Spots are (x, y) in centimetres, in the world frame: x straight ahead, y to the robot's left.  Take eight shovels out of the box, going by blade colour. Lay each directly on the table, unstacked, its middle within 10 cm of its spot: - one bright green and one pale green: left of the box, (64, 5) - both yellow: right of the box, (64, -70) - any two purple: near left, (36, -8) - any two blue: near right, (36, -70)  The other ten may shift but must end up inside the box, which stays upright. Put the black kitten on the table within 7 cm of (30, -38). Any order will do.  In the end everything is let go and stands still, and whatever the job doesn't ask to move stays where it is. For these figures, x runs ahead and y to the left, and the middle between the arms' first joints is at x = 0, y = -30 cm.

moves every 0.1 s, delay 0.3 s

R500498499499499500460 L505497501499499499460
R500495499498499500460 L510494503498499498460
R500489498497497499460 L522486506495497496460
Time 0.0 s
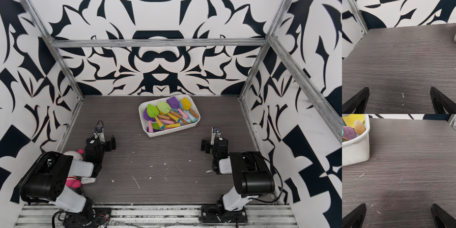C552 R559715376504553585600497497094 L407708377485539591599512512094

R500481499497495499481 L530475511494494493480
R498472501496492498490 L537470512491491491489
R495468500492489497500 L537474509486489491500
R492467499488487497500 L539482504481487491500
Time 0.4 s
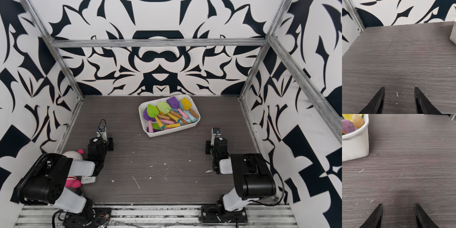C552 R559715374504556583600497498041 L413706378486542590599510510041

R490469497484485496500 L540486501479486491500
R484472501480482496500 L543491501477485491500
R478475506477480495500 L545498500475485491500
R472478512475479495500 L548505499475484492500
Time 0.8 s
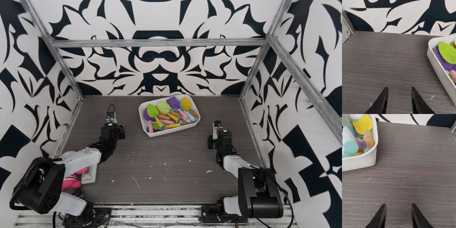C552 R559703377498559581600495506036 L430691385489548587599499513036

R469485515473479494500 L549507497475484492500
R465494515472478494500 L549512497476485492500
R465498514473478495500 L547514496477485493500
R465506515474479495500 L544520496478486493500
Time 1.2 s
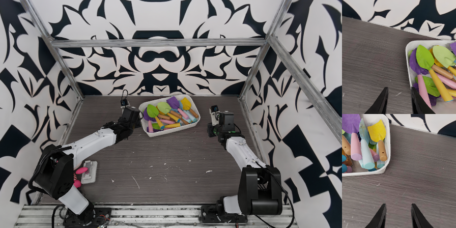C552 R554690385490570571597492522036 L452684391490563577597488522036

R465512516475480495500 L543524496478487493500
R469517511477482496500 L534529494479489494500
R475517505480485497500 L526530493481490496500
R484513496484489498500 L513526489484493499500
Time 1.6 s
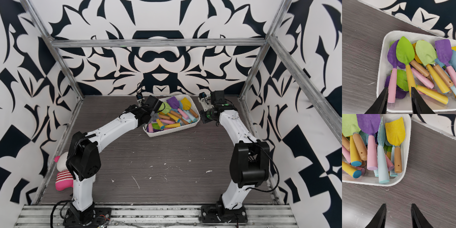C552 R544686397482584551591493542036 L472685397491576565592481535036

R489508492489491499500 L506521488487495500500
R492505491492493500500 L499515487490496502500
R492503492494495500500 L497510489493497502500
R492502495496496501500 L497508491495498503500
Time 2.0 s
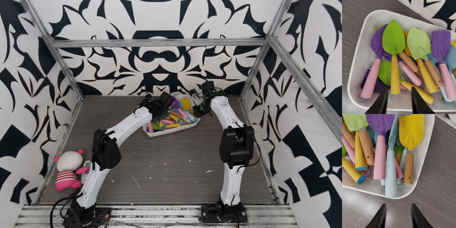C552 R538690403481591535585497553036 L483691399493584554587479544036

R493502496497497501500 L497508492495499503500
R494502496497497501500 L497507493496500503500
R494502497497497501500 L497507494496500503500
R494502497498497501500 L497506494497500503500
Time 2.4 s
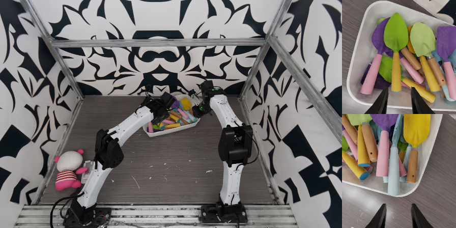C552 R537691402481593531583499555036 L483692398492586550586480547036

R495502498498497501500 L498505496498500502500
R496501497 L499502498
R498501499
hold
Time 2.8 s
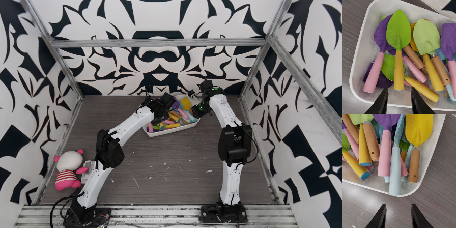C552 R536691402480593530582500557036 L483694396491588547587484547036

hold
hold
hold
R497512504501501500500 L499512506
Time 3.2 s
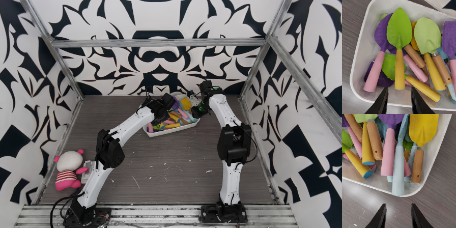C552 R536691401479594528582501558036 L483694396491588547587484547036

R495523507500502500500 L498523511
R494532509 L498536517
R494536510500503500500 L500543522
R496531510500503500500 L499540524
R497523510502504500500 L499534523
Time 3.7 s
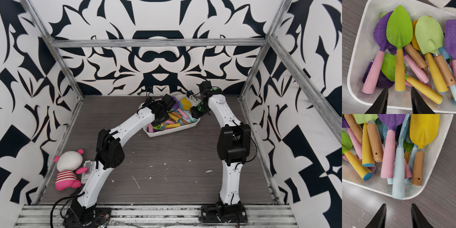C552 R534693402479593528581501558036 L483697397490588547587484547036

R499515509502503500500 L499524519
R500512506502503500500 L500518516
R501509504501503499500 L500513512
R501509503 L500511509
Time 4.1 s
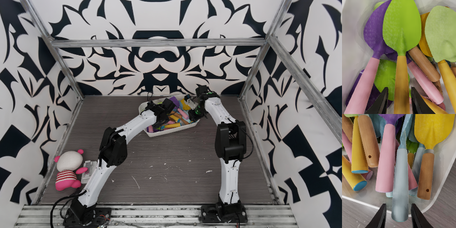C552 R532702404478594527581502558036 L482710402489588546586485549036

R502508501 L500509506
R503508501 L499507505
R503507501 L499506504
R503506501 L498505504
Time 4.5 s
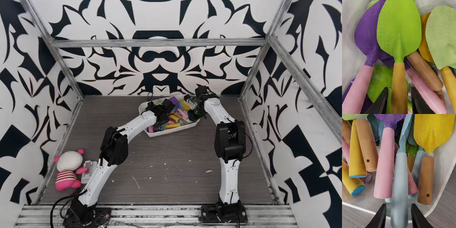C552 R532703405478593528582502558036 L482713405490587547586484548036

R503506500 L498506503
R503505500 L498506503
R502503500 L498505502
L499504501
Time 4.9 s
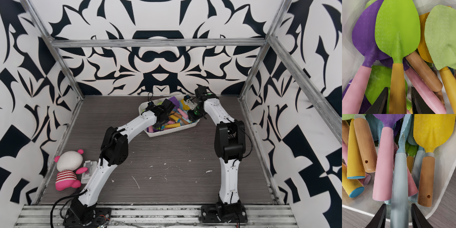C552 R532704405478593529582501557036 L483713405490587548586483548036

hold
hold
hold
hold
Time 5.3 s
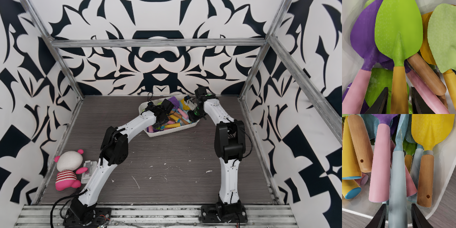C552 R533705405480594529583501556036 L482714406490588547587484547036

hold
R500500499500499501464 L500500500500499500464
R500499499500499501464 L500499500500499500464
R500499500500499501477 L500499500500499500478
R500498499500500500477 L500499500500499500478
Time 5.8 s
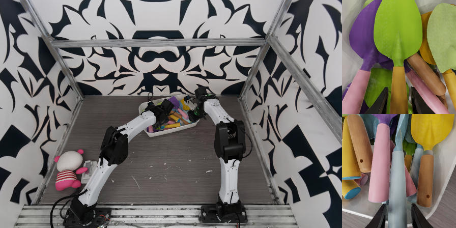C552 R533705405480594529583501556024 L482714406491587548587484547022

R500488499500500500477 L500489500500499500478
R500478500 L500478500
R500461500 L499462499
R499446501 L499448498
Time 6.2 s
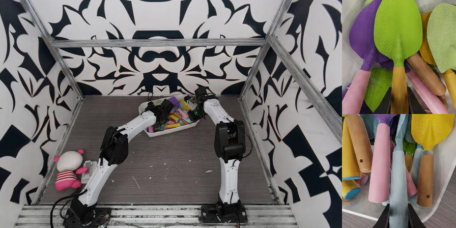C552 R532705405480594529583501556024 L482714406491588547587484547022

R499445501 L497448494
R500453497 L493456490
R500474493 L491477488497500502490
R500489492496499500490 L493485491498500502490
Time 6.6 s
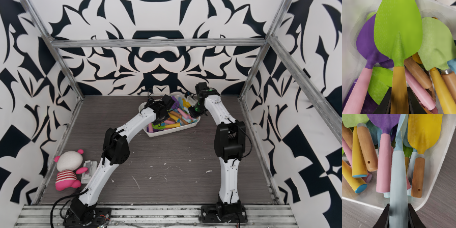C552 R533695407480593530583500556024 L483705407491587548587482547022

R500497493497499500490 L497490495
R499496496 L498493497
R499492500 L499493499
R499491501 L499493500
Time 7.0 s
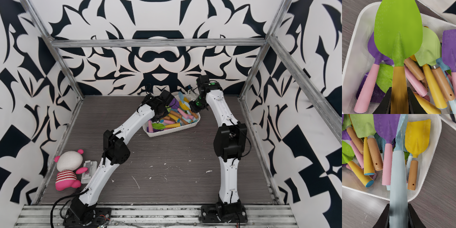C552 R533687406480594529583500556024 L481698405491588547587484547022

R499491501 L499493500
R499491502 L500492499
R499493501 L500492499
R499495501 L500491500
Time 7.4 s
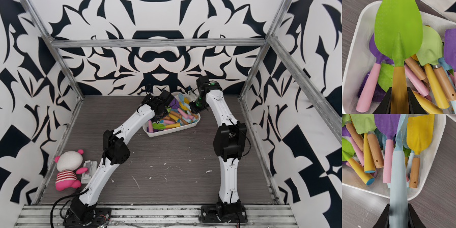C552 R533688405481594528583501556024 L481698404490588546587485547022

R499497500 L499491501
R499497500 L500490501
R499497500 L500490501
R499497500 L500489501
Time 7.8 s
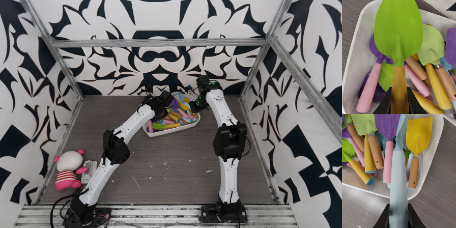C552 R533687406480594529583500556024 L481699404490588546587486547022

R499497500 L500489502
R500497500 L500490501
R500497500 L500493501
R500497500 L500495501
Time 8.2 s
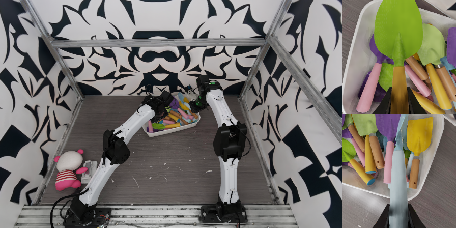C552 R532687406480594528583501556024 L481698404490588546587486547022

R500497500
R500497501
R500497500
R500497500
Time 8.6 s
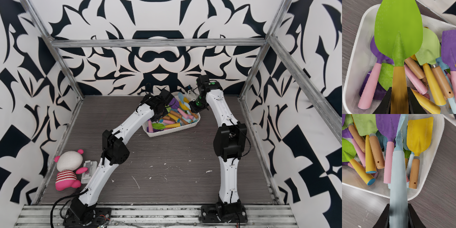C552 R532687406480594528583501556024 L481696404491588547587484547022

R500498500
R500498500
R500498501 L500502501
L500503500
L500503500
L500504500
L500504500
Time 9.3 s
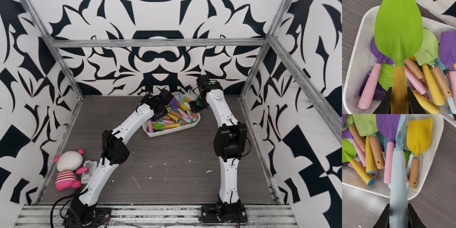C552 R532686405480594529583501556024 L481695404491587548587484547022

R502498498500501500490 L496502501
R504497496501502499490 L492500501
R511494490502505497490 L480495503499503502490
R518493484502508495490 L469487505500504502490
R530493476504513492490 L450476511502508502490
R539494471506517489490 L438471516504511502490
R550497463508521486490 L429478519505514502490
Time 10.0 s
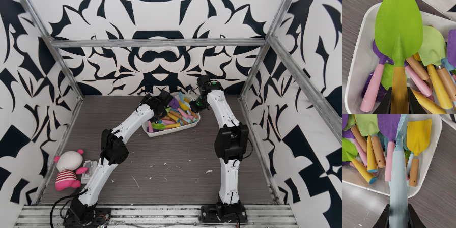C552 R533684403480593530583500556024 L478698404488588545587488547022

R560497461511525484490 L428487521505516502490
R567503459513528482490 L429498521504518503490
R570508458513529481490 L433503521504519503490
R569518460513528482490 L435508521504519502490
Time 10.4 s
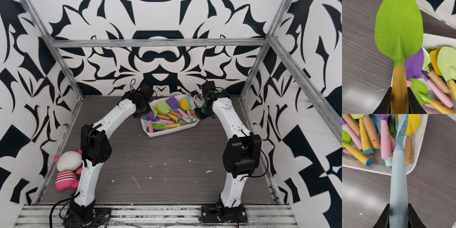C552 R542681390492593536589490545024 L454692407486588546590492543022

R568525461512526483490 L436509521505519502490
R566533462511523485490 L436512522505518501490
R564536464510521486490 L436514522506518501490
R560538467510519486490 L437515522506518501490
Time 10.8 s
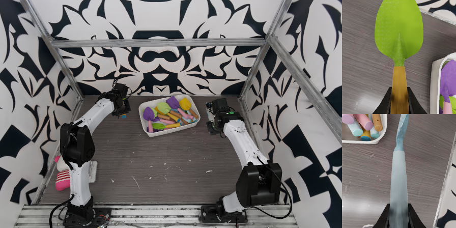C552 R560684372514588545594473522024 L427695411486587547594497534022

R557540470509517486490 L438520522505518502490
R548542479508513487490 L445530523504517502490
R541543488507511489490 L452545523502516501490
R529539501507507491490 L475554522501514500490
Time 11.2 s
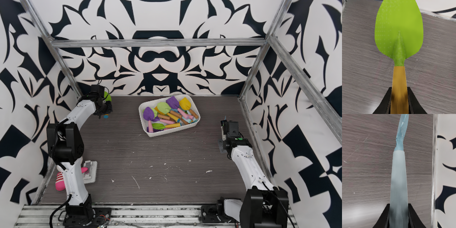C552 R577698356532583546593463501024 L400699416487586550597499526022

R521535509506504493490 L493553522503512498490
R514524512505503494490 L505537520505509498490
R512515510504503495490 L512527517506508497490
R510507507504503495490 L512520511504507497490
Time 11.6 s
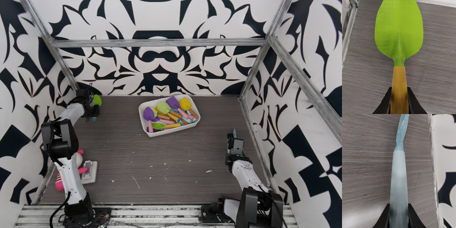C552 R587714349541579546590457492024 L381714419488586549598503519022

R509508502502503496490 L511519507503506497490
R508510497499504497490 L511519505501505497490
R508511494498504497490 L511520503500505496490
R508510494497504497490 L511519503500505496490
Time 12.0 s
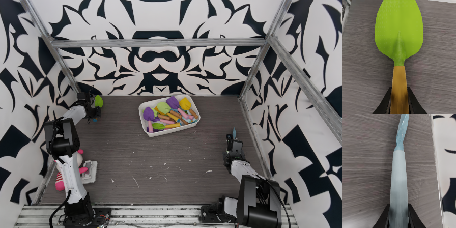C552 R588716353542576550589456491024 L381717422489584553599503516022

R507510493497504497490 L511518502500505496490
R507510493497504497490 L511517502500504496490
R507510493497504497490 L511517502500504496490
R506509493497503498490 L511517501499504496490
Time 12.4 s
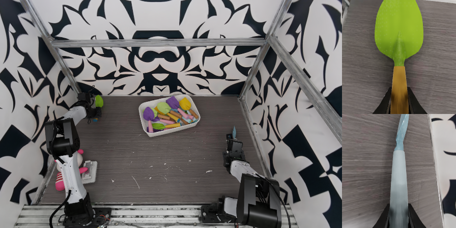C552 R588717354543575551589456490024 L381718423489584554599503516022

R505505495498503499490 L510515500499504497490
R504502497 L507510500499503498490
R502502498 L504503501
R500502498 L501498502
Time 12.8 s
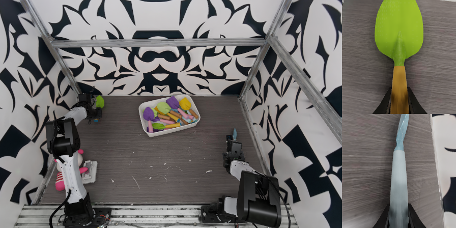C552 R589719353545575549588454489024 L382721423491584554599501514022

R499502498 L499497502
R499502498 L499498501
R499502498 L499498501
R499502498 L499498500
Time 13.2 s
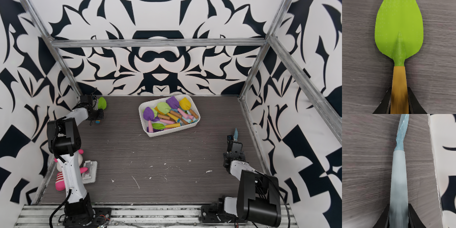C552 R590719352546574548588453488024 L384723423494584553599500512022

R499502498 L499498500
R499502498 L499498500
R499501499 L499498500
R499501499 L499498500
R499501499 L499498500
R499501499 L499498500
R499501499 L499498500
L499498500
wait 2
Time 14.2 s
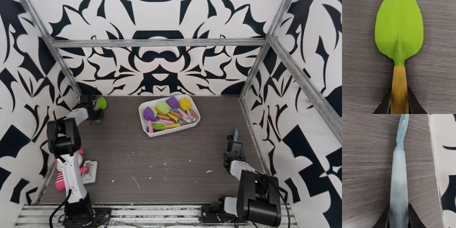C552 R590719352546574548588454487024 L384723423494584553599500511022

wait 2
R500501499499499500517 L499498501500500500519
R500501499500499500517 L500498501500500500519
R499501499500499500515 L500498501500500500516
R500497503 L500499499
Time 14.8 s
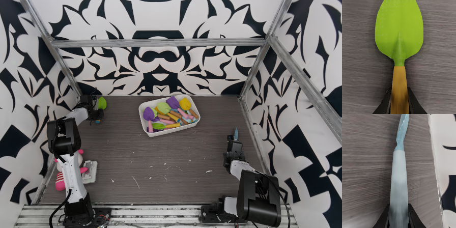C552 R590719352546575548588454488024 L384723423494584553599500511023

R499494503 L501494496
R497491503 L501488495
R492480501 L508472490
R488469500 L514455486
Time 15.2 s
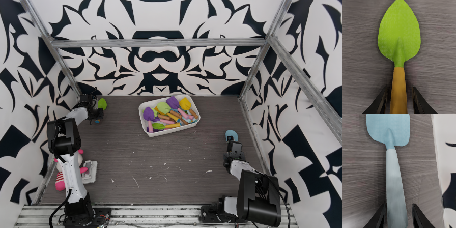C552 R590720351546576546588454489039 L384722424494584554599500511039

R476453510502498501500 L532443481500499500500
R467442519501498503500 L547442476499498500500
R459450536497494506500 L562458470495497499500
R457465544493492509500 L569476464491496498500
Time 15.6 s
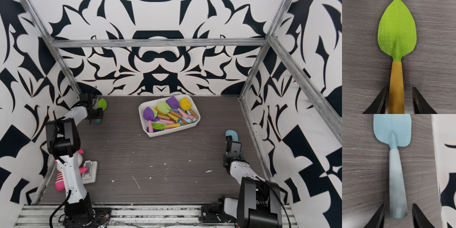C552 R587715350544576547588454491039 L386716422494585553599500511039

R456481550489490511500 L569488461489494498500
R453488554488487513500 L566491460489492498500
R449485557490486514500 L564488461490491499500
R447482560491484515500 L563483463491491499500
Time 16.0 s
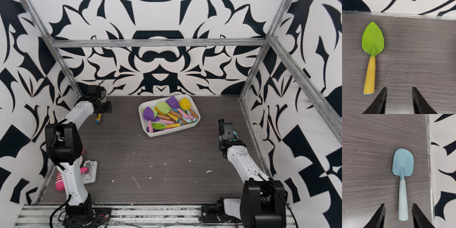C552 R574699366536578551591459500039 L408699417496584554600500508039

R445486559491484515500 L563480466493490500500
R445491557490483515500 L563480468494490500500
R446502552489482514500 L562492466493490500500
R448510549489482513500 L560506466491490501500
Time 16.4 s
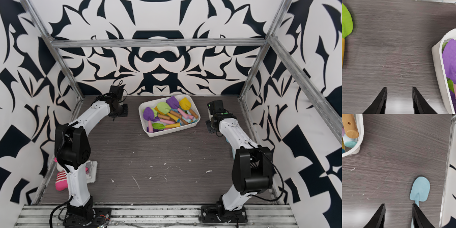C552 R560693387519586547594471516039 L433696407497589546600499509039

R455517538490483512500 L553525469489490502500
R461519529490485510500 L547535472488490503500
R471515515492489508500 L530535479490490504500
R478510509495491506500 L517529485493491504500
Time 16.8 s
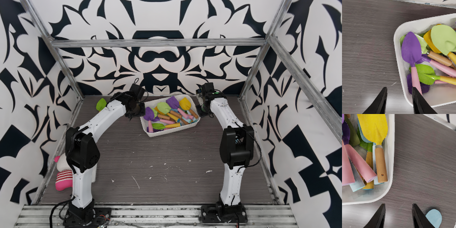C552 R546693409501591542594484532039 L458687399499589545599496510039

R484505501496494504500 L504519491495492504500
R487502500498495503500 L497513495497493503500
R489501501499496503500 L494510498498495503500
R490502500499497502500 L493511498498496504500
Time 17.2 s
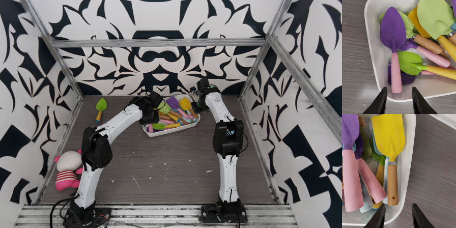C552 R540698415492593535591493540039 L472695393497592538599498514039

R491502501500497502500 L493511498497497504500
R491501502500497502500 L493511498497497504500
R492501502500497502500 L493511498497497504500
R494501502 L494510497498498503500
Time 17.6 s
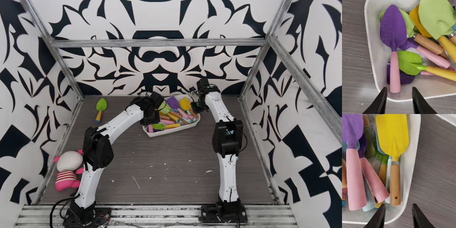C552 R539698415491594534591494542039 L473695393496593538599497517039

R498500500 L496507498498498502500
R500500500 L497503498
L498503498
L499502499
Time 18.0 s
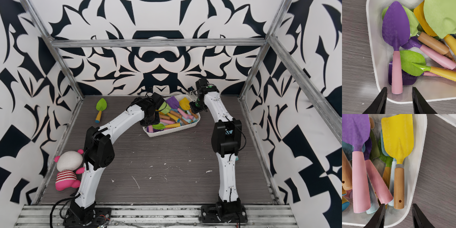C552 R537698415488594533590496544039 L472697393494593536598500519039

hold
hold
hold
hold
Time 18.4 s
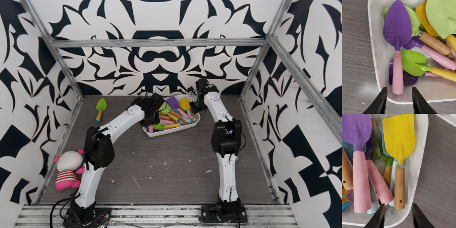C552 R537698415488594533589496545039 L471698392493593536598500520039

hold
R499508505500501500489 L499510504500500500494
R497516510500501500489 L498520507500500500494
R495525514500501500493 L496532510
R493529517 L495539513
R492525516 L497534514
R492519516504501500500 L500527515
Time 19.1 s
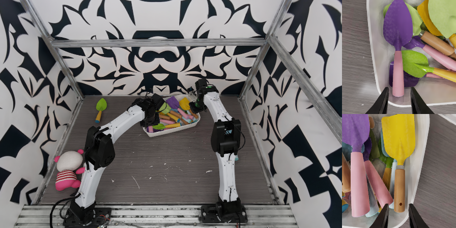C552 R536701416488594532589496545029 L471701393492593535598501520034

R493512514504501500500 L503517513503501498500
R495510512504502500500 L503513511503502498500
R497510510502502500500 L502511507
R499508508 L501510505
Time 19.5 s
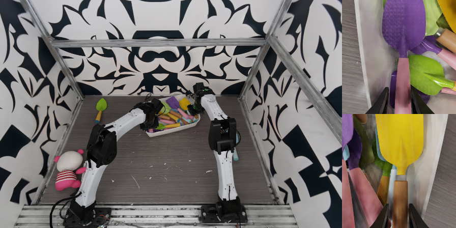C552 R535710420488594531589497545029 L469712396490594533598503522034

R499508506 L501507504
R500508504 L500506503
R501507504 L500505502
R501507503 L500504501
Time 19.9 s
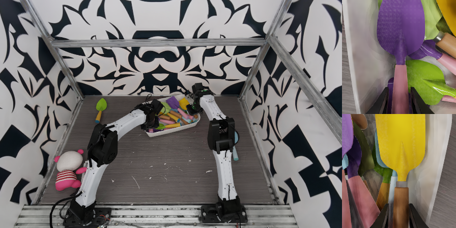C552 R534711422487594533589497545028 L469714398491593535598501522034

R501507503 L500504501
R502507503 L500504500
R502506503 L500504500
R502506502 L500503499
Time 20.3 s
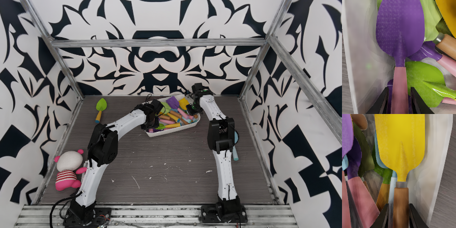C552 R533712422487594533589497545028 L469715398491593536598501521034

R502505500 L499502498
R502504500 L499502498
R502503499 L499502498
R502503498 L499501498
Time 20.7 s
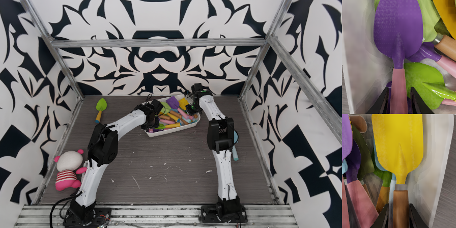C552 R533712423487593534589497544028 L470715399492593537598500520034

R501502498 L499501499
R501502498
R501502498
R501502498
R501502498
R501502498
R501502498
R501502498
R501501498
R501501498
R501501498
R501501498
R501501498
R501501498
R501501498
R501501498500500500472 L499500499500499500466
R501501498500500500472 L499500499500499500466
R499498499500500501479 L501498500501500500478
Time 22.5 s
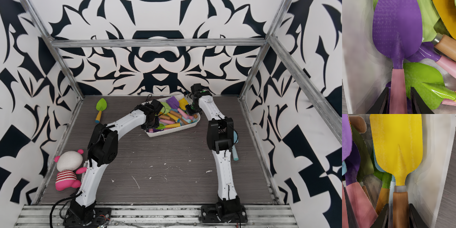C552 R532713423487593534590496544028 L470715399493593536598500520034

R499497499500500501479 L501497500501500500478
R499486499500500501479 L501487500501500500478
R499475499 L501476500
R499457497 L501458501
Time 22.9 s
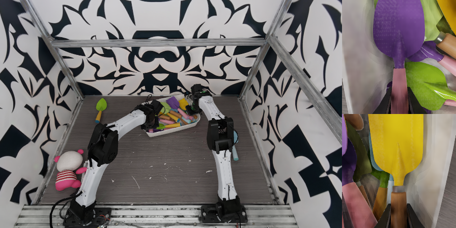C552 R533714423488593534590495544022 L469716398492593536598501520023

R498441498 L501444501
R497434500504499502490 L502443502
R497437498505499503490 L502450501
R498457494503499502490 L501468500
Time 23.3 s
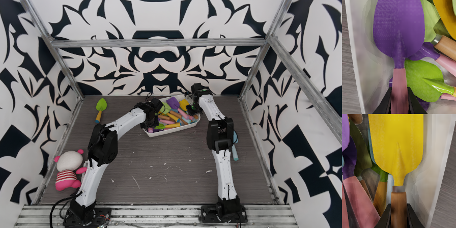C552 R534711421490595530590495544022 L469711398491594534598502520023

R498476493 L500483500
R497485497 L501491500
R496483503504500503490 L503492503
R495479507506500503490 L505489506504500498490
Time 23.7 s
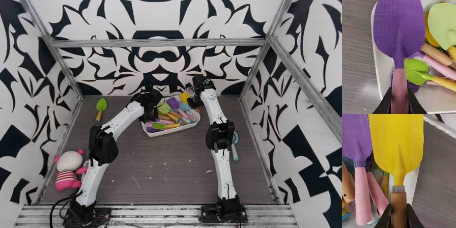C552 R534697421490594532590495544022 L469698398491594534598502520023

R495476509508499504490 L506487508505500497490
R494476510508499504490 L506487509506500497490
R495479507507499503490 L505488508505500497490
R495480507507499503490 L504490506504500498490
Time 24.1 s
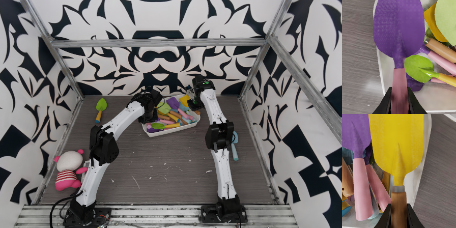C552 R535699418491596527590496544022 L468699396489594531598504520023

R496487504504499503490 L504491505504500498490
R496489502503499503490 L503494504503500498490
R497489501503500502490 L501497501
R499490501 L500498500
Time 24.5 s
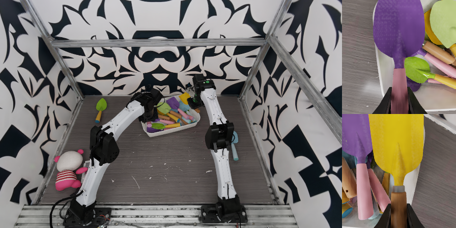C552 R534696420490595531590495544022 L469697398491594533598502520023

R500491501 L499498499
R500494500 L499498498
L499498498
R500502499 L499497498
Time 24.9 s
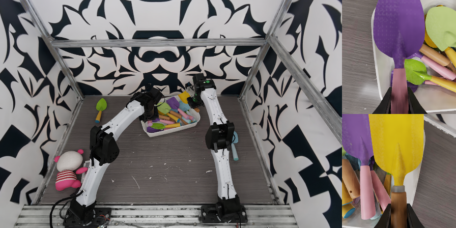C552 R534694421488594533590496544022 L470696399492593535598501520023

R500503500 L499496499
R500503500 L500494500
R500502500 L500493500
R500502500 L500495500
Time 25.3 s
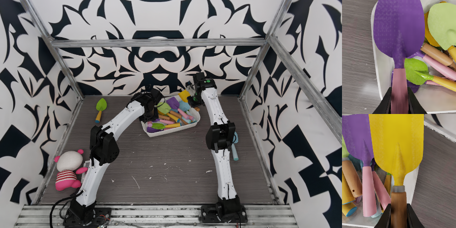C552 R533693421488593534590496544022 L469698398491594534598502520023

R500502500 L500497500
R500502500
R500503499 L500502500
R500505499 L500502500
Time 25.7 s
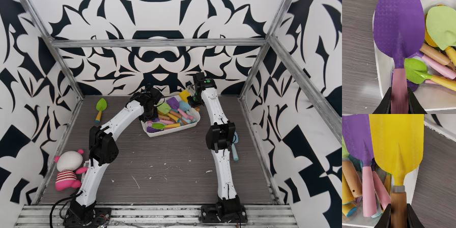C552 R533693421488593534590496544022 L469696398492593535598501520023

R500506498 L500502500
R500506499 L500502500
R500507499
R501507499
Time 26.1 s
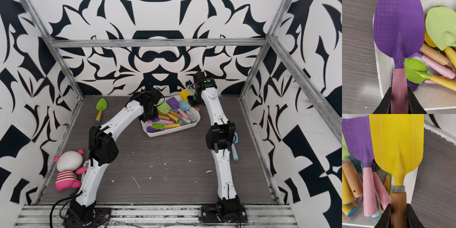C552 R533692421488593535590495544022 L469695398492593536598500520023

R508503500499502500490 L498501498
R515498501500504500490 L496499496
R531491503502509502490 L490496491501499501490
R546484506505514503490 L485489488
R560481507508518504490 L476482482504498500490
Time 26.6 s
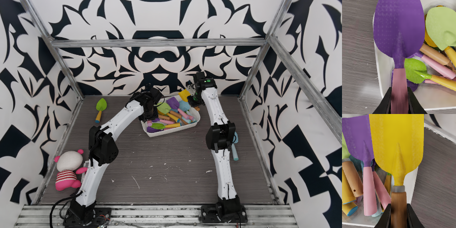C552 R534692421488593534590496543022 L469696398492593535598501520023

R566472512513520505490 L469479480506497499490
R566475516517519505490 L459483473507496500490
R564484519518518505490 L453488470508495500490
R561499518516515505490 L450498467509495501490
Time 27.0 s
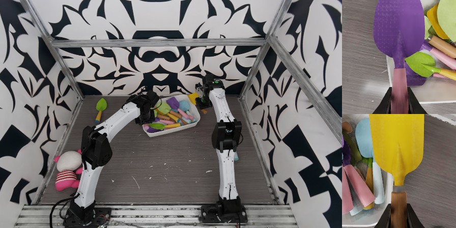C552 R549697420492595531595498530022 L464695391491594533598502521023

R559507520515513504490 L449505467509496501490
R557511521514512503490 L450516468509497501490
R555512522514511503490 L451522470508498501490
R545520523513509502490 L454530474508498501490
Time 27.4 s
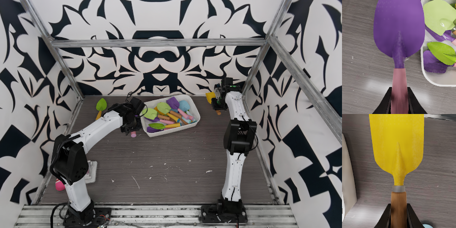C552 R571700421496592539600500509022 L447693377488593536596502527023

R537533521510507502490 L458534478508499501490
R520544518506503502490 L468539487507500501490
R508545517505501502490 L476541494507501501490
R499532514505499501490 L490539507507502500490
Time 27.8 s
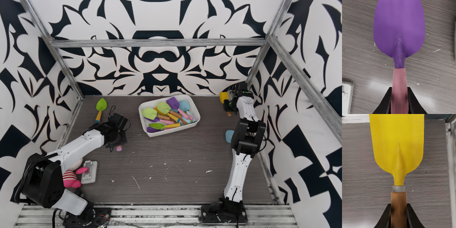C552 R590705424500588548600502495022 L430702362486591538595502531023

R498519513506499500490 L498536514506502499490
R499507512506499500490 L504525518506502499490
R498504512506499500490 L504519515504502499490
R498505509504499500490 L503513510503502499490
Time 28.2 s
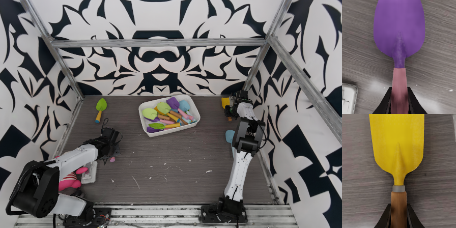C552 R594720426500588548600504492022 L421715356484590540594502533023

R497507506503498500490 L502511506
R497507504 L501511503
R496506504 L501512501
R497505504 L500511500
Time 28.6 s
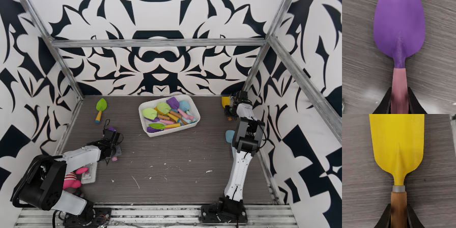C552 R595720428501586551600503492022 L422720360485588545595500532023

R497505505 L500510499
R497505503 L500510498
R497504502 L500510498497501501490
R497501501 L500508498
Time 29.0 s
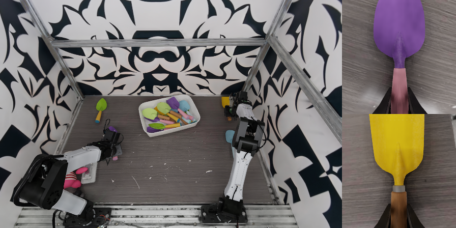C552 R595720428501586551600503492022 L422720361486588546595499532022

R498499502 L500505499
R499498501
hold
hold
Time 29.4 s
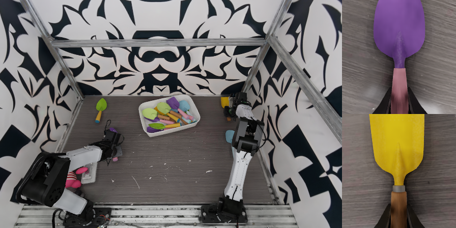C552 R594722428500585552600504493022 L422722360485589544595500532022

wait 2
R501499500500501500519 L500500500500500500522
R501499500500501500519 L500499500500500500522
R501499500500501500517 L500499500500500500519
R501498499
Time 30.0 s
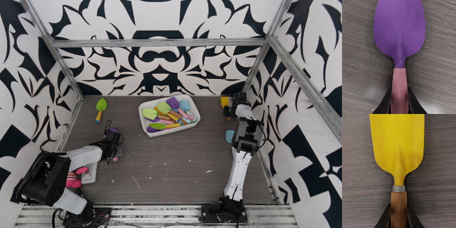C552 R594722429500585552600504494022 L422723360485589544595500531023

R500492497 L499495498
R500485496 L499491497
R494469491499499500500 L495478495
R488453487499497500500 L492464494500501500500
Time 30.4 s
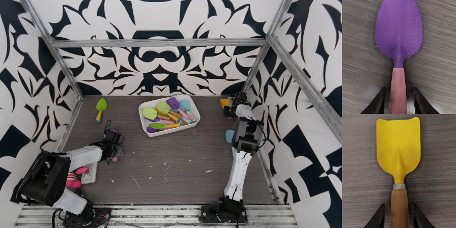C552 R594722429500585553600504494039 L422723360486589544595500531043

R472438485500493499500 L483448497500504499500
R459426486502489499500 L475441498499507499500
R442431486501484498500 L463446499496511500500
R432444483499481498500 L457453499493515500500
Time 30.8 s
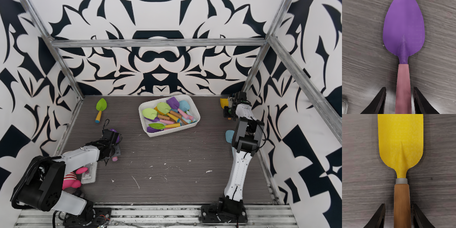C552 R592719426499587550600504495039 L420717359485589544595500532043

R427459481497480498500 L458462499492518500500
R427467479496480499500 L462466500492520500500
R428471479497481498500 L476475499493520499500
R430471479498481498500 L486483499494518498500
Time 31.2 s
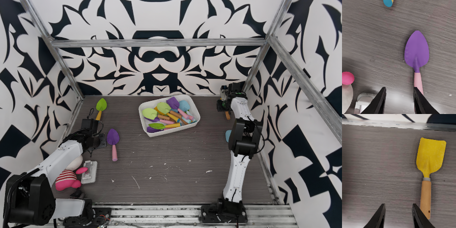C552 R574702425493586551599502511039 L405699363487588545596499529043

R430474480499481498500 L498493497495514498500
R431476481500481498500 L504496497497510498500
R436481483500482499500 L506496498498506498500
R440485485500484499500 L505495500499504498500
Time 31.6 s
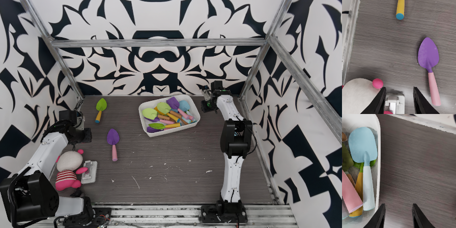C552 R549699420483589543595502532039 L393691364491590543599502517043

R455489489500488499500 L504494501500502498500
R468496492499491499500 L503495502
R485503494498495499500 L503495502
R496506495497497499500 L503495502
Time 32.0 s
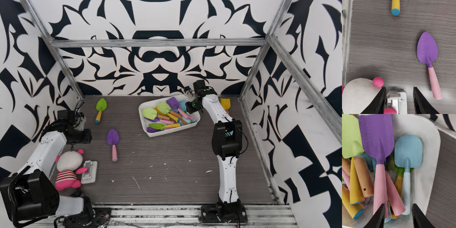C552 R527696416476589540587501550039 L393692363494591540599501511043

R502506496496499499500 L502497501
R502505496497499499500
R502504497497499499500
R503503497
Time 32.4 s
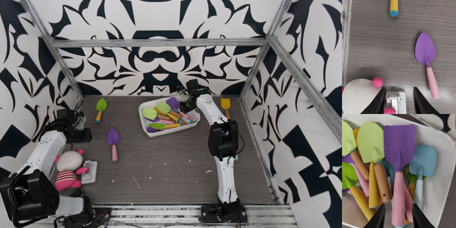C552 R519695415474588540583500555039 L394690363495591541599500510043

R502502497
R502502498
R502500499
hold
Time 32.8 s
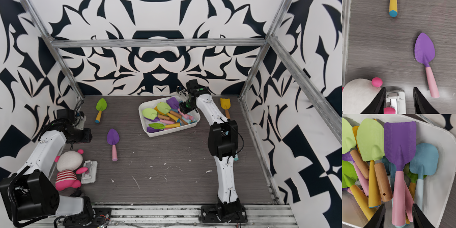C552 R519696414474589538583500556039 L394690363496591541599500510043

hold
hold
hold
hold
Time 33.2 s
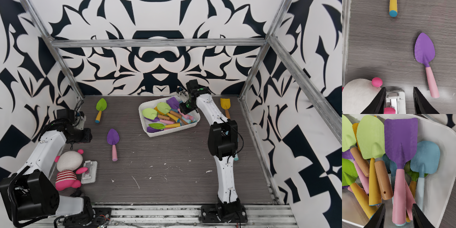C552 R520696414474589537583501556039 L394690363496591541599500510043

hold
R497508506500501500491
R494515512500501500491
R491523517500502500494
R489526519
R490522517
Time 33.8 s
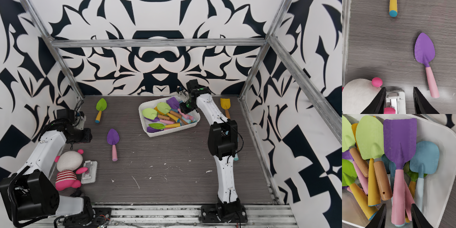C552 R520697415474589537583501556034 L394690363496591541599500510043

R490516516503502501500
R490510512503502501500
R491507511504502500500
R492504509503502500500
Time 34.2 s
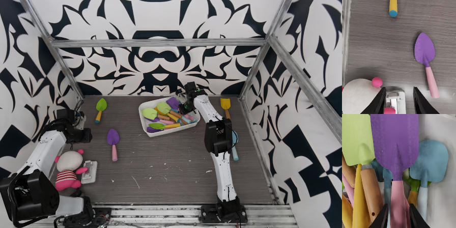C552 R518706419475591534583502555031 L394690363496591541599500510043

R493502508503501500500
R494501507503501500500
R495500506503501500500
R495500504
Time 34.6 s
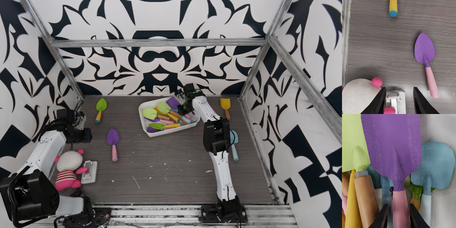C552 R517709421475590535583502555031 L394690363496591541599500510043

R496500503
R496500503
R496501502
R496501501
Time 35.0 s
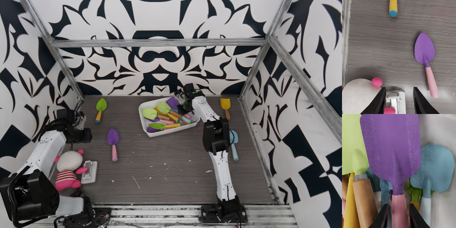C552 R517710422474590536583502555031 L394690363496591541599500510043

R497501501
R499502500
R501502499
R502502499
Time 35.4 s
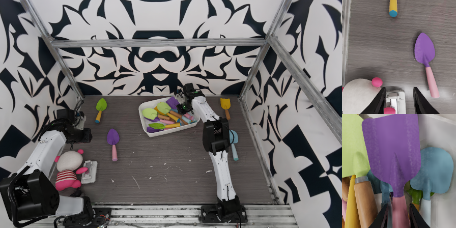C552 R516709423474589537583501555031 L394690363496591541599500510043

R502501499
hold
hold
hold
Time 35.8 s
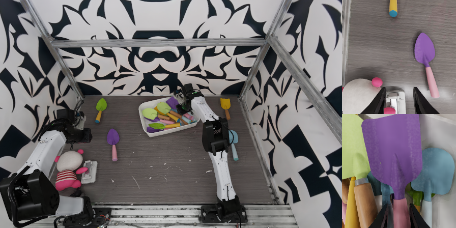C552 R516710423475589538584501555031 L394690363496591541599500510043

R500499500500500500469
R500498500500500500469
R500498500500500500480
R500498500500500500481
R500491499500500500481
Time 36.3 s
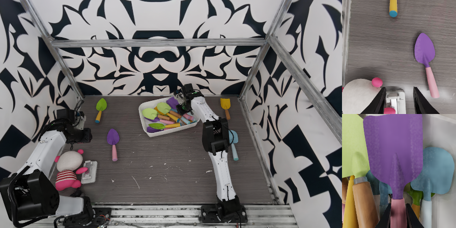C552 R516710423475589538584500554020 L394690363496591541599500510043

R500484500
R500475500
R499466502
R499467501
R500472498
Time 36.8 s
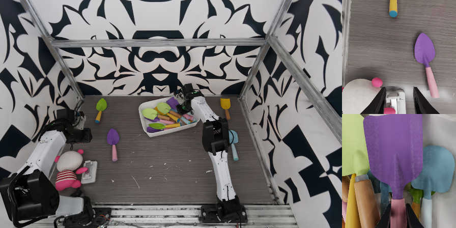C552 R516709422475590537584501554020 L394690363496591541599500510043

R501483495497500499490
R501490495496500499490
R501497494496500499490
R501500495497500499490
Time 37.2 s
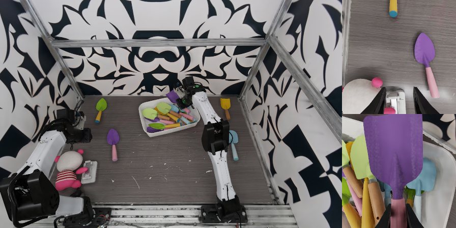C552 R515697424474588540584499554020 L394690363496591541599500510043

R501501495
R500499498
hold
R499498501
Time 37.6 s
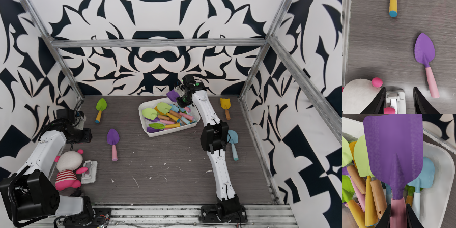C552 R516695423475589538584500554020 L394690363496591541599500510043

R499498501
R499499501
R499499501
R499499501
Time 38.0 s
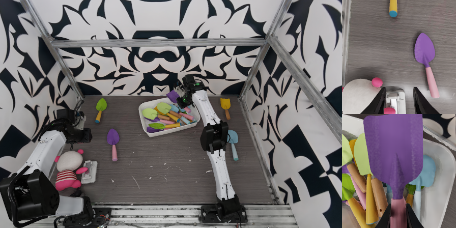C552 R516695423475590537584501554020 L394690363496591541599500510043

R499499501
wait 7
R495497498
R491495494
R479491484500502501490
R468487475
R454477463502504501490
R443463460507505503490
R438462457509507503490
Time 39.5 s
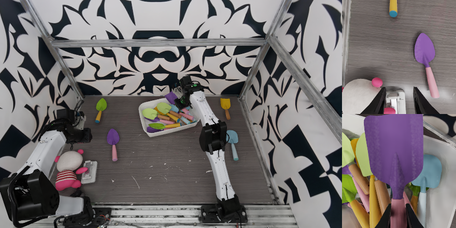C552 R512698420476591535584501554020 L394690363496591541599500510043

R437467458509509504490
R440477460507510504490
R444485460505511503490
R446488460504512502490
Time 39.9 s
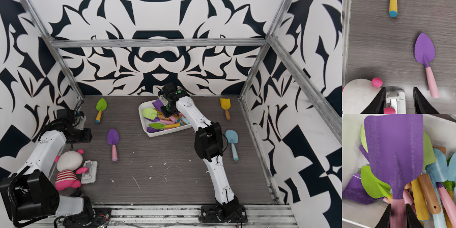C552 R492695405477591534584501554020 L394690363496591541599500510043

R447487459505512502490
R446489460505512502490
R447495461504512501490
R455516467501512499490
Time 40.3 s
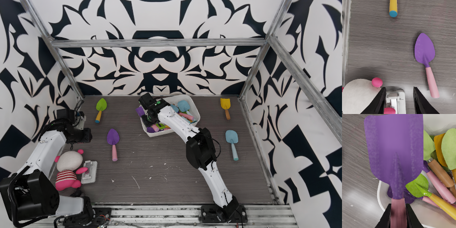C552 R469694389477589539586501550020 L394690363496591541599500510043

R465536472499512496490
R485556485498510494490
R498565498500509495490
R506561509501507497490
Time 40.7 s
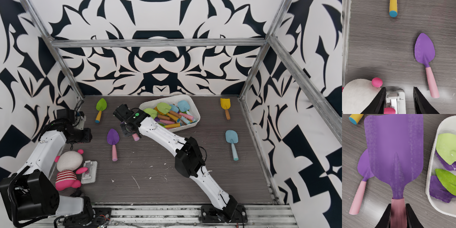C552 R444693373474586544589503546020 L394690363496591541599500510043

R504552515504506500490
R498532517505504503490
R498522515505503503490
R501515513504503501490
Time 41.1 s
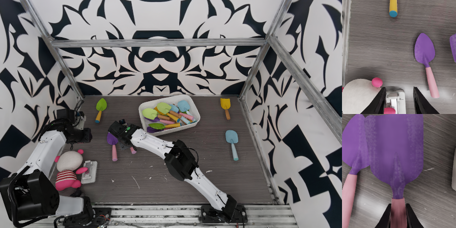C552 R444713369482590541591499542020 L394690363496591541599500510043

R505512511503503499490
R507510509502503498490
R509510508502503497490
R510509507502503497490
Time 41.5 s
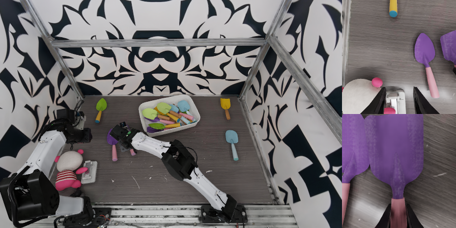C552 R441719371478588543591502541020 L394690363496591541599500510043

R510509507501503497490
R511509506501502497490
R510507506501502497490
R509507505501502497490
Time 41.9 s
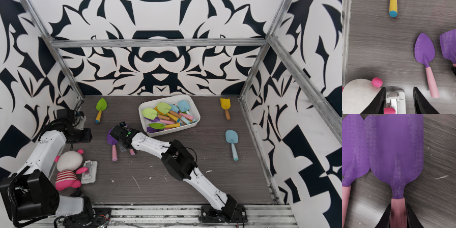C552 R441720371478587544591502541020 L394690363496591541599500510043

R506502504
R503501502
hold
hold
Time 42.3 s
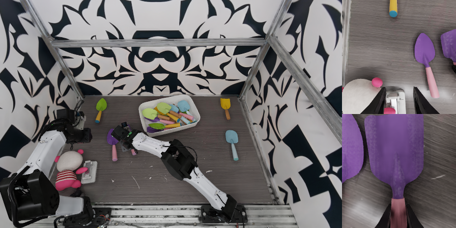C552 R443721372480587545592500539020 L394690363496591541599500510043

hold
R500501499500500499521
R500501499500500500521
R500500499500500500518
hold
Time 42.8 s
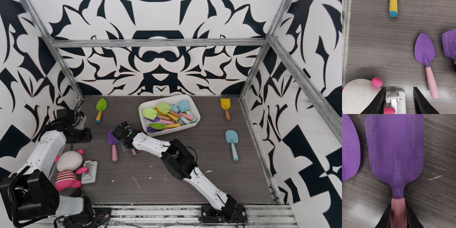C552 R444722373481587546592499539021 L394690363496591541599500510043

R502492497
R503484496
R508465495499499499500
R513445494500498499500
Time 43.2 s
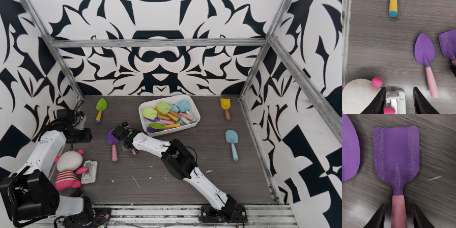C552 R444722373481587546592499539039 L394690363496591541599500510043

R523427502501494498500
R530411512503491498500
R545418526504487497500
R557436532503484494500
R568463533501481491500
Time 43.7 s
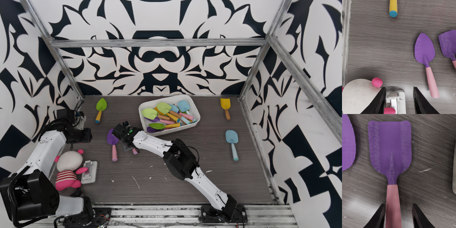C552 R448715372486589544591495541039 L394690363496591541599500510043

R570482531500479489500
R567490531500477489500
R560486533502476492500
R556479536504476494500
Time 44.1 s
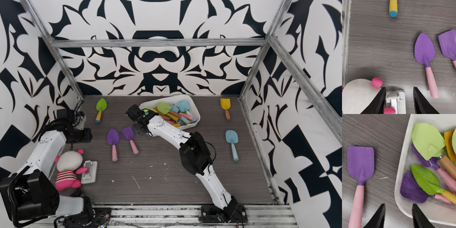C552 R468699385487588546587487548039 L394690363496591541599500510043

R555475537505475495500
R551477536505476495500
R547481533504476495500
R531483526504479497500
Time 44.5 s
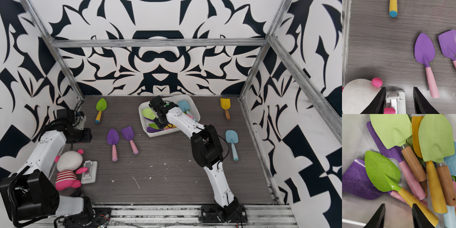C552 R493702398493591542576477561039 L394690363496591541599500510043

R518486521504482499500
R503490512502486501500
R493495504501489502500
R489496501500492503500
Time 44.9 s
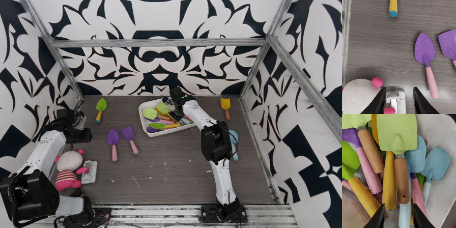C552 R512700409494590543564471571039 L394690363496591541599500510043

R490495500500494503500
R490495500500495504500
R490495500500496504500
R492496500500497503500
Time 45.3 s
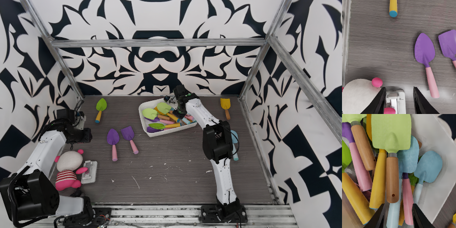C552 R514700411493590544559468575039 L394690363496591541599500510043

R494497500500498502500
R496499500
R498501499
R499501498
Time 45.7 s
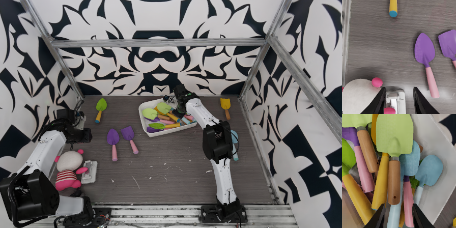C552 R512699412489589544557470576039 L394690363496591541599500510043

R500501498
hold
hold
hold
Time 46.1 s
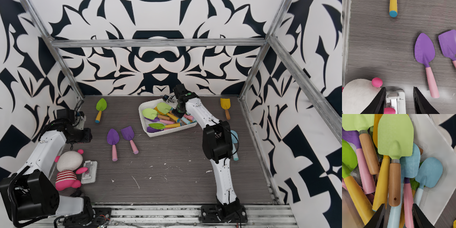C552 R511698412488589544557470577039 L394690363496591541599500510043

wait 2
R499511504500501500491
R496522508500502500491
R495529512500502500494
R494532514
R496525514
R496516514503502501500
R497506513504502501500
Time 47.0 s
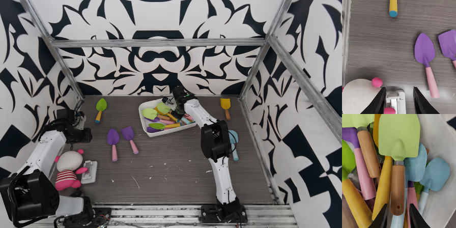C552 R510705413488590542556471578031 L394690363496591541599500510043

R498503512503502501500
R499504510502502501500
R500504508
R501504505
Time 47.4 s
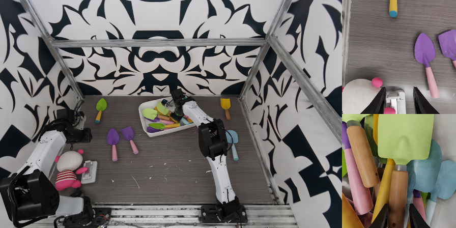C552 R509710415489590541556472578031 L394690363496591541599500510043

R501503505
R501503505
R501503505
R501503504
R501503504
R501502502
R501502501
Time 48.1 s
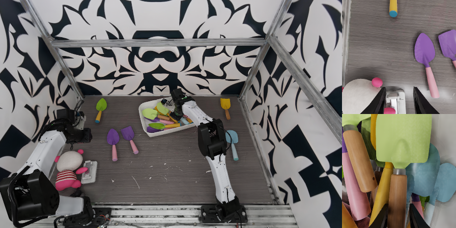C552 R509711416488590542556471577031 L394690363496591541599500510043

hold
hold
R501501500500500500469
R501500499500500500469
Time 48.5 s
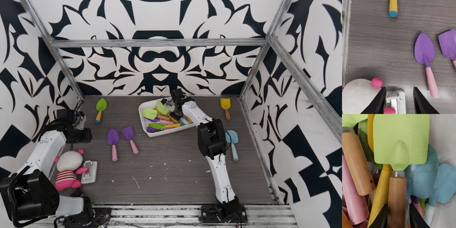C552 R509711417488589543557471576031 L394690363496591541599500510043

R501499499500500500478
R500499499500500500477
R500490499500500500477
R501482499
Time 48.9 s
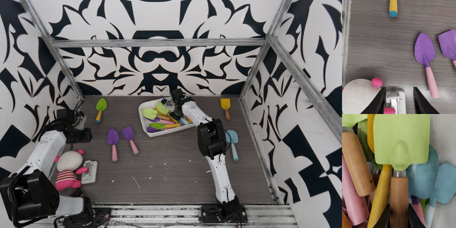C552 R509711417488590543558471576023 L394690363496591541599500510043

R501469499
R500458501
R499456501
R501463499
R502480495
R503491494
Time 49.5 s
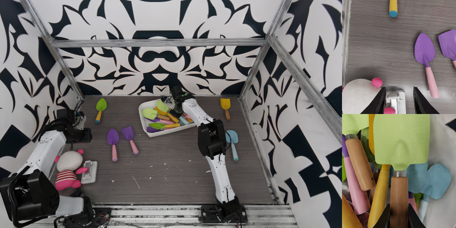C552 R508704418488589543558471576023 L394690363496591541599500510043

R502497495
R501496498
R500492500
R499489502
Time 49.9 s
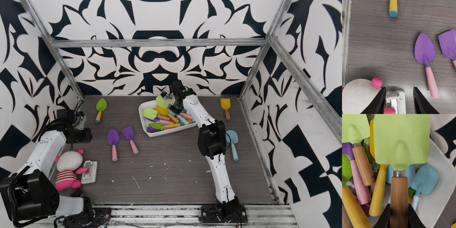C552 R509698417488589543558471576023 L394690363496591541599500510043

R499488502
R499490502
R500495501
R500496500
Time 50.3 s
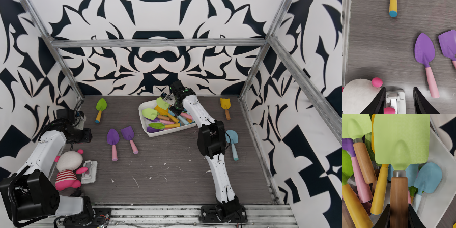C552 R509698417489590542557472577023 L394690363496591541599500510043

R500496500
R500497500
R500497500
R500497500
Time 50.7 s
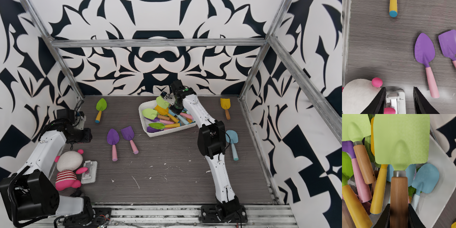C552 R509697417489590542558471577024 L394690363496591541599500510043

R500497500
R500497500
R500497500
R500498500
R500497500
R500498500
R500498500
R500498500
R500498500
R500498500
R500498500
R500498500
R500498500
R499497496
R498495492500502500490
R495491481500506502490
R490487472501509503490
R482485453500514505490
R476483442501518507490
R473487432501523508490
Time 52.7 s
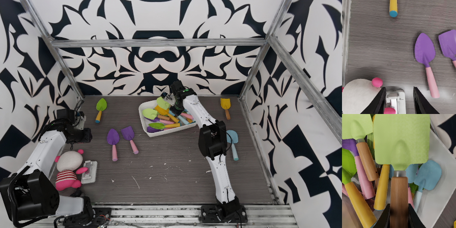C552 R509697413490591541560473575024 L394690363496591541599500510043

R473493429501526509490
R475498429501529509490
R478502429500531509490
R479503429500532508490
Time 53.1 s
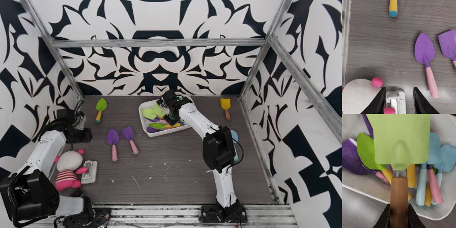C552 R501692391491591540571477566024 L394690363496591541599500510043

R480503428500533508490
R483505427499533507490
R487508425498533506490
R491521433497532504490
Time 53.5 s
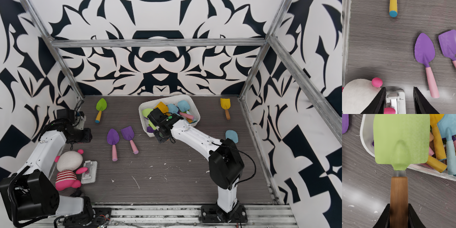C552 R490691362493591542588486546024 L394690363496591541599500510043

R494532441498531503490
R500550465499525500490
R504564486501518498490
R503568502502511496490
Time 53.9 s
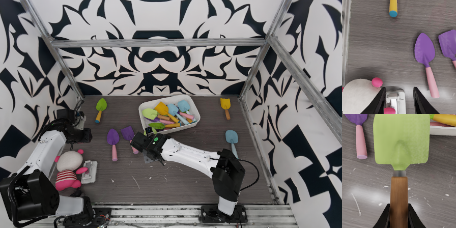C552 R481693340494592540596495526024 L394690363496591541599500510043

R501567510503507496490
R498550510504504497490
R499535510504502498490
R501523509504501498490
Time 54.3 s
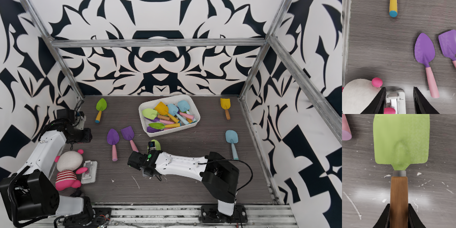C552 R482709332499593537599496511024 L394690363496591541599500510043

R504519507504501496490
R507518506503501494490
R510517505502501493490
R511517504502501492490
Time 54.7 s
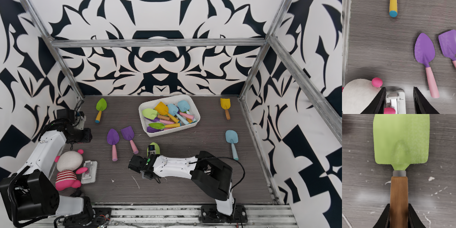C552 R479717333497592538600500510024 L394690363496591541599500510043

R512516503502501492490
R512516503502501492490
R513516503502501491490
R511514502501501492490
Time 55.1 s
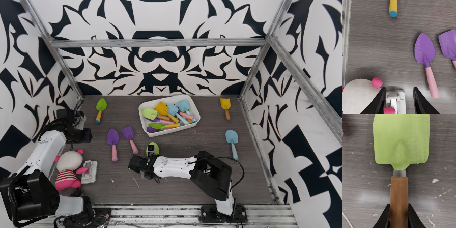C552 R478718333495592539600501509024 L394690363496591541599500510043

R508508502501500495490
R505502501
R503499500
R502499500
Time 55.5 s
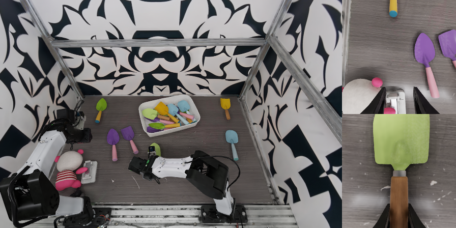C552 R480722334500592540600496509024 L394690363496591541599500510043

hold
hold
hold
R500498500499500500517 L500500500500500500494
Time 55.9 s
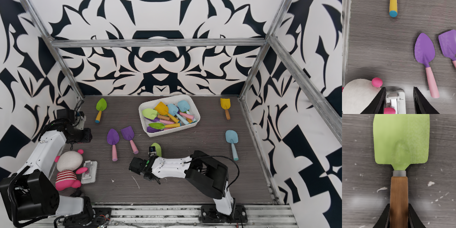C552 R481722334502591541599494508024 L394690363496591541599500510043

R500498500500500500517 L500500500500501500494
R499498500500500500515
R498497500
R500491499
R500484498
R504467504500498502500 L508501497
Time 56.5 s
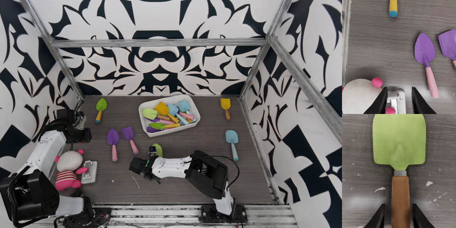C552 R482722334503591541599493508039 L394690363496591541599500510038

R507450511500496505500 L516503494
R512443531500492507500 L533505487
R516446545499488508500 L548504482
R518460559498483507500 L560503478502497500500
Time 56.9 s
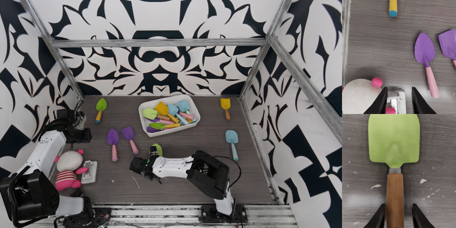C552 R484719334504591541599491509039 L395691363496592540600500509038

R517472564497477507500 L563504476502495500500
R513478568497473508500 L565507475501492500500
R507479571498471511500 L564509473500490500500
R503484574499469512500 L562509472500489500500
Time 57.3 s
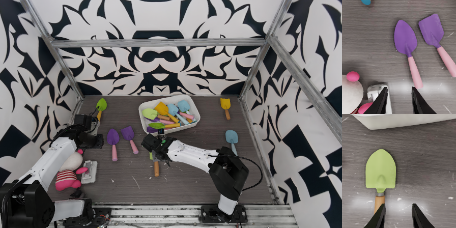C552 R493704351497591541599497512039 L413694356500592539600500502038

R503493574498468511500 L561511472500488501500
R504501571498468511500 L560513473499487502500
R504503569498469511500 L562511475500487501500
R500507557498471511500 L563507480502487500500
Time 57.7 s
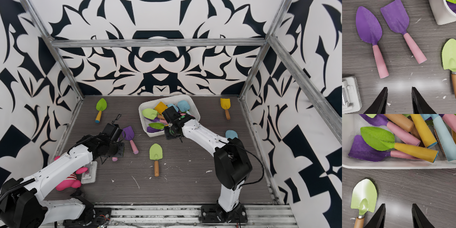C552 R503697377485591538596504529039 L439697347502592538600499498038

R496510548498474511500 L563507481503488499500
R491510527497479509500 L556512484503489499500
R488509514497483508500 L549515486502490500500
R485506501497487507500 L533513493502491500500
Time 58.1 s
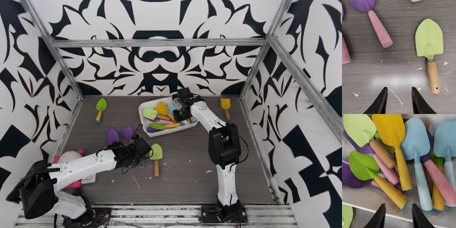C552 R511698402472590534588509547039 L463702337500594535600501499038

R484503498497490507500 L523509499503492500500
R485502498498493507500 L511502502503493500500
R486502499498495506500 L506499504504495500500
R487503500499496506500 L503497504504496500500
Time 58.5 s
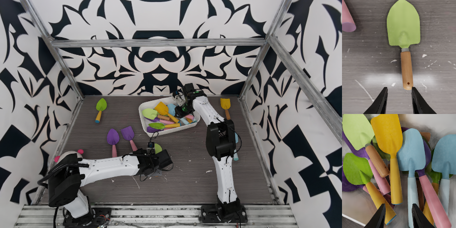C552 R512700409466590528581512557039 L479709331498594534600501503038

R487503500499496506500 L501497503503497501500
R489502501499497505500 L500497503503498501500
R492501502500498504500 L500497503503498502500
R495498502501499503500 L500497503503498502500
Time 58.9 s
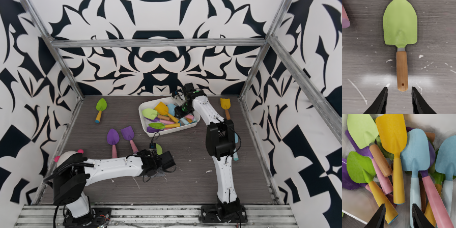C552 R511700408464590526579514559039 L481710331498594535600499507038

R497498501 L500498503
R499498502 L498499501
L496500500
L497500499
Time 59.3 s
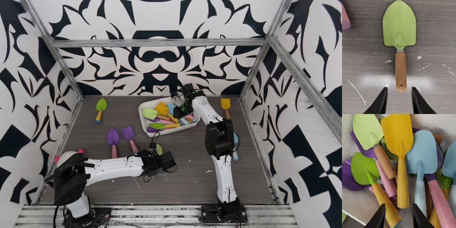C552 R509701408460588524577518561039 L482709331498593537600499508038

hold
hold
hold
hold
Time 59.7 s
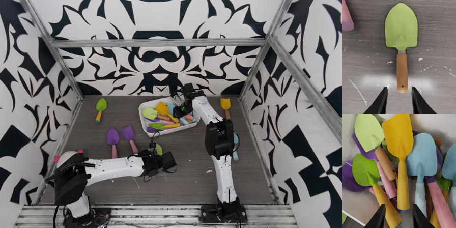C552 R509701409459588525577518561039 L481709332496593537600501509038

hold
R499509501500499494490 L503512504
R497518503501497489490 L505524508499499499500
R496528506502496484494 L505532511
R495536507502494480500 L504534512500498499500
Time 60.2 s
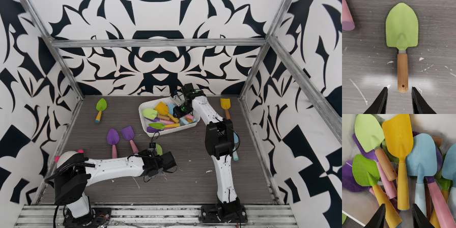C552 R509701409459588525577518561037 L481709331496593537600501509038

R497535506501496483500 L500529511
R500529507501498488500 L500524509
R503521506501500493500 L499517507
R502515508502501495500 L499513505
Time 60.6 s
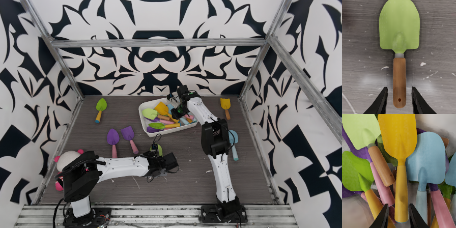C552 R506708410468591526575508565030 L482717334495593537599502510038

R501514507501501497500 L498510503
R501514506 L496509502
R500511504 L495508501
R500508504 L494508500
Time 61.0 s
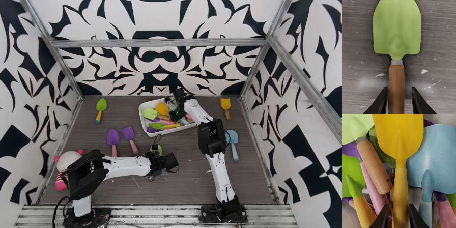C552 R505714411474593526575503566030 L484721336496592538599500511038

R500505504 L494508500
R500505504 L494508500
R501505504 L495506500
R501505503 L498503499
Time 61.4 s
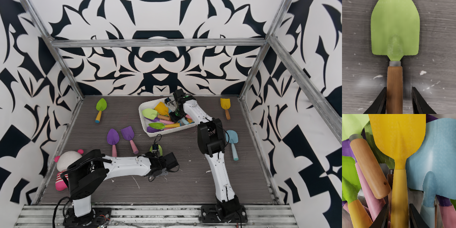C552 R505716412474593525575503566030 L484721336496592538599499511038

R500504502
R500502501
hold
hold
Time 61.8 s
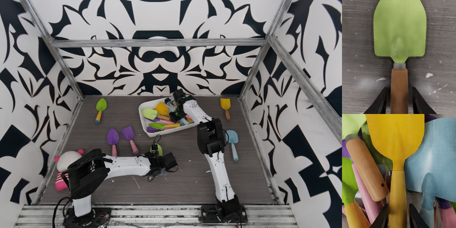C552 R506717412475593525575502566030 L482723337495592538599501511038

hold
hold
hold
R500499500500500500470 L500499500500500500462
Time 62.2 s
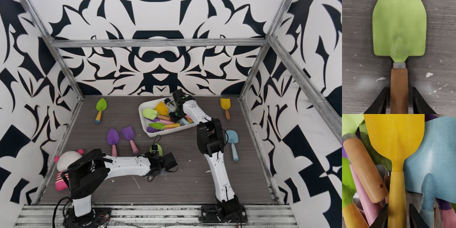C552 R506717412476594526575501566030 L482723336496593537599501511038

R500499500500500500470 L500499500500500500462
R500499500500500500477 L500499500500500500478
R500499500500500500477 L500498500500500500478
R500490500500500500477 L500493500500500500478
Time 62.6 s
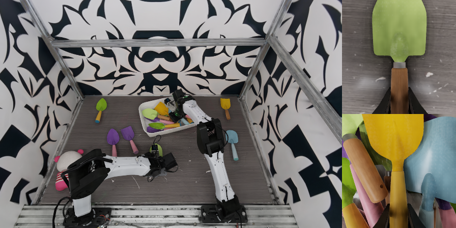C552 R506717412476594526575501566024 L482723336496593537599500511023

R500481500 L500488500
R500468499 L500479500
R501460497 L500470500
R502459494 L502464502
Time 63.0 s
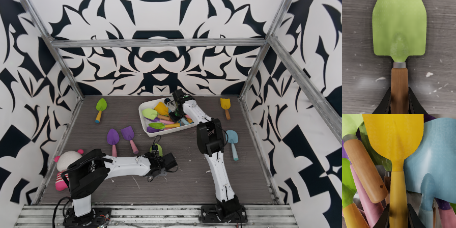C552 R506716413476593526575501566024 L482723336496593537599501511023

R503464491497500499490 L505461503502500497490
R504476488495500498490 L505468503502500497490
R505486486494500498490 L503477503
R505497486493500498490 L502484502
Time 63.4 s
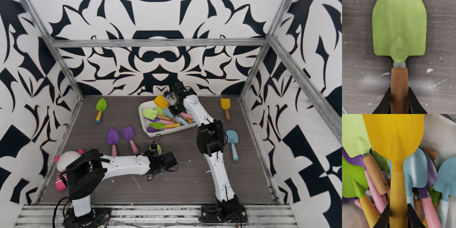C552 R505702415475592531575499566024 L481719335494593535599503510023

R504501488494500498490 L503485503
R502502491495500499490 L505485504502500497490
R502501493497500499490 L505485504503500497490
R501500495 L505486504503500497490
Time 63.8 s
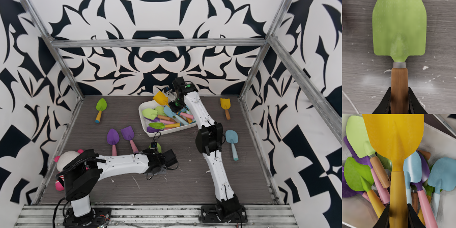C552 R505696414475592529575499566024 L481716335493593535599504510023

R501499496 L503490503502500498490
R501498496 L502496502
R500498497
R500497498
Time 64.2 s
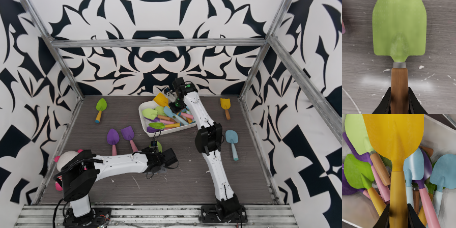C552 R506697413476593527575500566024 L482713336495593536599501510023

R500494500
R500494500
R500494501
R500493501
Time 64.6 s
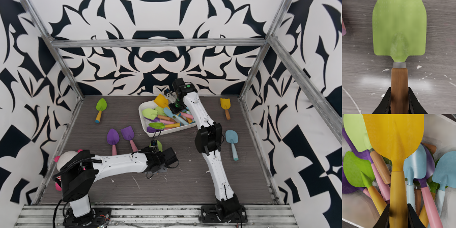C552 R506698412477594525575501566024 L482712336496593536599500510023

R499490502
R499490502
R499491502
R499492502
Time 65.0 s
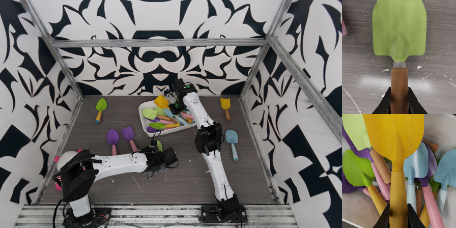C552 R506699412477594524575502566024 L482712336496593537599500511023

R499495502
R499498502
R499500502
R500500502
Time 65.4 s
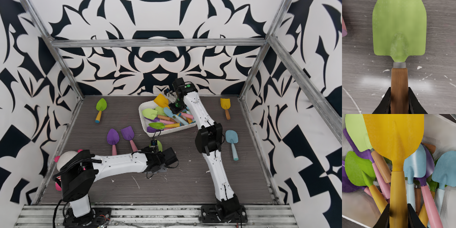C552 R506697412477594525575501566023 L482712336496593537599501511023

hold
hold
hold
hold
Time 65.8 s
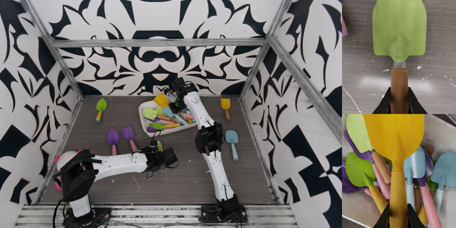C552 R506696412476594526575501566023 L482712336496593537599501511023

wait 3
R506499500499502500490 L495498502
R511497501500504500490 L490497503
R527493503500511500490 L475493507
R542488505501517501490 L461489510
R563483511503525501490 L441482516500501499490
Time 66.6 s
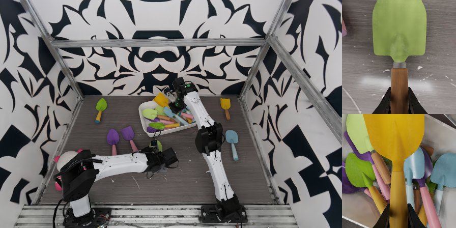C552 R506696412476593526575501566023 L482712337495593537599501510023

R576483517505530501490 L433476520501503498490
R582489519506533501490 L429478526500504498490
R582497519506534501490 L431481529500506498490
R581506518505533500490 L436488536499508499490
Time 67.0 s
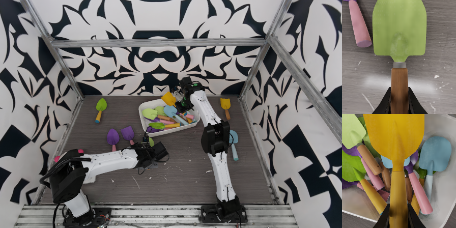C552 R518694412480594529585502553023 L469709341493593537599502513023

R579510518505532500490 L441492541498510499490
R574521518505526500490 L449495549499511498490
R571530516504521500490 L457495557500512497490
R558542515503514500490 L468496569502512496490
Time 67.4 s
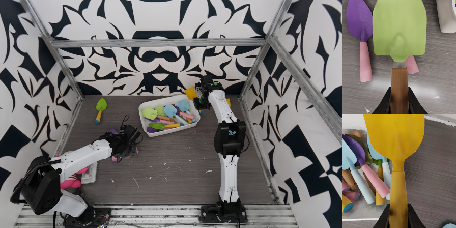C552 R545693416491592537598501521023 L443703354491592537598503517023

R547551517503508499490 L473499575503512495490
R527558517502504499490 L478501578503511495490
R513566516 L480502579503510496490
R503561512 L482503580504509496490
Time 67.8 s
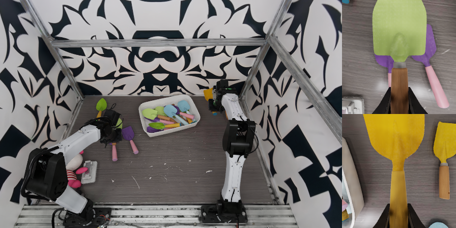C552 R567701419499591541600502499023 L424703372490593534599505515023

R501550508 L481505577503508496490
R501535505 L481512570501507496490
R501527504 L482518564500506496490
R500525502 L492531542499506496490
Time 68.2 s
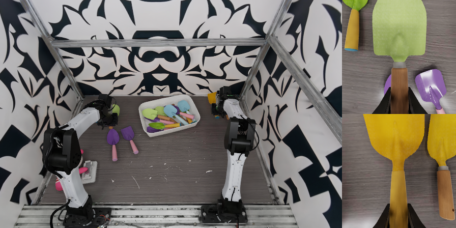C552 R572714423500591542600502496023 L414705399492593537599504511023

R500526499497498499490 L500541522499505496490
R500527497496498499490 L507537506499504495490
R500527496496499499490 L508527506501503495490
R500525497496499499490 L508516506503503495490
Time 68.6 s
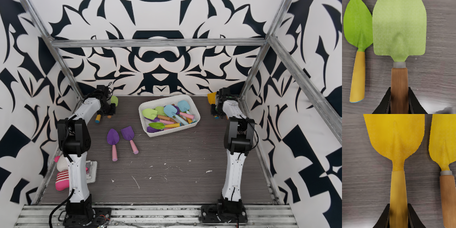C552 R572715425501589545600501496023 L406713419493592537600505509023

R500524497496499499490 L508510506503503496490
R500522497496499499490 L507508504503502496490
R500516497497499500490 L507507504502502496490
R500508498 L507507503502502496490
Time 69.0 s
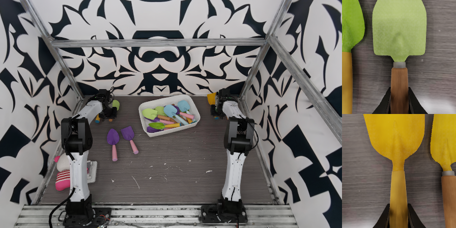C552 R572718425501589545600501496023 L406721420493593536600504507023

L507506502501502496490
R500497501 L507506502501502496490
R500497501 L507506501501502496490
R500498500 L507506501501502496490
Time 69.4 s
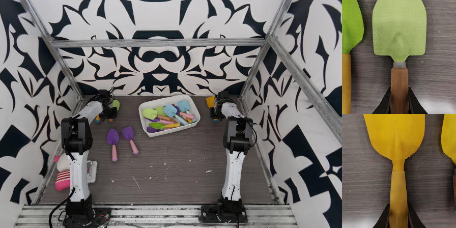C552 R572723423500591542600501497023 L406721420493593537600504507023

R500498500 L506506501501502496490
R501498500 L504503501501501497490
R500498500 L503501502
L502500501
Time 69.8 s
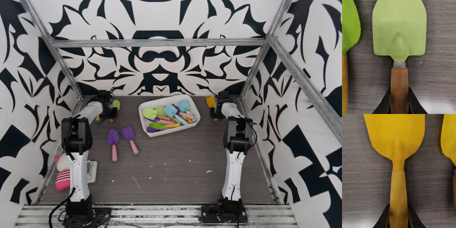C552 R572723424500591542600501497023 L406722420495593537600503506023

R500498500
hold
R500498500
R500498500
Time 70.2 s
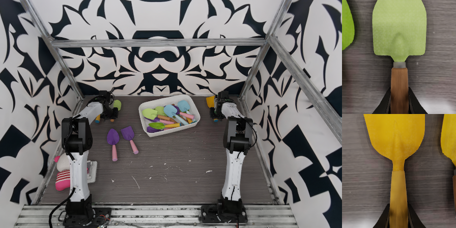C552 R572723424500591542600501497023 L407722421498592538600500505023

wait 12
R500498500500500500518 L500499499500500500530
R500498501500500500518 L500499500500500500530
R500498500500500500515 L500498500500500500525
R500497500 L500498500
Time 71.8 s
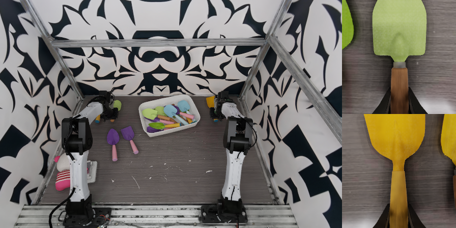C552 R572723424500591542600501497024 L407723421498593538600500505025

R500490498 L500485495
R500484496 L500472490
R495466491500498500500 L499452473500498500500
R491451487499495500500 L498433460500496500500
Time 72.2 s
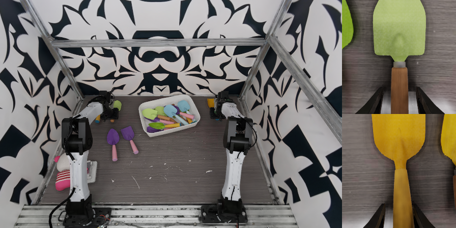C552 R572723424500591542600501497039 L407723421498593538600500505051

R475442482499488500500 L495431442500489499500
R460439480498481499500 L492439433500483499500
R439454475496473499500 L490458421496478498500
R426469472494467499500 L489470418495476498500
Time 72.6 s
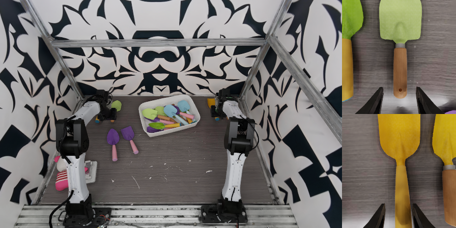C552 R572714422500591543600501498039 L407713412498593536600500507051

R420490468492464499500 L488474418494475498500
R419503467491464499500 L487473417495475499500
R425511470492466499500 L486473417495474499500
R430515473494467499500 L484477415495474499500
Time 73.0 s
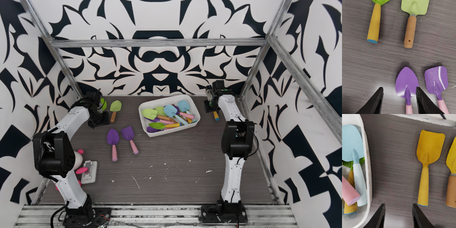C552 R554698417491590542597499523039 L406698388494594533597498525051

R447518479495473499500 L481484412493474499500
R462522484495479499500 L478490410492474499500
R480522489495487499500 L477496409492474499500
R491523492494492499500 L476499408491475499500
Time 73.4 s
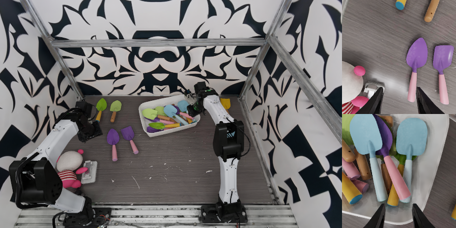C552 R529698410480592533584499555039 L403690364489595529589496546051

R497523494494495499500 L479505414492479499500
R498523494493497500500 L483510420492484499500
R499523494493498500500 L489519428493491499500
R499523494493498500500 L493525435494497499500
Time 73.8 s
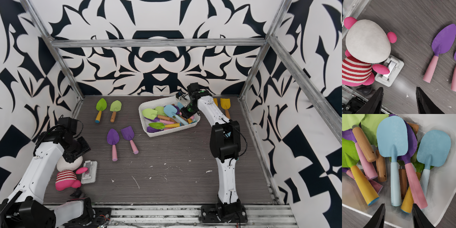C552 R522698408476592532576497565039 L395687337485596522574496567051

R499523494493498500500 L498530447495502499500
R499520495494498500500 L501531457496505499500
R499513495496499500500 L502530470497506499500
R500504496 L502529478497506499500
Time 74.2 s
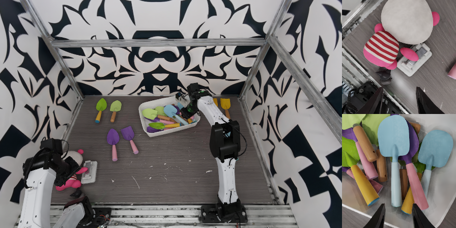C552 R521700407475592530575498567039 L390693315482597517563498578051

R500499498 L502519488498506499500
R500498499 L501509496500506500500
R500497500 L500502501501505501500
R500497500 L500500501501503501500
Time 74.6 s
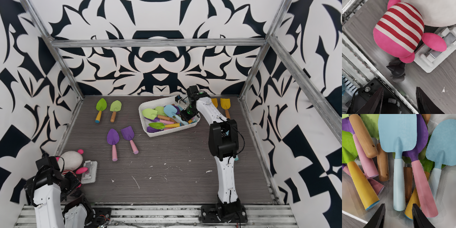C552 R521705406475593525574501568039 L390703304483598514563500578051

R501497500
R500497500
R500497500
R500497500
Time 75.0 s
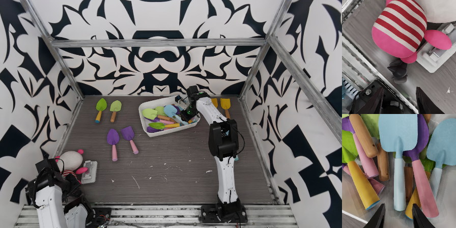C552 R521705406475593525574501568039 L390704304482597515565500576051

R501497500 L502501499
R501497500 L502501499
R500497501
R500496501
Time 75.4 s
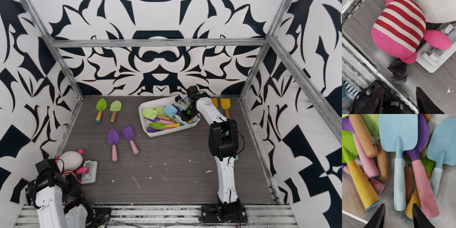C552 R521705406475594525574502568039 L390704304482597515566501575051

R500496501
R500496501
R500496501
R500496501
R500496501
R500497501
R500498501
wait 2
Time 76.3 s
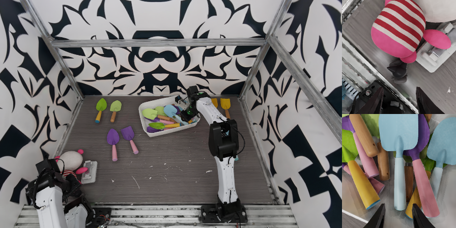C552 R521705406475594525574501568039 L390704304482597515566500575051

hold
R497512505500499500493 L499511499500500500517
R494523509500497500493 L498522498500500500517
R492532511500497500500 L497530498500500500510
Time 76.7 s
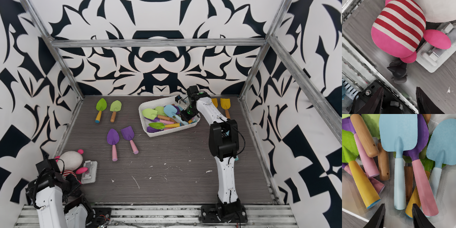C552 R521704406475593525574501568039 L390704304482597515566500575051

R491541512499497499500 L494529502
R491544509497497499500 L493525506503502502500
R491543507496498499500 L493522508504502503500
R492534505497498499500 L493518508504502503500
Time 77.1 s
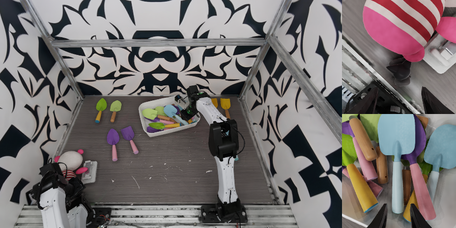C552 R521705408474593528573500568033 L391712301485598511565501576068

R493526504 L493516508504502503500
R494521504 L493510508504501503500
R495520503 L494506507503501503500
R496520502 L494502506503501502500
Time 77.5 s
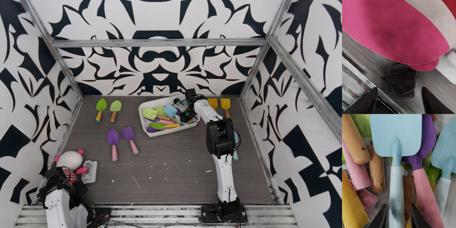C552 R519713409475593526573501569033 L391720301485598512565501576068

R496520501 L495502505
R496521501 L496501504
R496520501 L497501503
R497517500 L497500502
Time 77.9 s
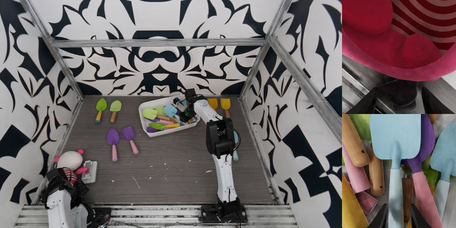C552 R519713410474593527573500569033 L390723302484598514565500576068

R498508501 L498500502
R499502501 L498500502
R499502500 L498500502
R499502499
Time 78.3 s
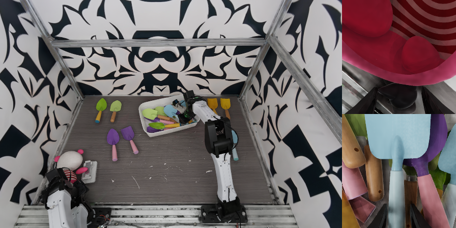C552 R518717410475594525572501569033 L390723303483597515565500576068

R500502498
R500502498
R500502498
R500502498
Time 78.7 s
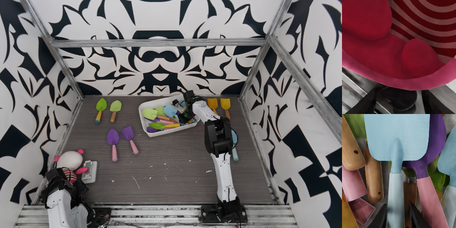C552 R518717411475593525572501569033 L389723303483597515566500575068

R500502499
R500502499
R500502499
R500502499
R500502499
R500502499
R500502499
R500502499
R500502499
hold
R500502499
hold
R500502499
R500501499
R500501499500500500467 L500500500500500500460
R500501498500500500467 L501499499500500500460
R502501498500500500478 L500499500500500500460
R503500499499501500479 L500499499500500500460
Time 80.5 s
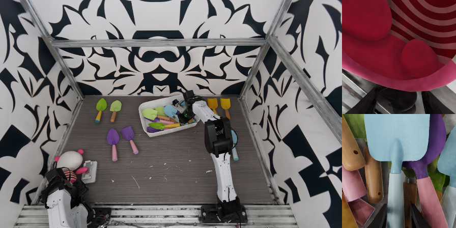C552 R518717411474593525572501570028 L389723303483597515566500575059

R503490499499501500478 L500498500500500501460
R503480499 L500498500500500501460
R503463499 L500487500
R502446500 L500476501
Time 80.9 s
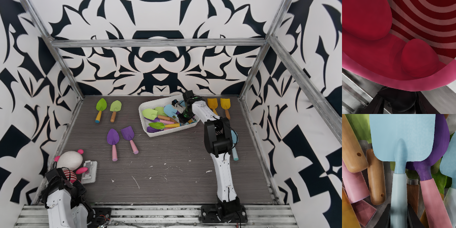C552 R517717411474593525571501570022 L389723303483597515566500575044

R502441502 L499460504
R502442503504501501490 L499451505
R502460500 L500453502
R503474499 L502460499497499499490
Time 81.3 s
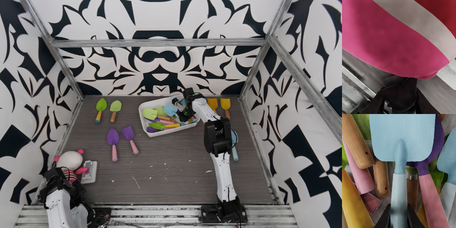C552 R517711410475594522571503570022 L390719303483597515566500575044

R502480500 L503477495496499498490
R501480504504501501490 L503489495496499498490
R501479507505501501490 L502497495497499499490
R500479508506501501490 L501497497
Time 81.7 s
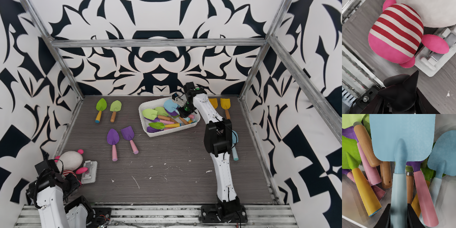C552 R518704409475595520571504570022 L389703306483597518567498574044

R500479509506501501490 L499496499
R500481507505501501490 L498496500
R501485505504501501490 L497496501
R501491502 L498498501
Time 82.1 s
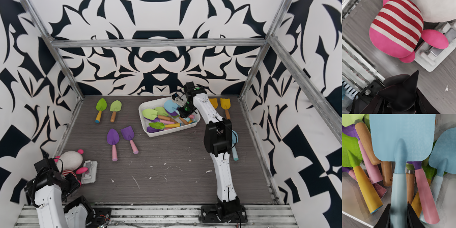C552 R518703409475595521571503570022 L390704304484598515566499575044

R502494500
R501494500
R501494500
R500494500
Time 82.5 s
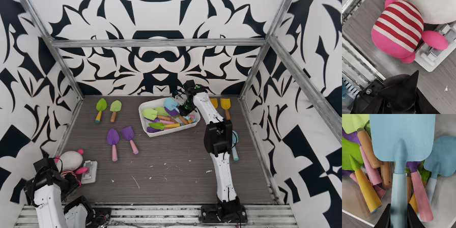C552 R517700410475594523571502570022 L390703304484597515566500575044

R500494500
R500495500
R500495500
R500496500
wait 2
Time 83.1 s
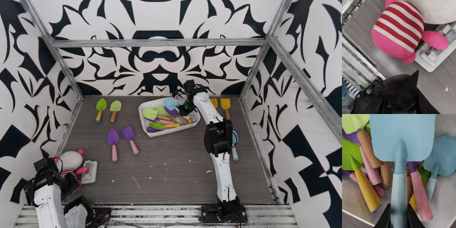C552 R517700410475594524572502570022 L390703304483597515566500575044

R500503500
R500503500
R500502500
R500502500
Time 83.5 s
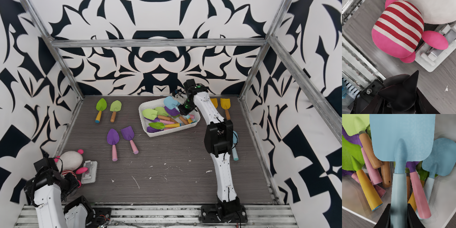C552 R517698410475594525572501570022 L389703304483597515566500575044

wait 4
R502500498 L507493508
R504499496500502500490 L514487516
R508494490500505500490 L524483523
R512486488502508500490 L528484523499495499490
R521479481504513501490 L536488523498498500490
R529476476505517501490 L541491524498502500490
R539480467505523500490 L547495525498506501490
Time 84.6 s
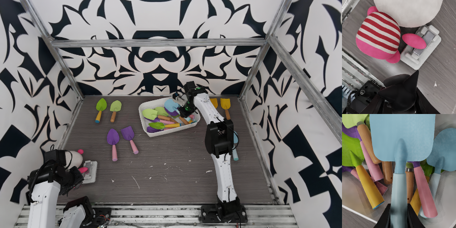C552 R519701407476595521573503568022 L396698312485597519573498568044

R544483464505527500490 L549498526499507501490
R548490460505530500490 L551501528501509502490
R550493459505532500490 L552501530502511501490
R551496458505533500490 L555502531503513501490
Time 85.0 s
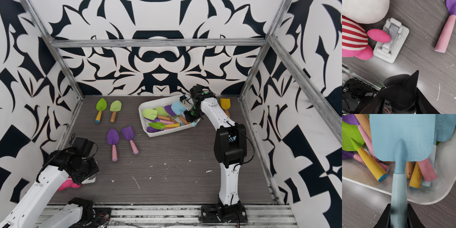C552 R528696394480595525583503555022 L412695321489598517582499557044

R551497458504533499490 L558502532503515500490
R550503458504531499490 L564505531503518500490
R550508458503529499490 L567507530502520500490
R545523463502523499490 L570509529502522500490
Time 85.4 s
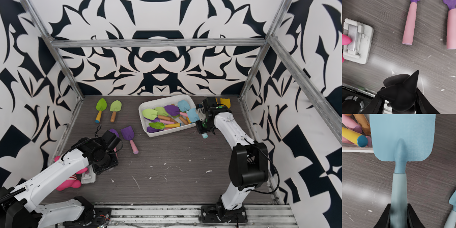C552 R544694376490594531596502527022 L431696331491598518591501542044

R540534469502518499490 L572509529502524500490
R528545484502511499490 L572510527501525501490
R519551495503505499490 L572510526500526501490
R511545510505502498490 L572511525500527501490
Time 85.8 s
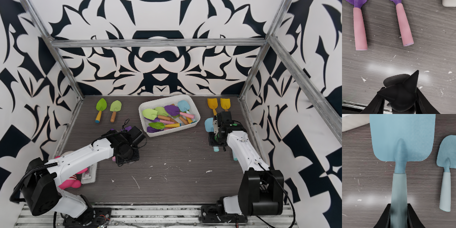C552 R559698360499594534600501499022 L455699340496598521598500521044

R506540518506500498490 L571512523499527501490
R504528520505499498490 L562524519499524502490
R503518518505499498490 L553535515498520503490
R503510514504499498490 L534546508497513504490
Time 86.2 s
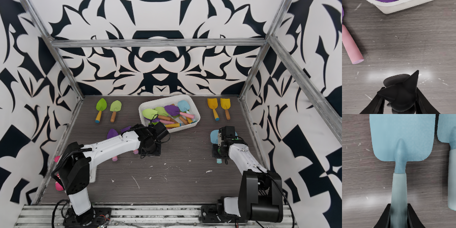C552 R564714353501595531600501491022 L480701351502597524600499496044

R503508510503499499490 L522550505497508503490
R503509505 L510540502498505502490
R503509503 L506529501499503500490
R502508502 L502520499
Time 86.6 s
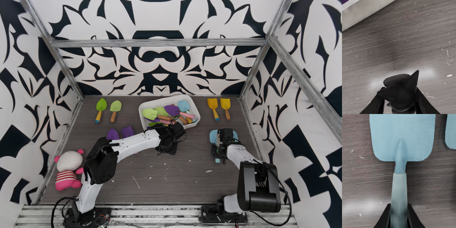C552 R564719357502593536600501491022 L498712356505597523598500479044

R502508501 L498518497498502501490
R502507501 L496517495497502503490
R502507500 L495517494497502503490
R502506500 L494516494497502504490
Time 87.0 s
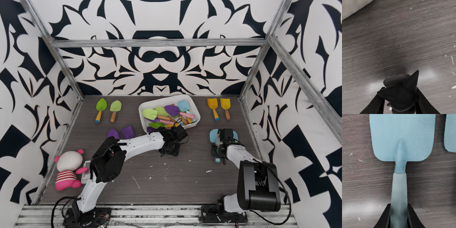C552 R565720357502593537600501491022 L501718358507597524597499478044

R501503500 L494515494497502504490
L493514493497502504490
L493514493497502504490
L494512494497502503490
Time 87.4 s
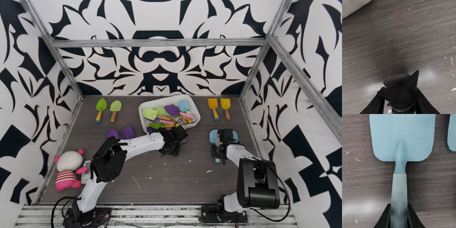C552 R565721357502593536600501492022 L501719358507597524597498477044

L496508495498501502490
L498504497
hold
hold
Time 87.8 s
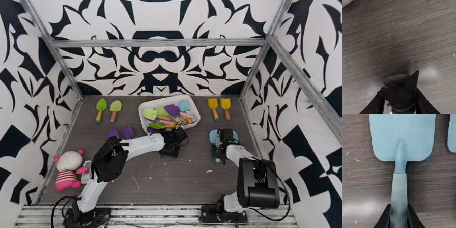C552 R565721358502593536600501492022 L500722357505597522597500476044

hold
hold
R500500500500500499531 L500499500500500500525
R500500500500500499531 L500498500500500500525
R501500500500500500525 L500498500500500500522
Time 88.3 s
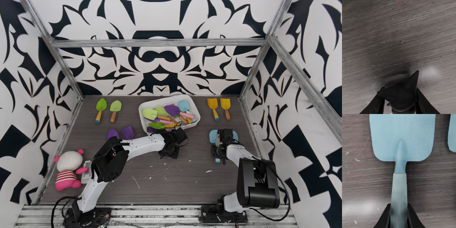C552 R565722358502593536600501492022 L500722356505598521597501476044

R501500499 L500498501
R500495497 L499491500
R499490496 L498485499
R499474492 L495469497
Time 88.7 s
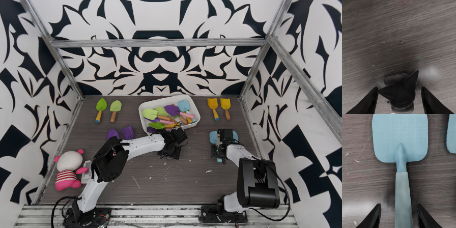C552 R565721358502593537600501492051 L500722356505598521597501476067

R499458490 L493452495
R499439489 L492434494
R499431486 L492421494503500497500
R499443482 L492429493502500497500
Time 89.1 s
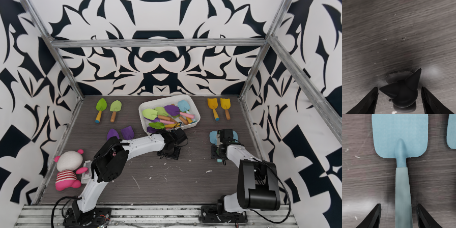C552 R565719356502594535600500492051 L498722355503598519597502476067

R498459479495500501500 L490443492
R498480480493500501500 L490465492
R498490483494500501500 L491479493
R499493489497500501500 L493484495
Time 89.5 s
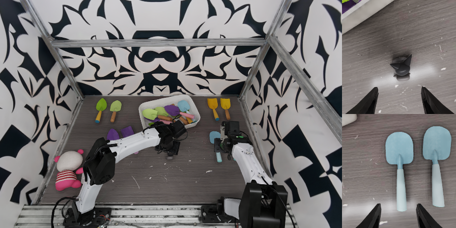C552 R565699356503591541600501492051 L498703355506597522597500476067

R499491494 L497484498
R499490498 L498484499
R500490499 L499483500502500498500
R500490499 L500483500502500498500
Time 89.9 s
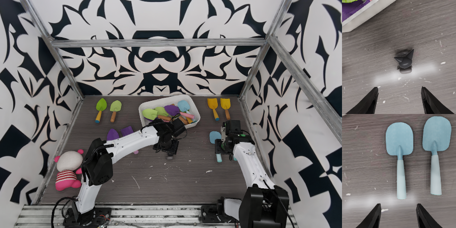C552 R565698352502594535600500492051 L495700353503598520597502476067

R500491500 L500484501502500497500
R500493501 L501487501502500498500
R500497501 L500493501
R500500500
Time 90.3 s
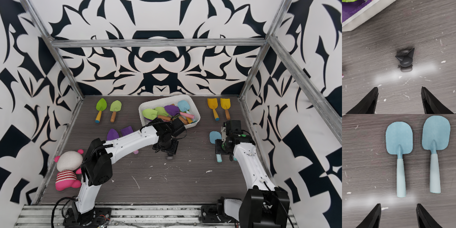C552 R565696352502593536600500492051 L495699353503598520597502476067

L500503500
L500504500
L500503500
L500503501
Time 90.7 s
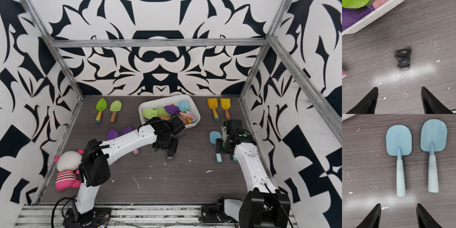C552 R565695352502593536600501492051 L495696353505598521597500476067

L500503501
L500503501
L500503501
L500503501
L500503501
L500503501
L500503501
L500503501
L500503500
L500503500
L500503500
L500502500
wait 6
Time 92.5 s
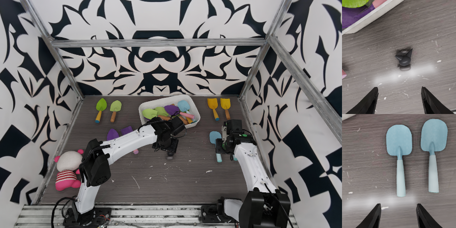C552 R565695352502593536600501492051 L495696353505598521597501475067

hold
hold
hold
hold
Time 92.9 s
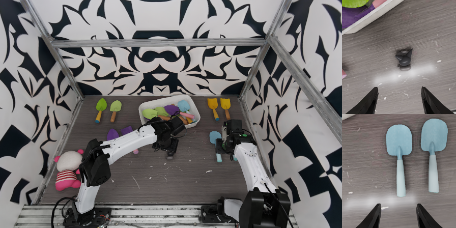C552 R565695352502593536600501492051 L495696353505598521597501475067

hold
hold
hold
hold
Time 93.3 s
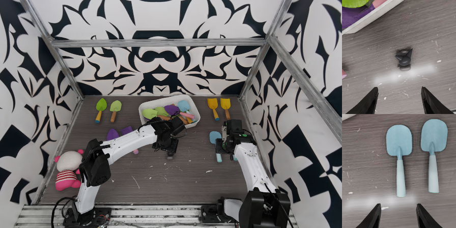C552 R565695352502593536600501492051 L495696353505598521597501475067

done
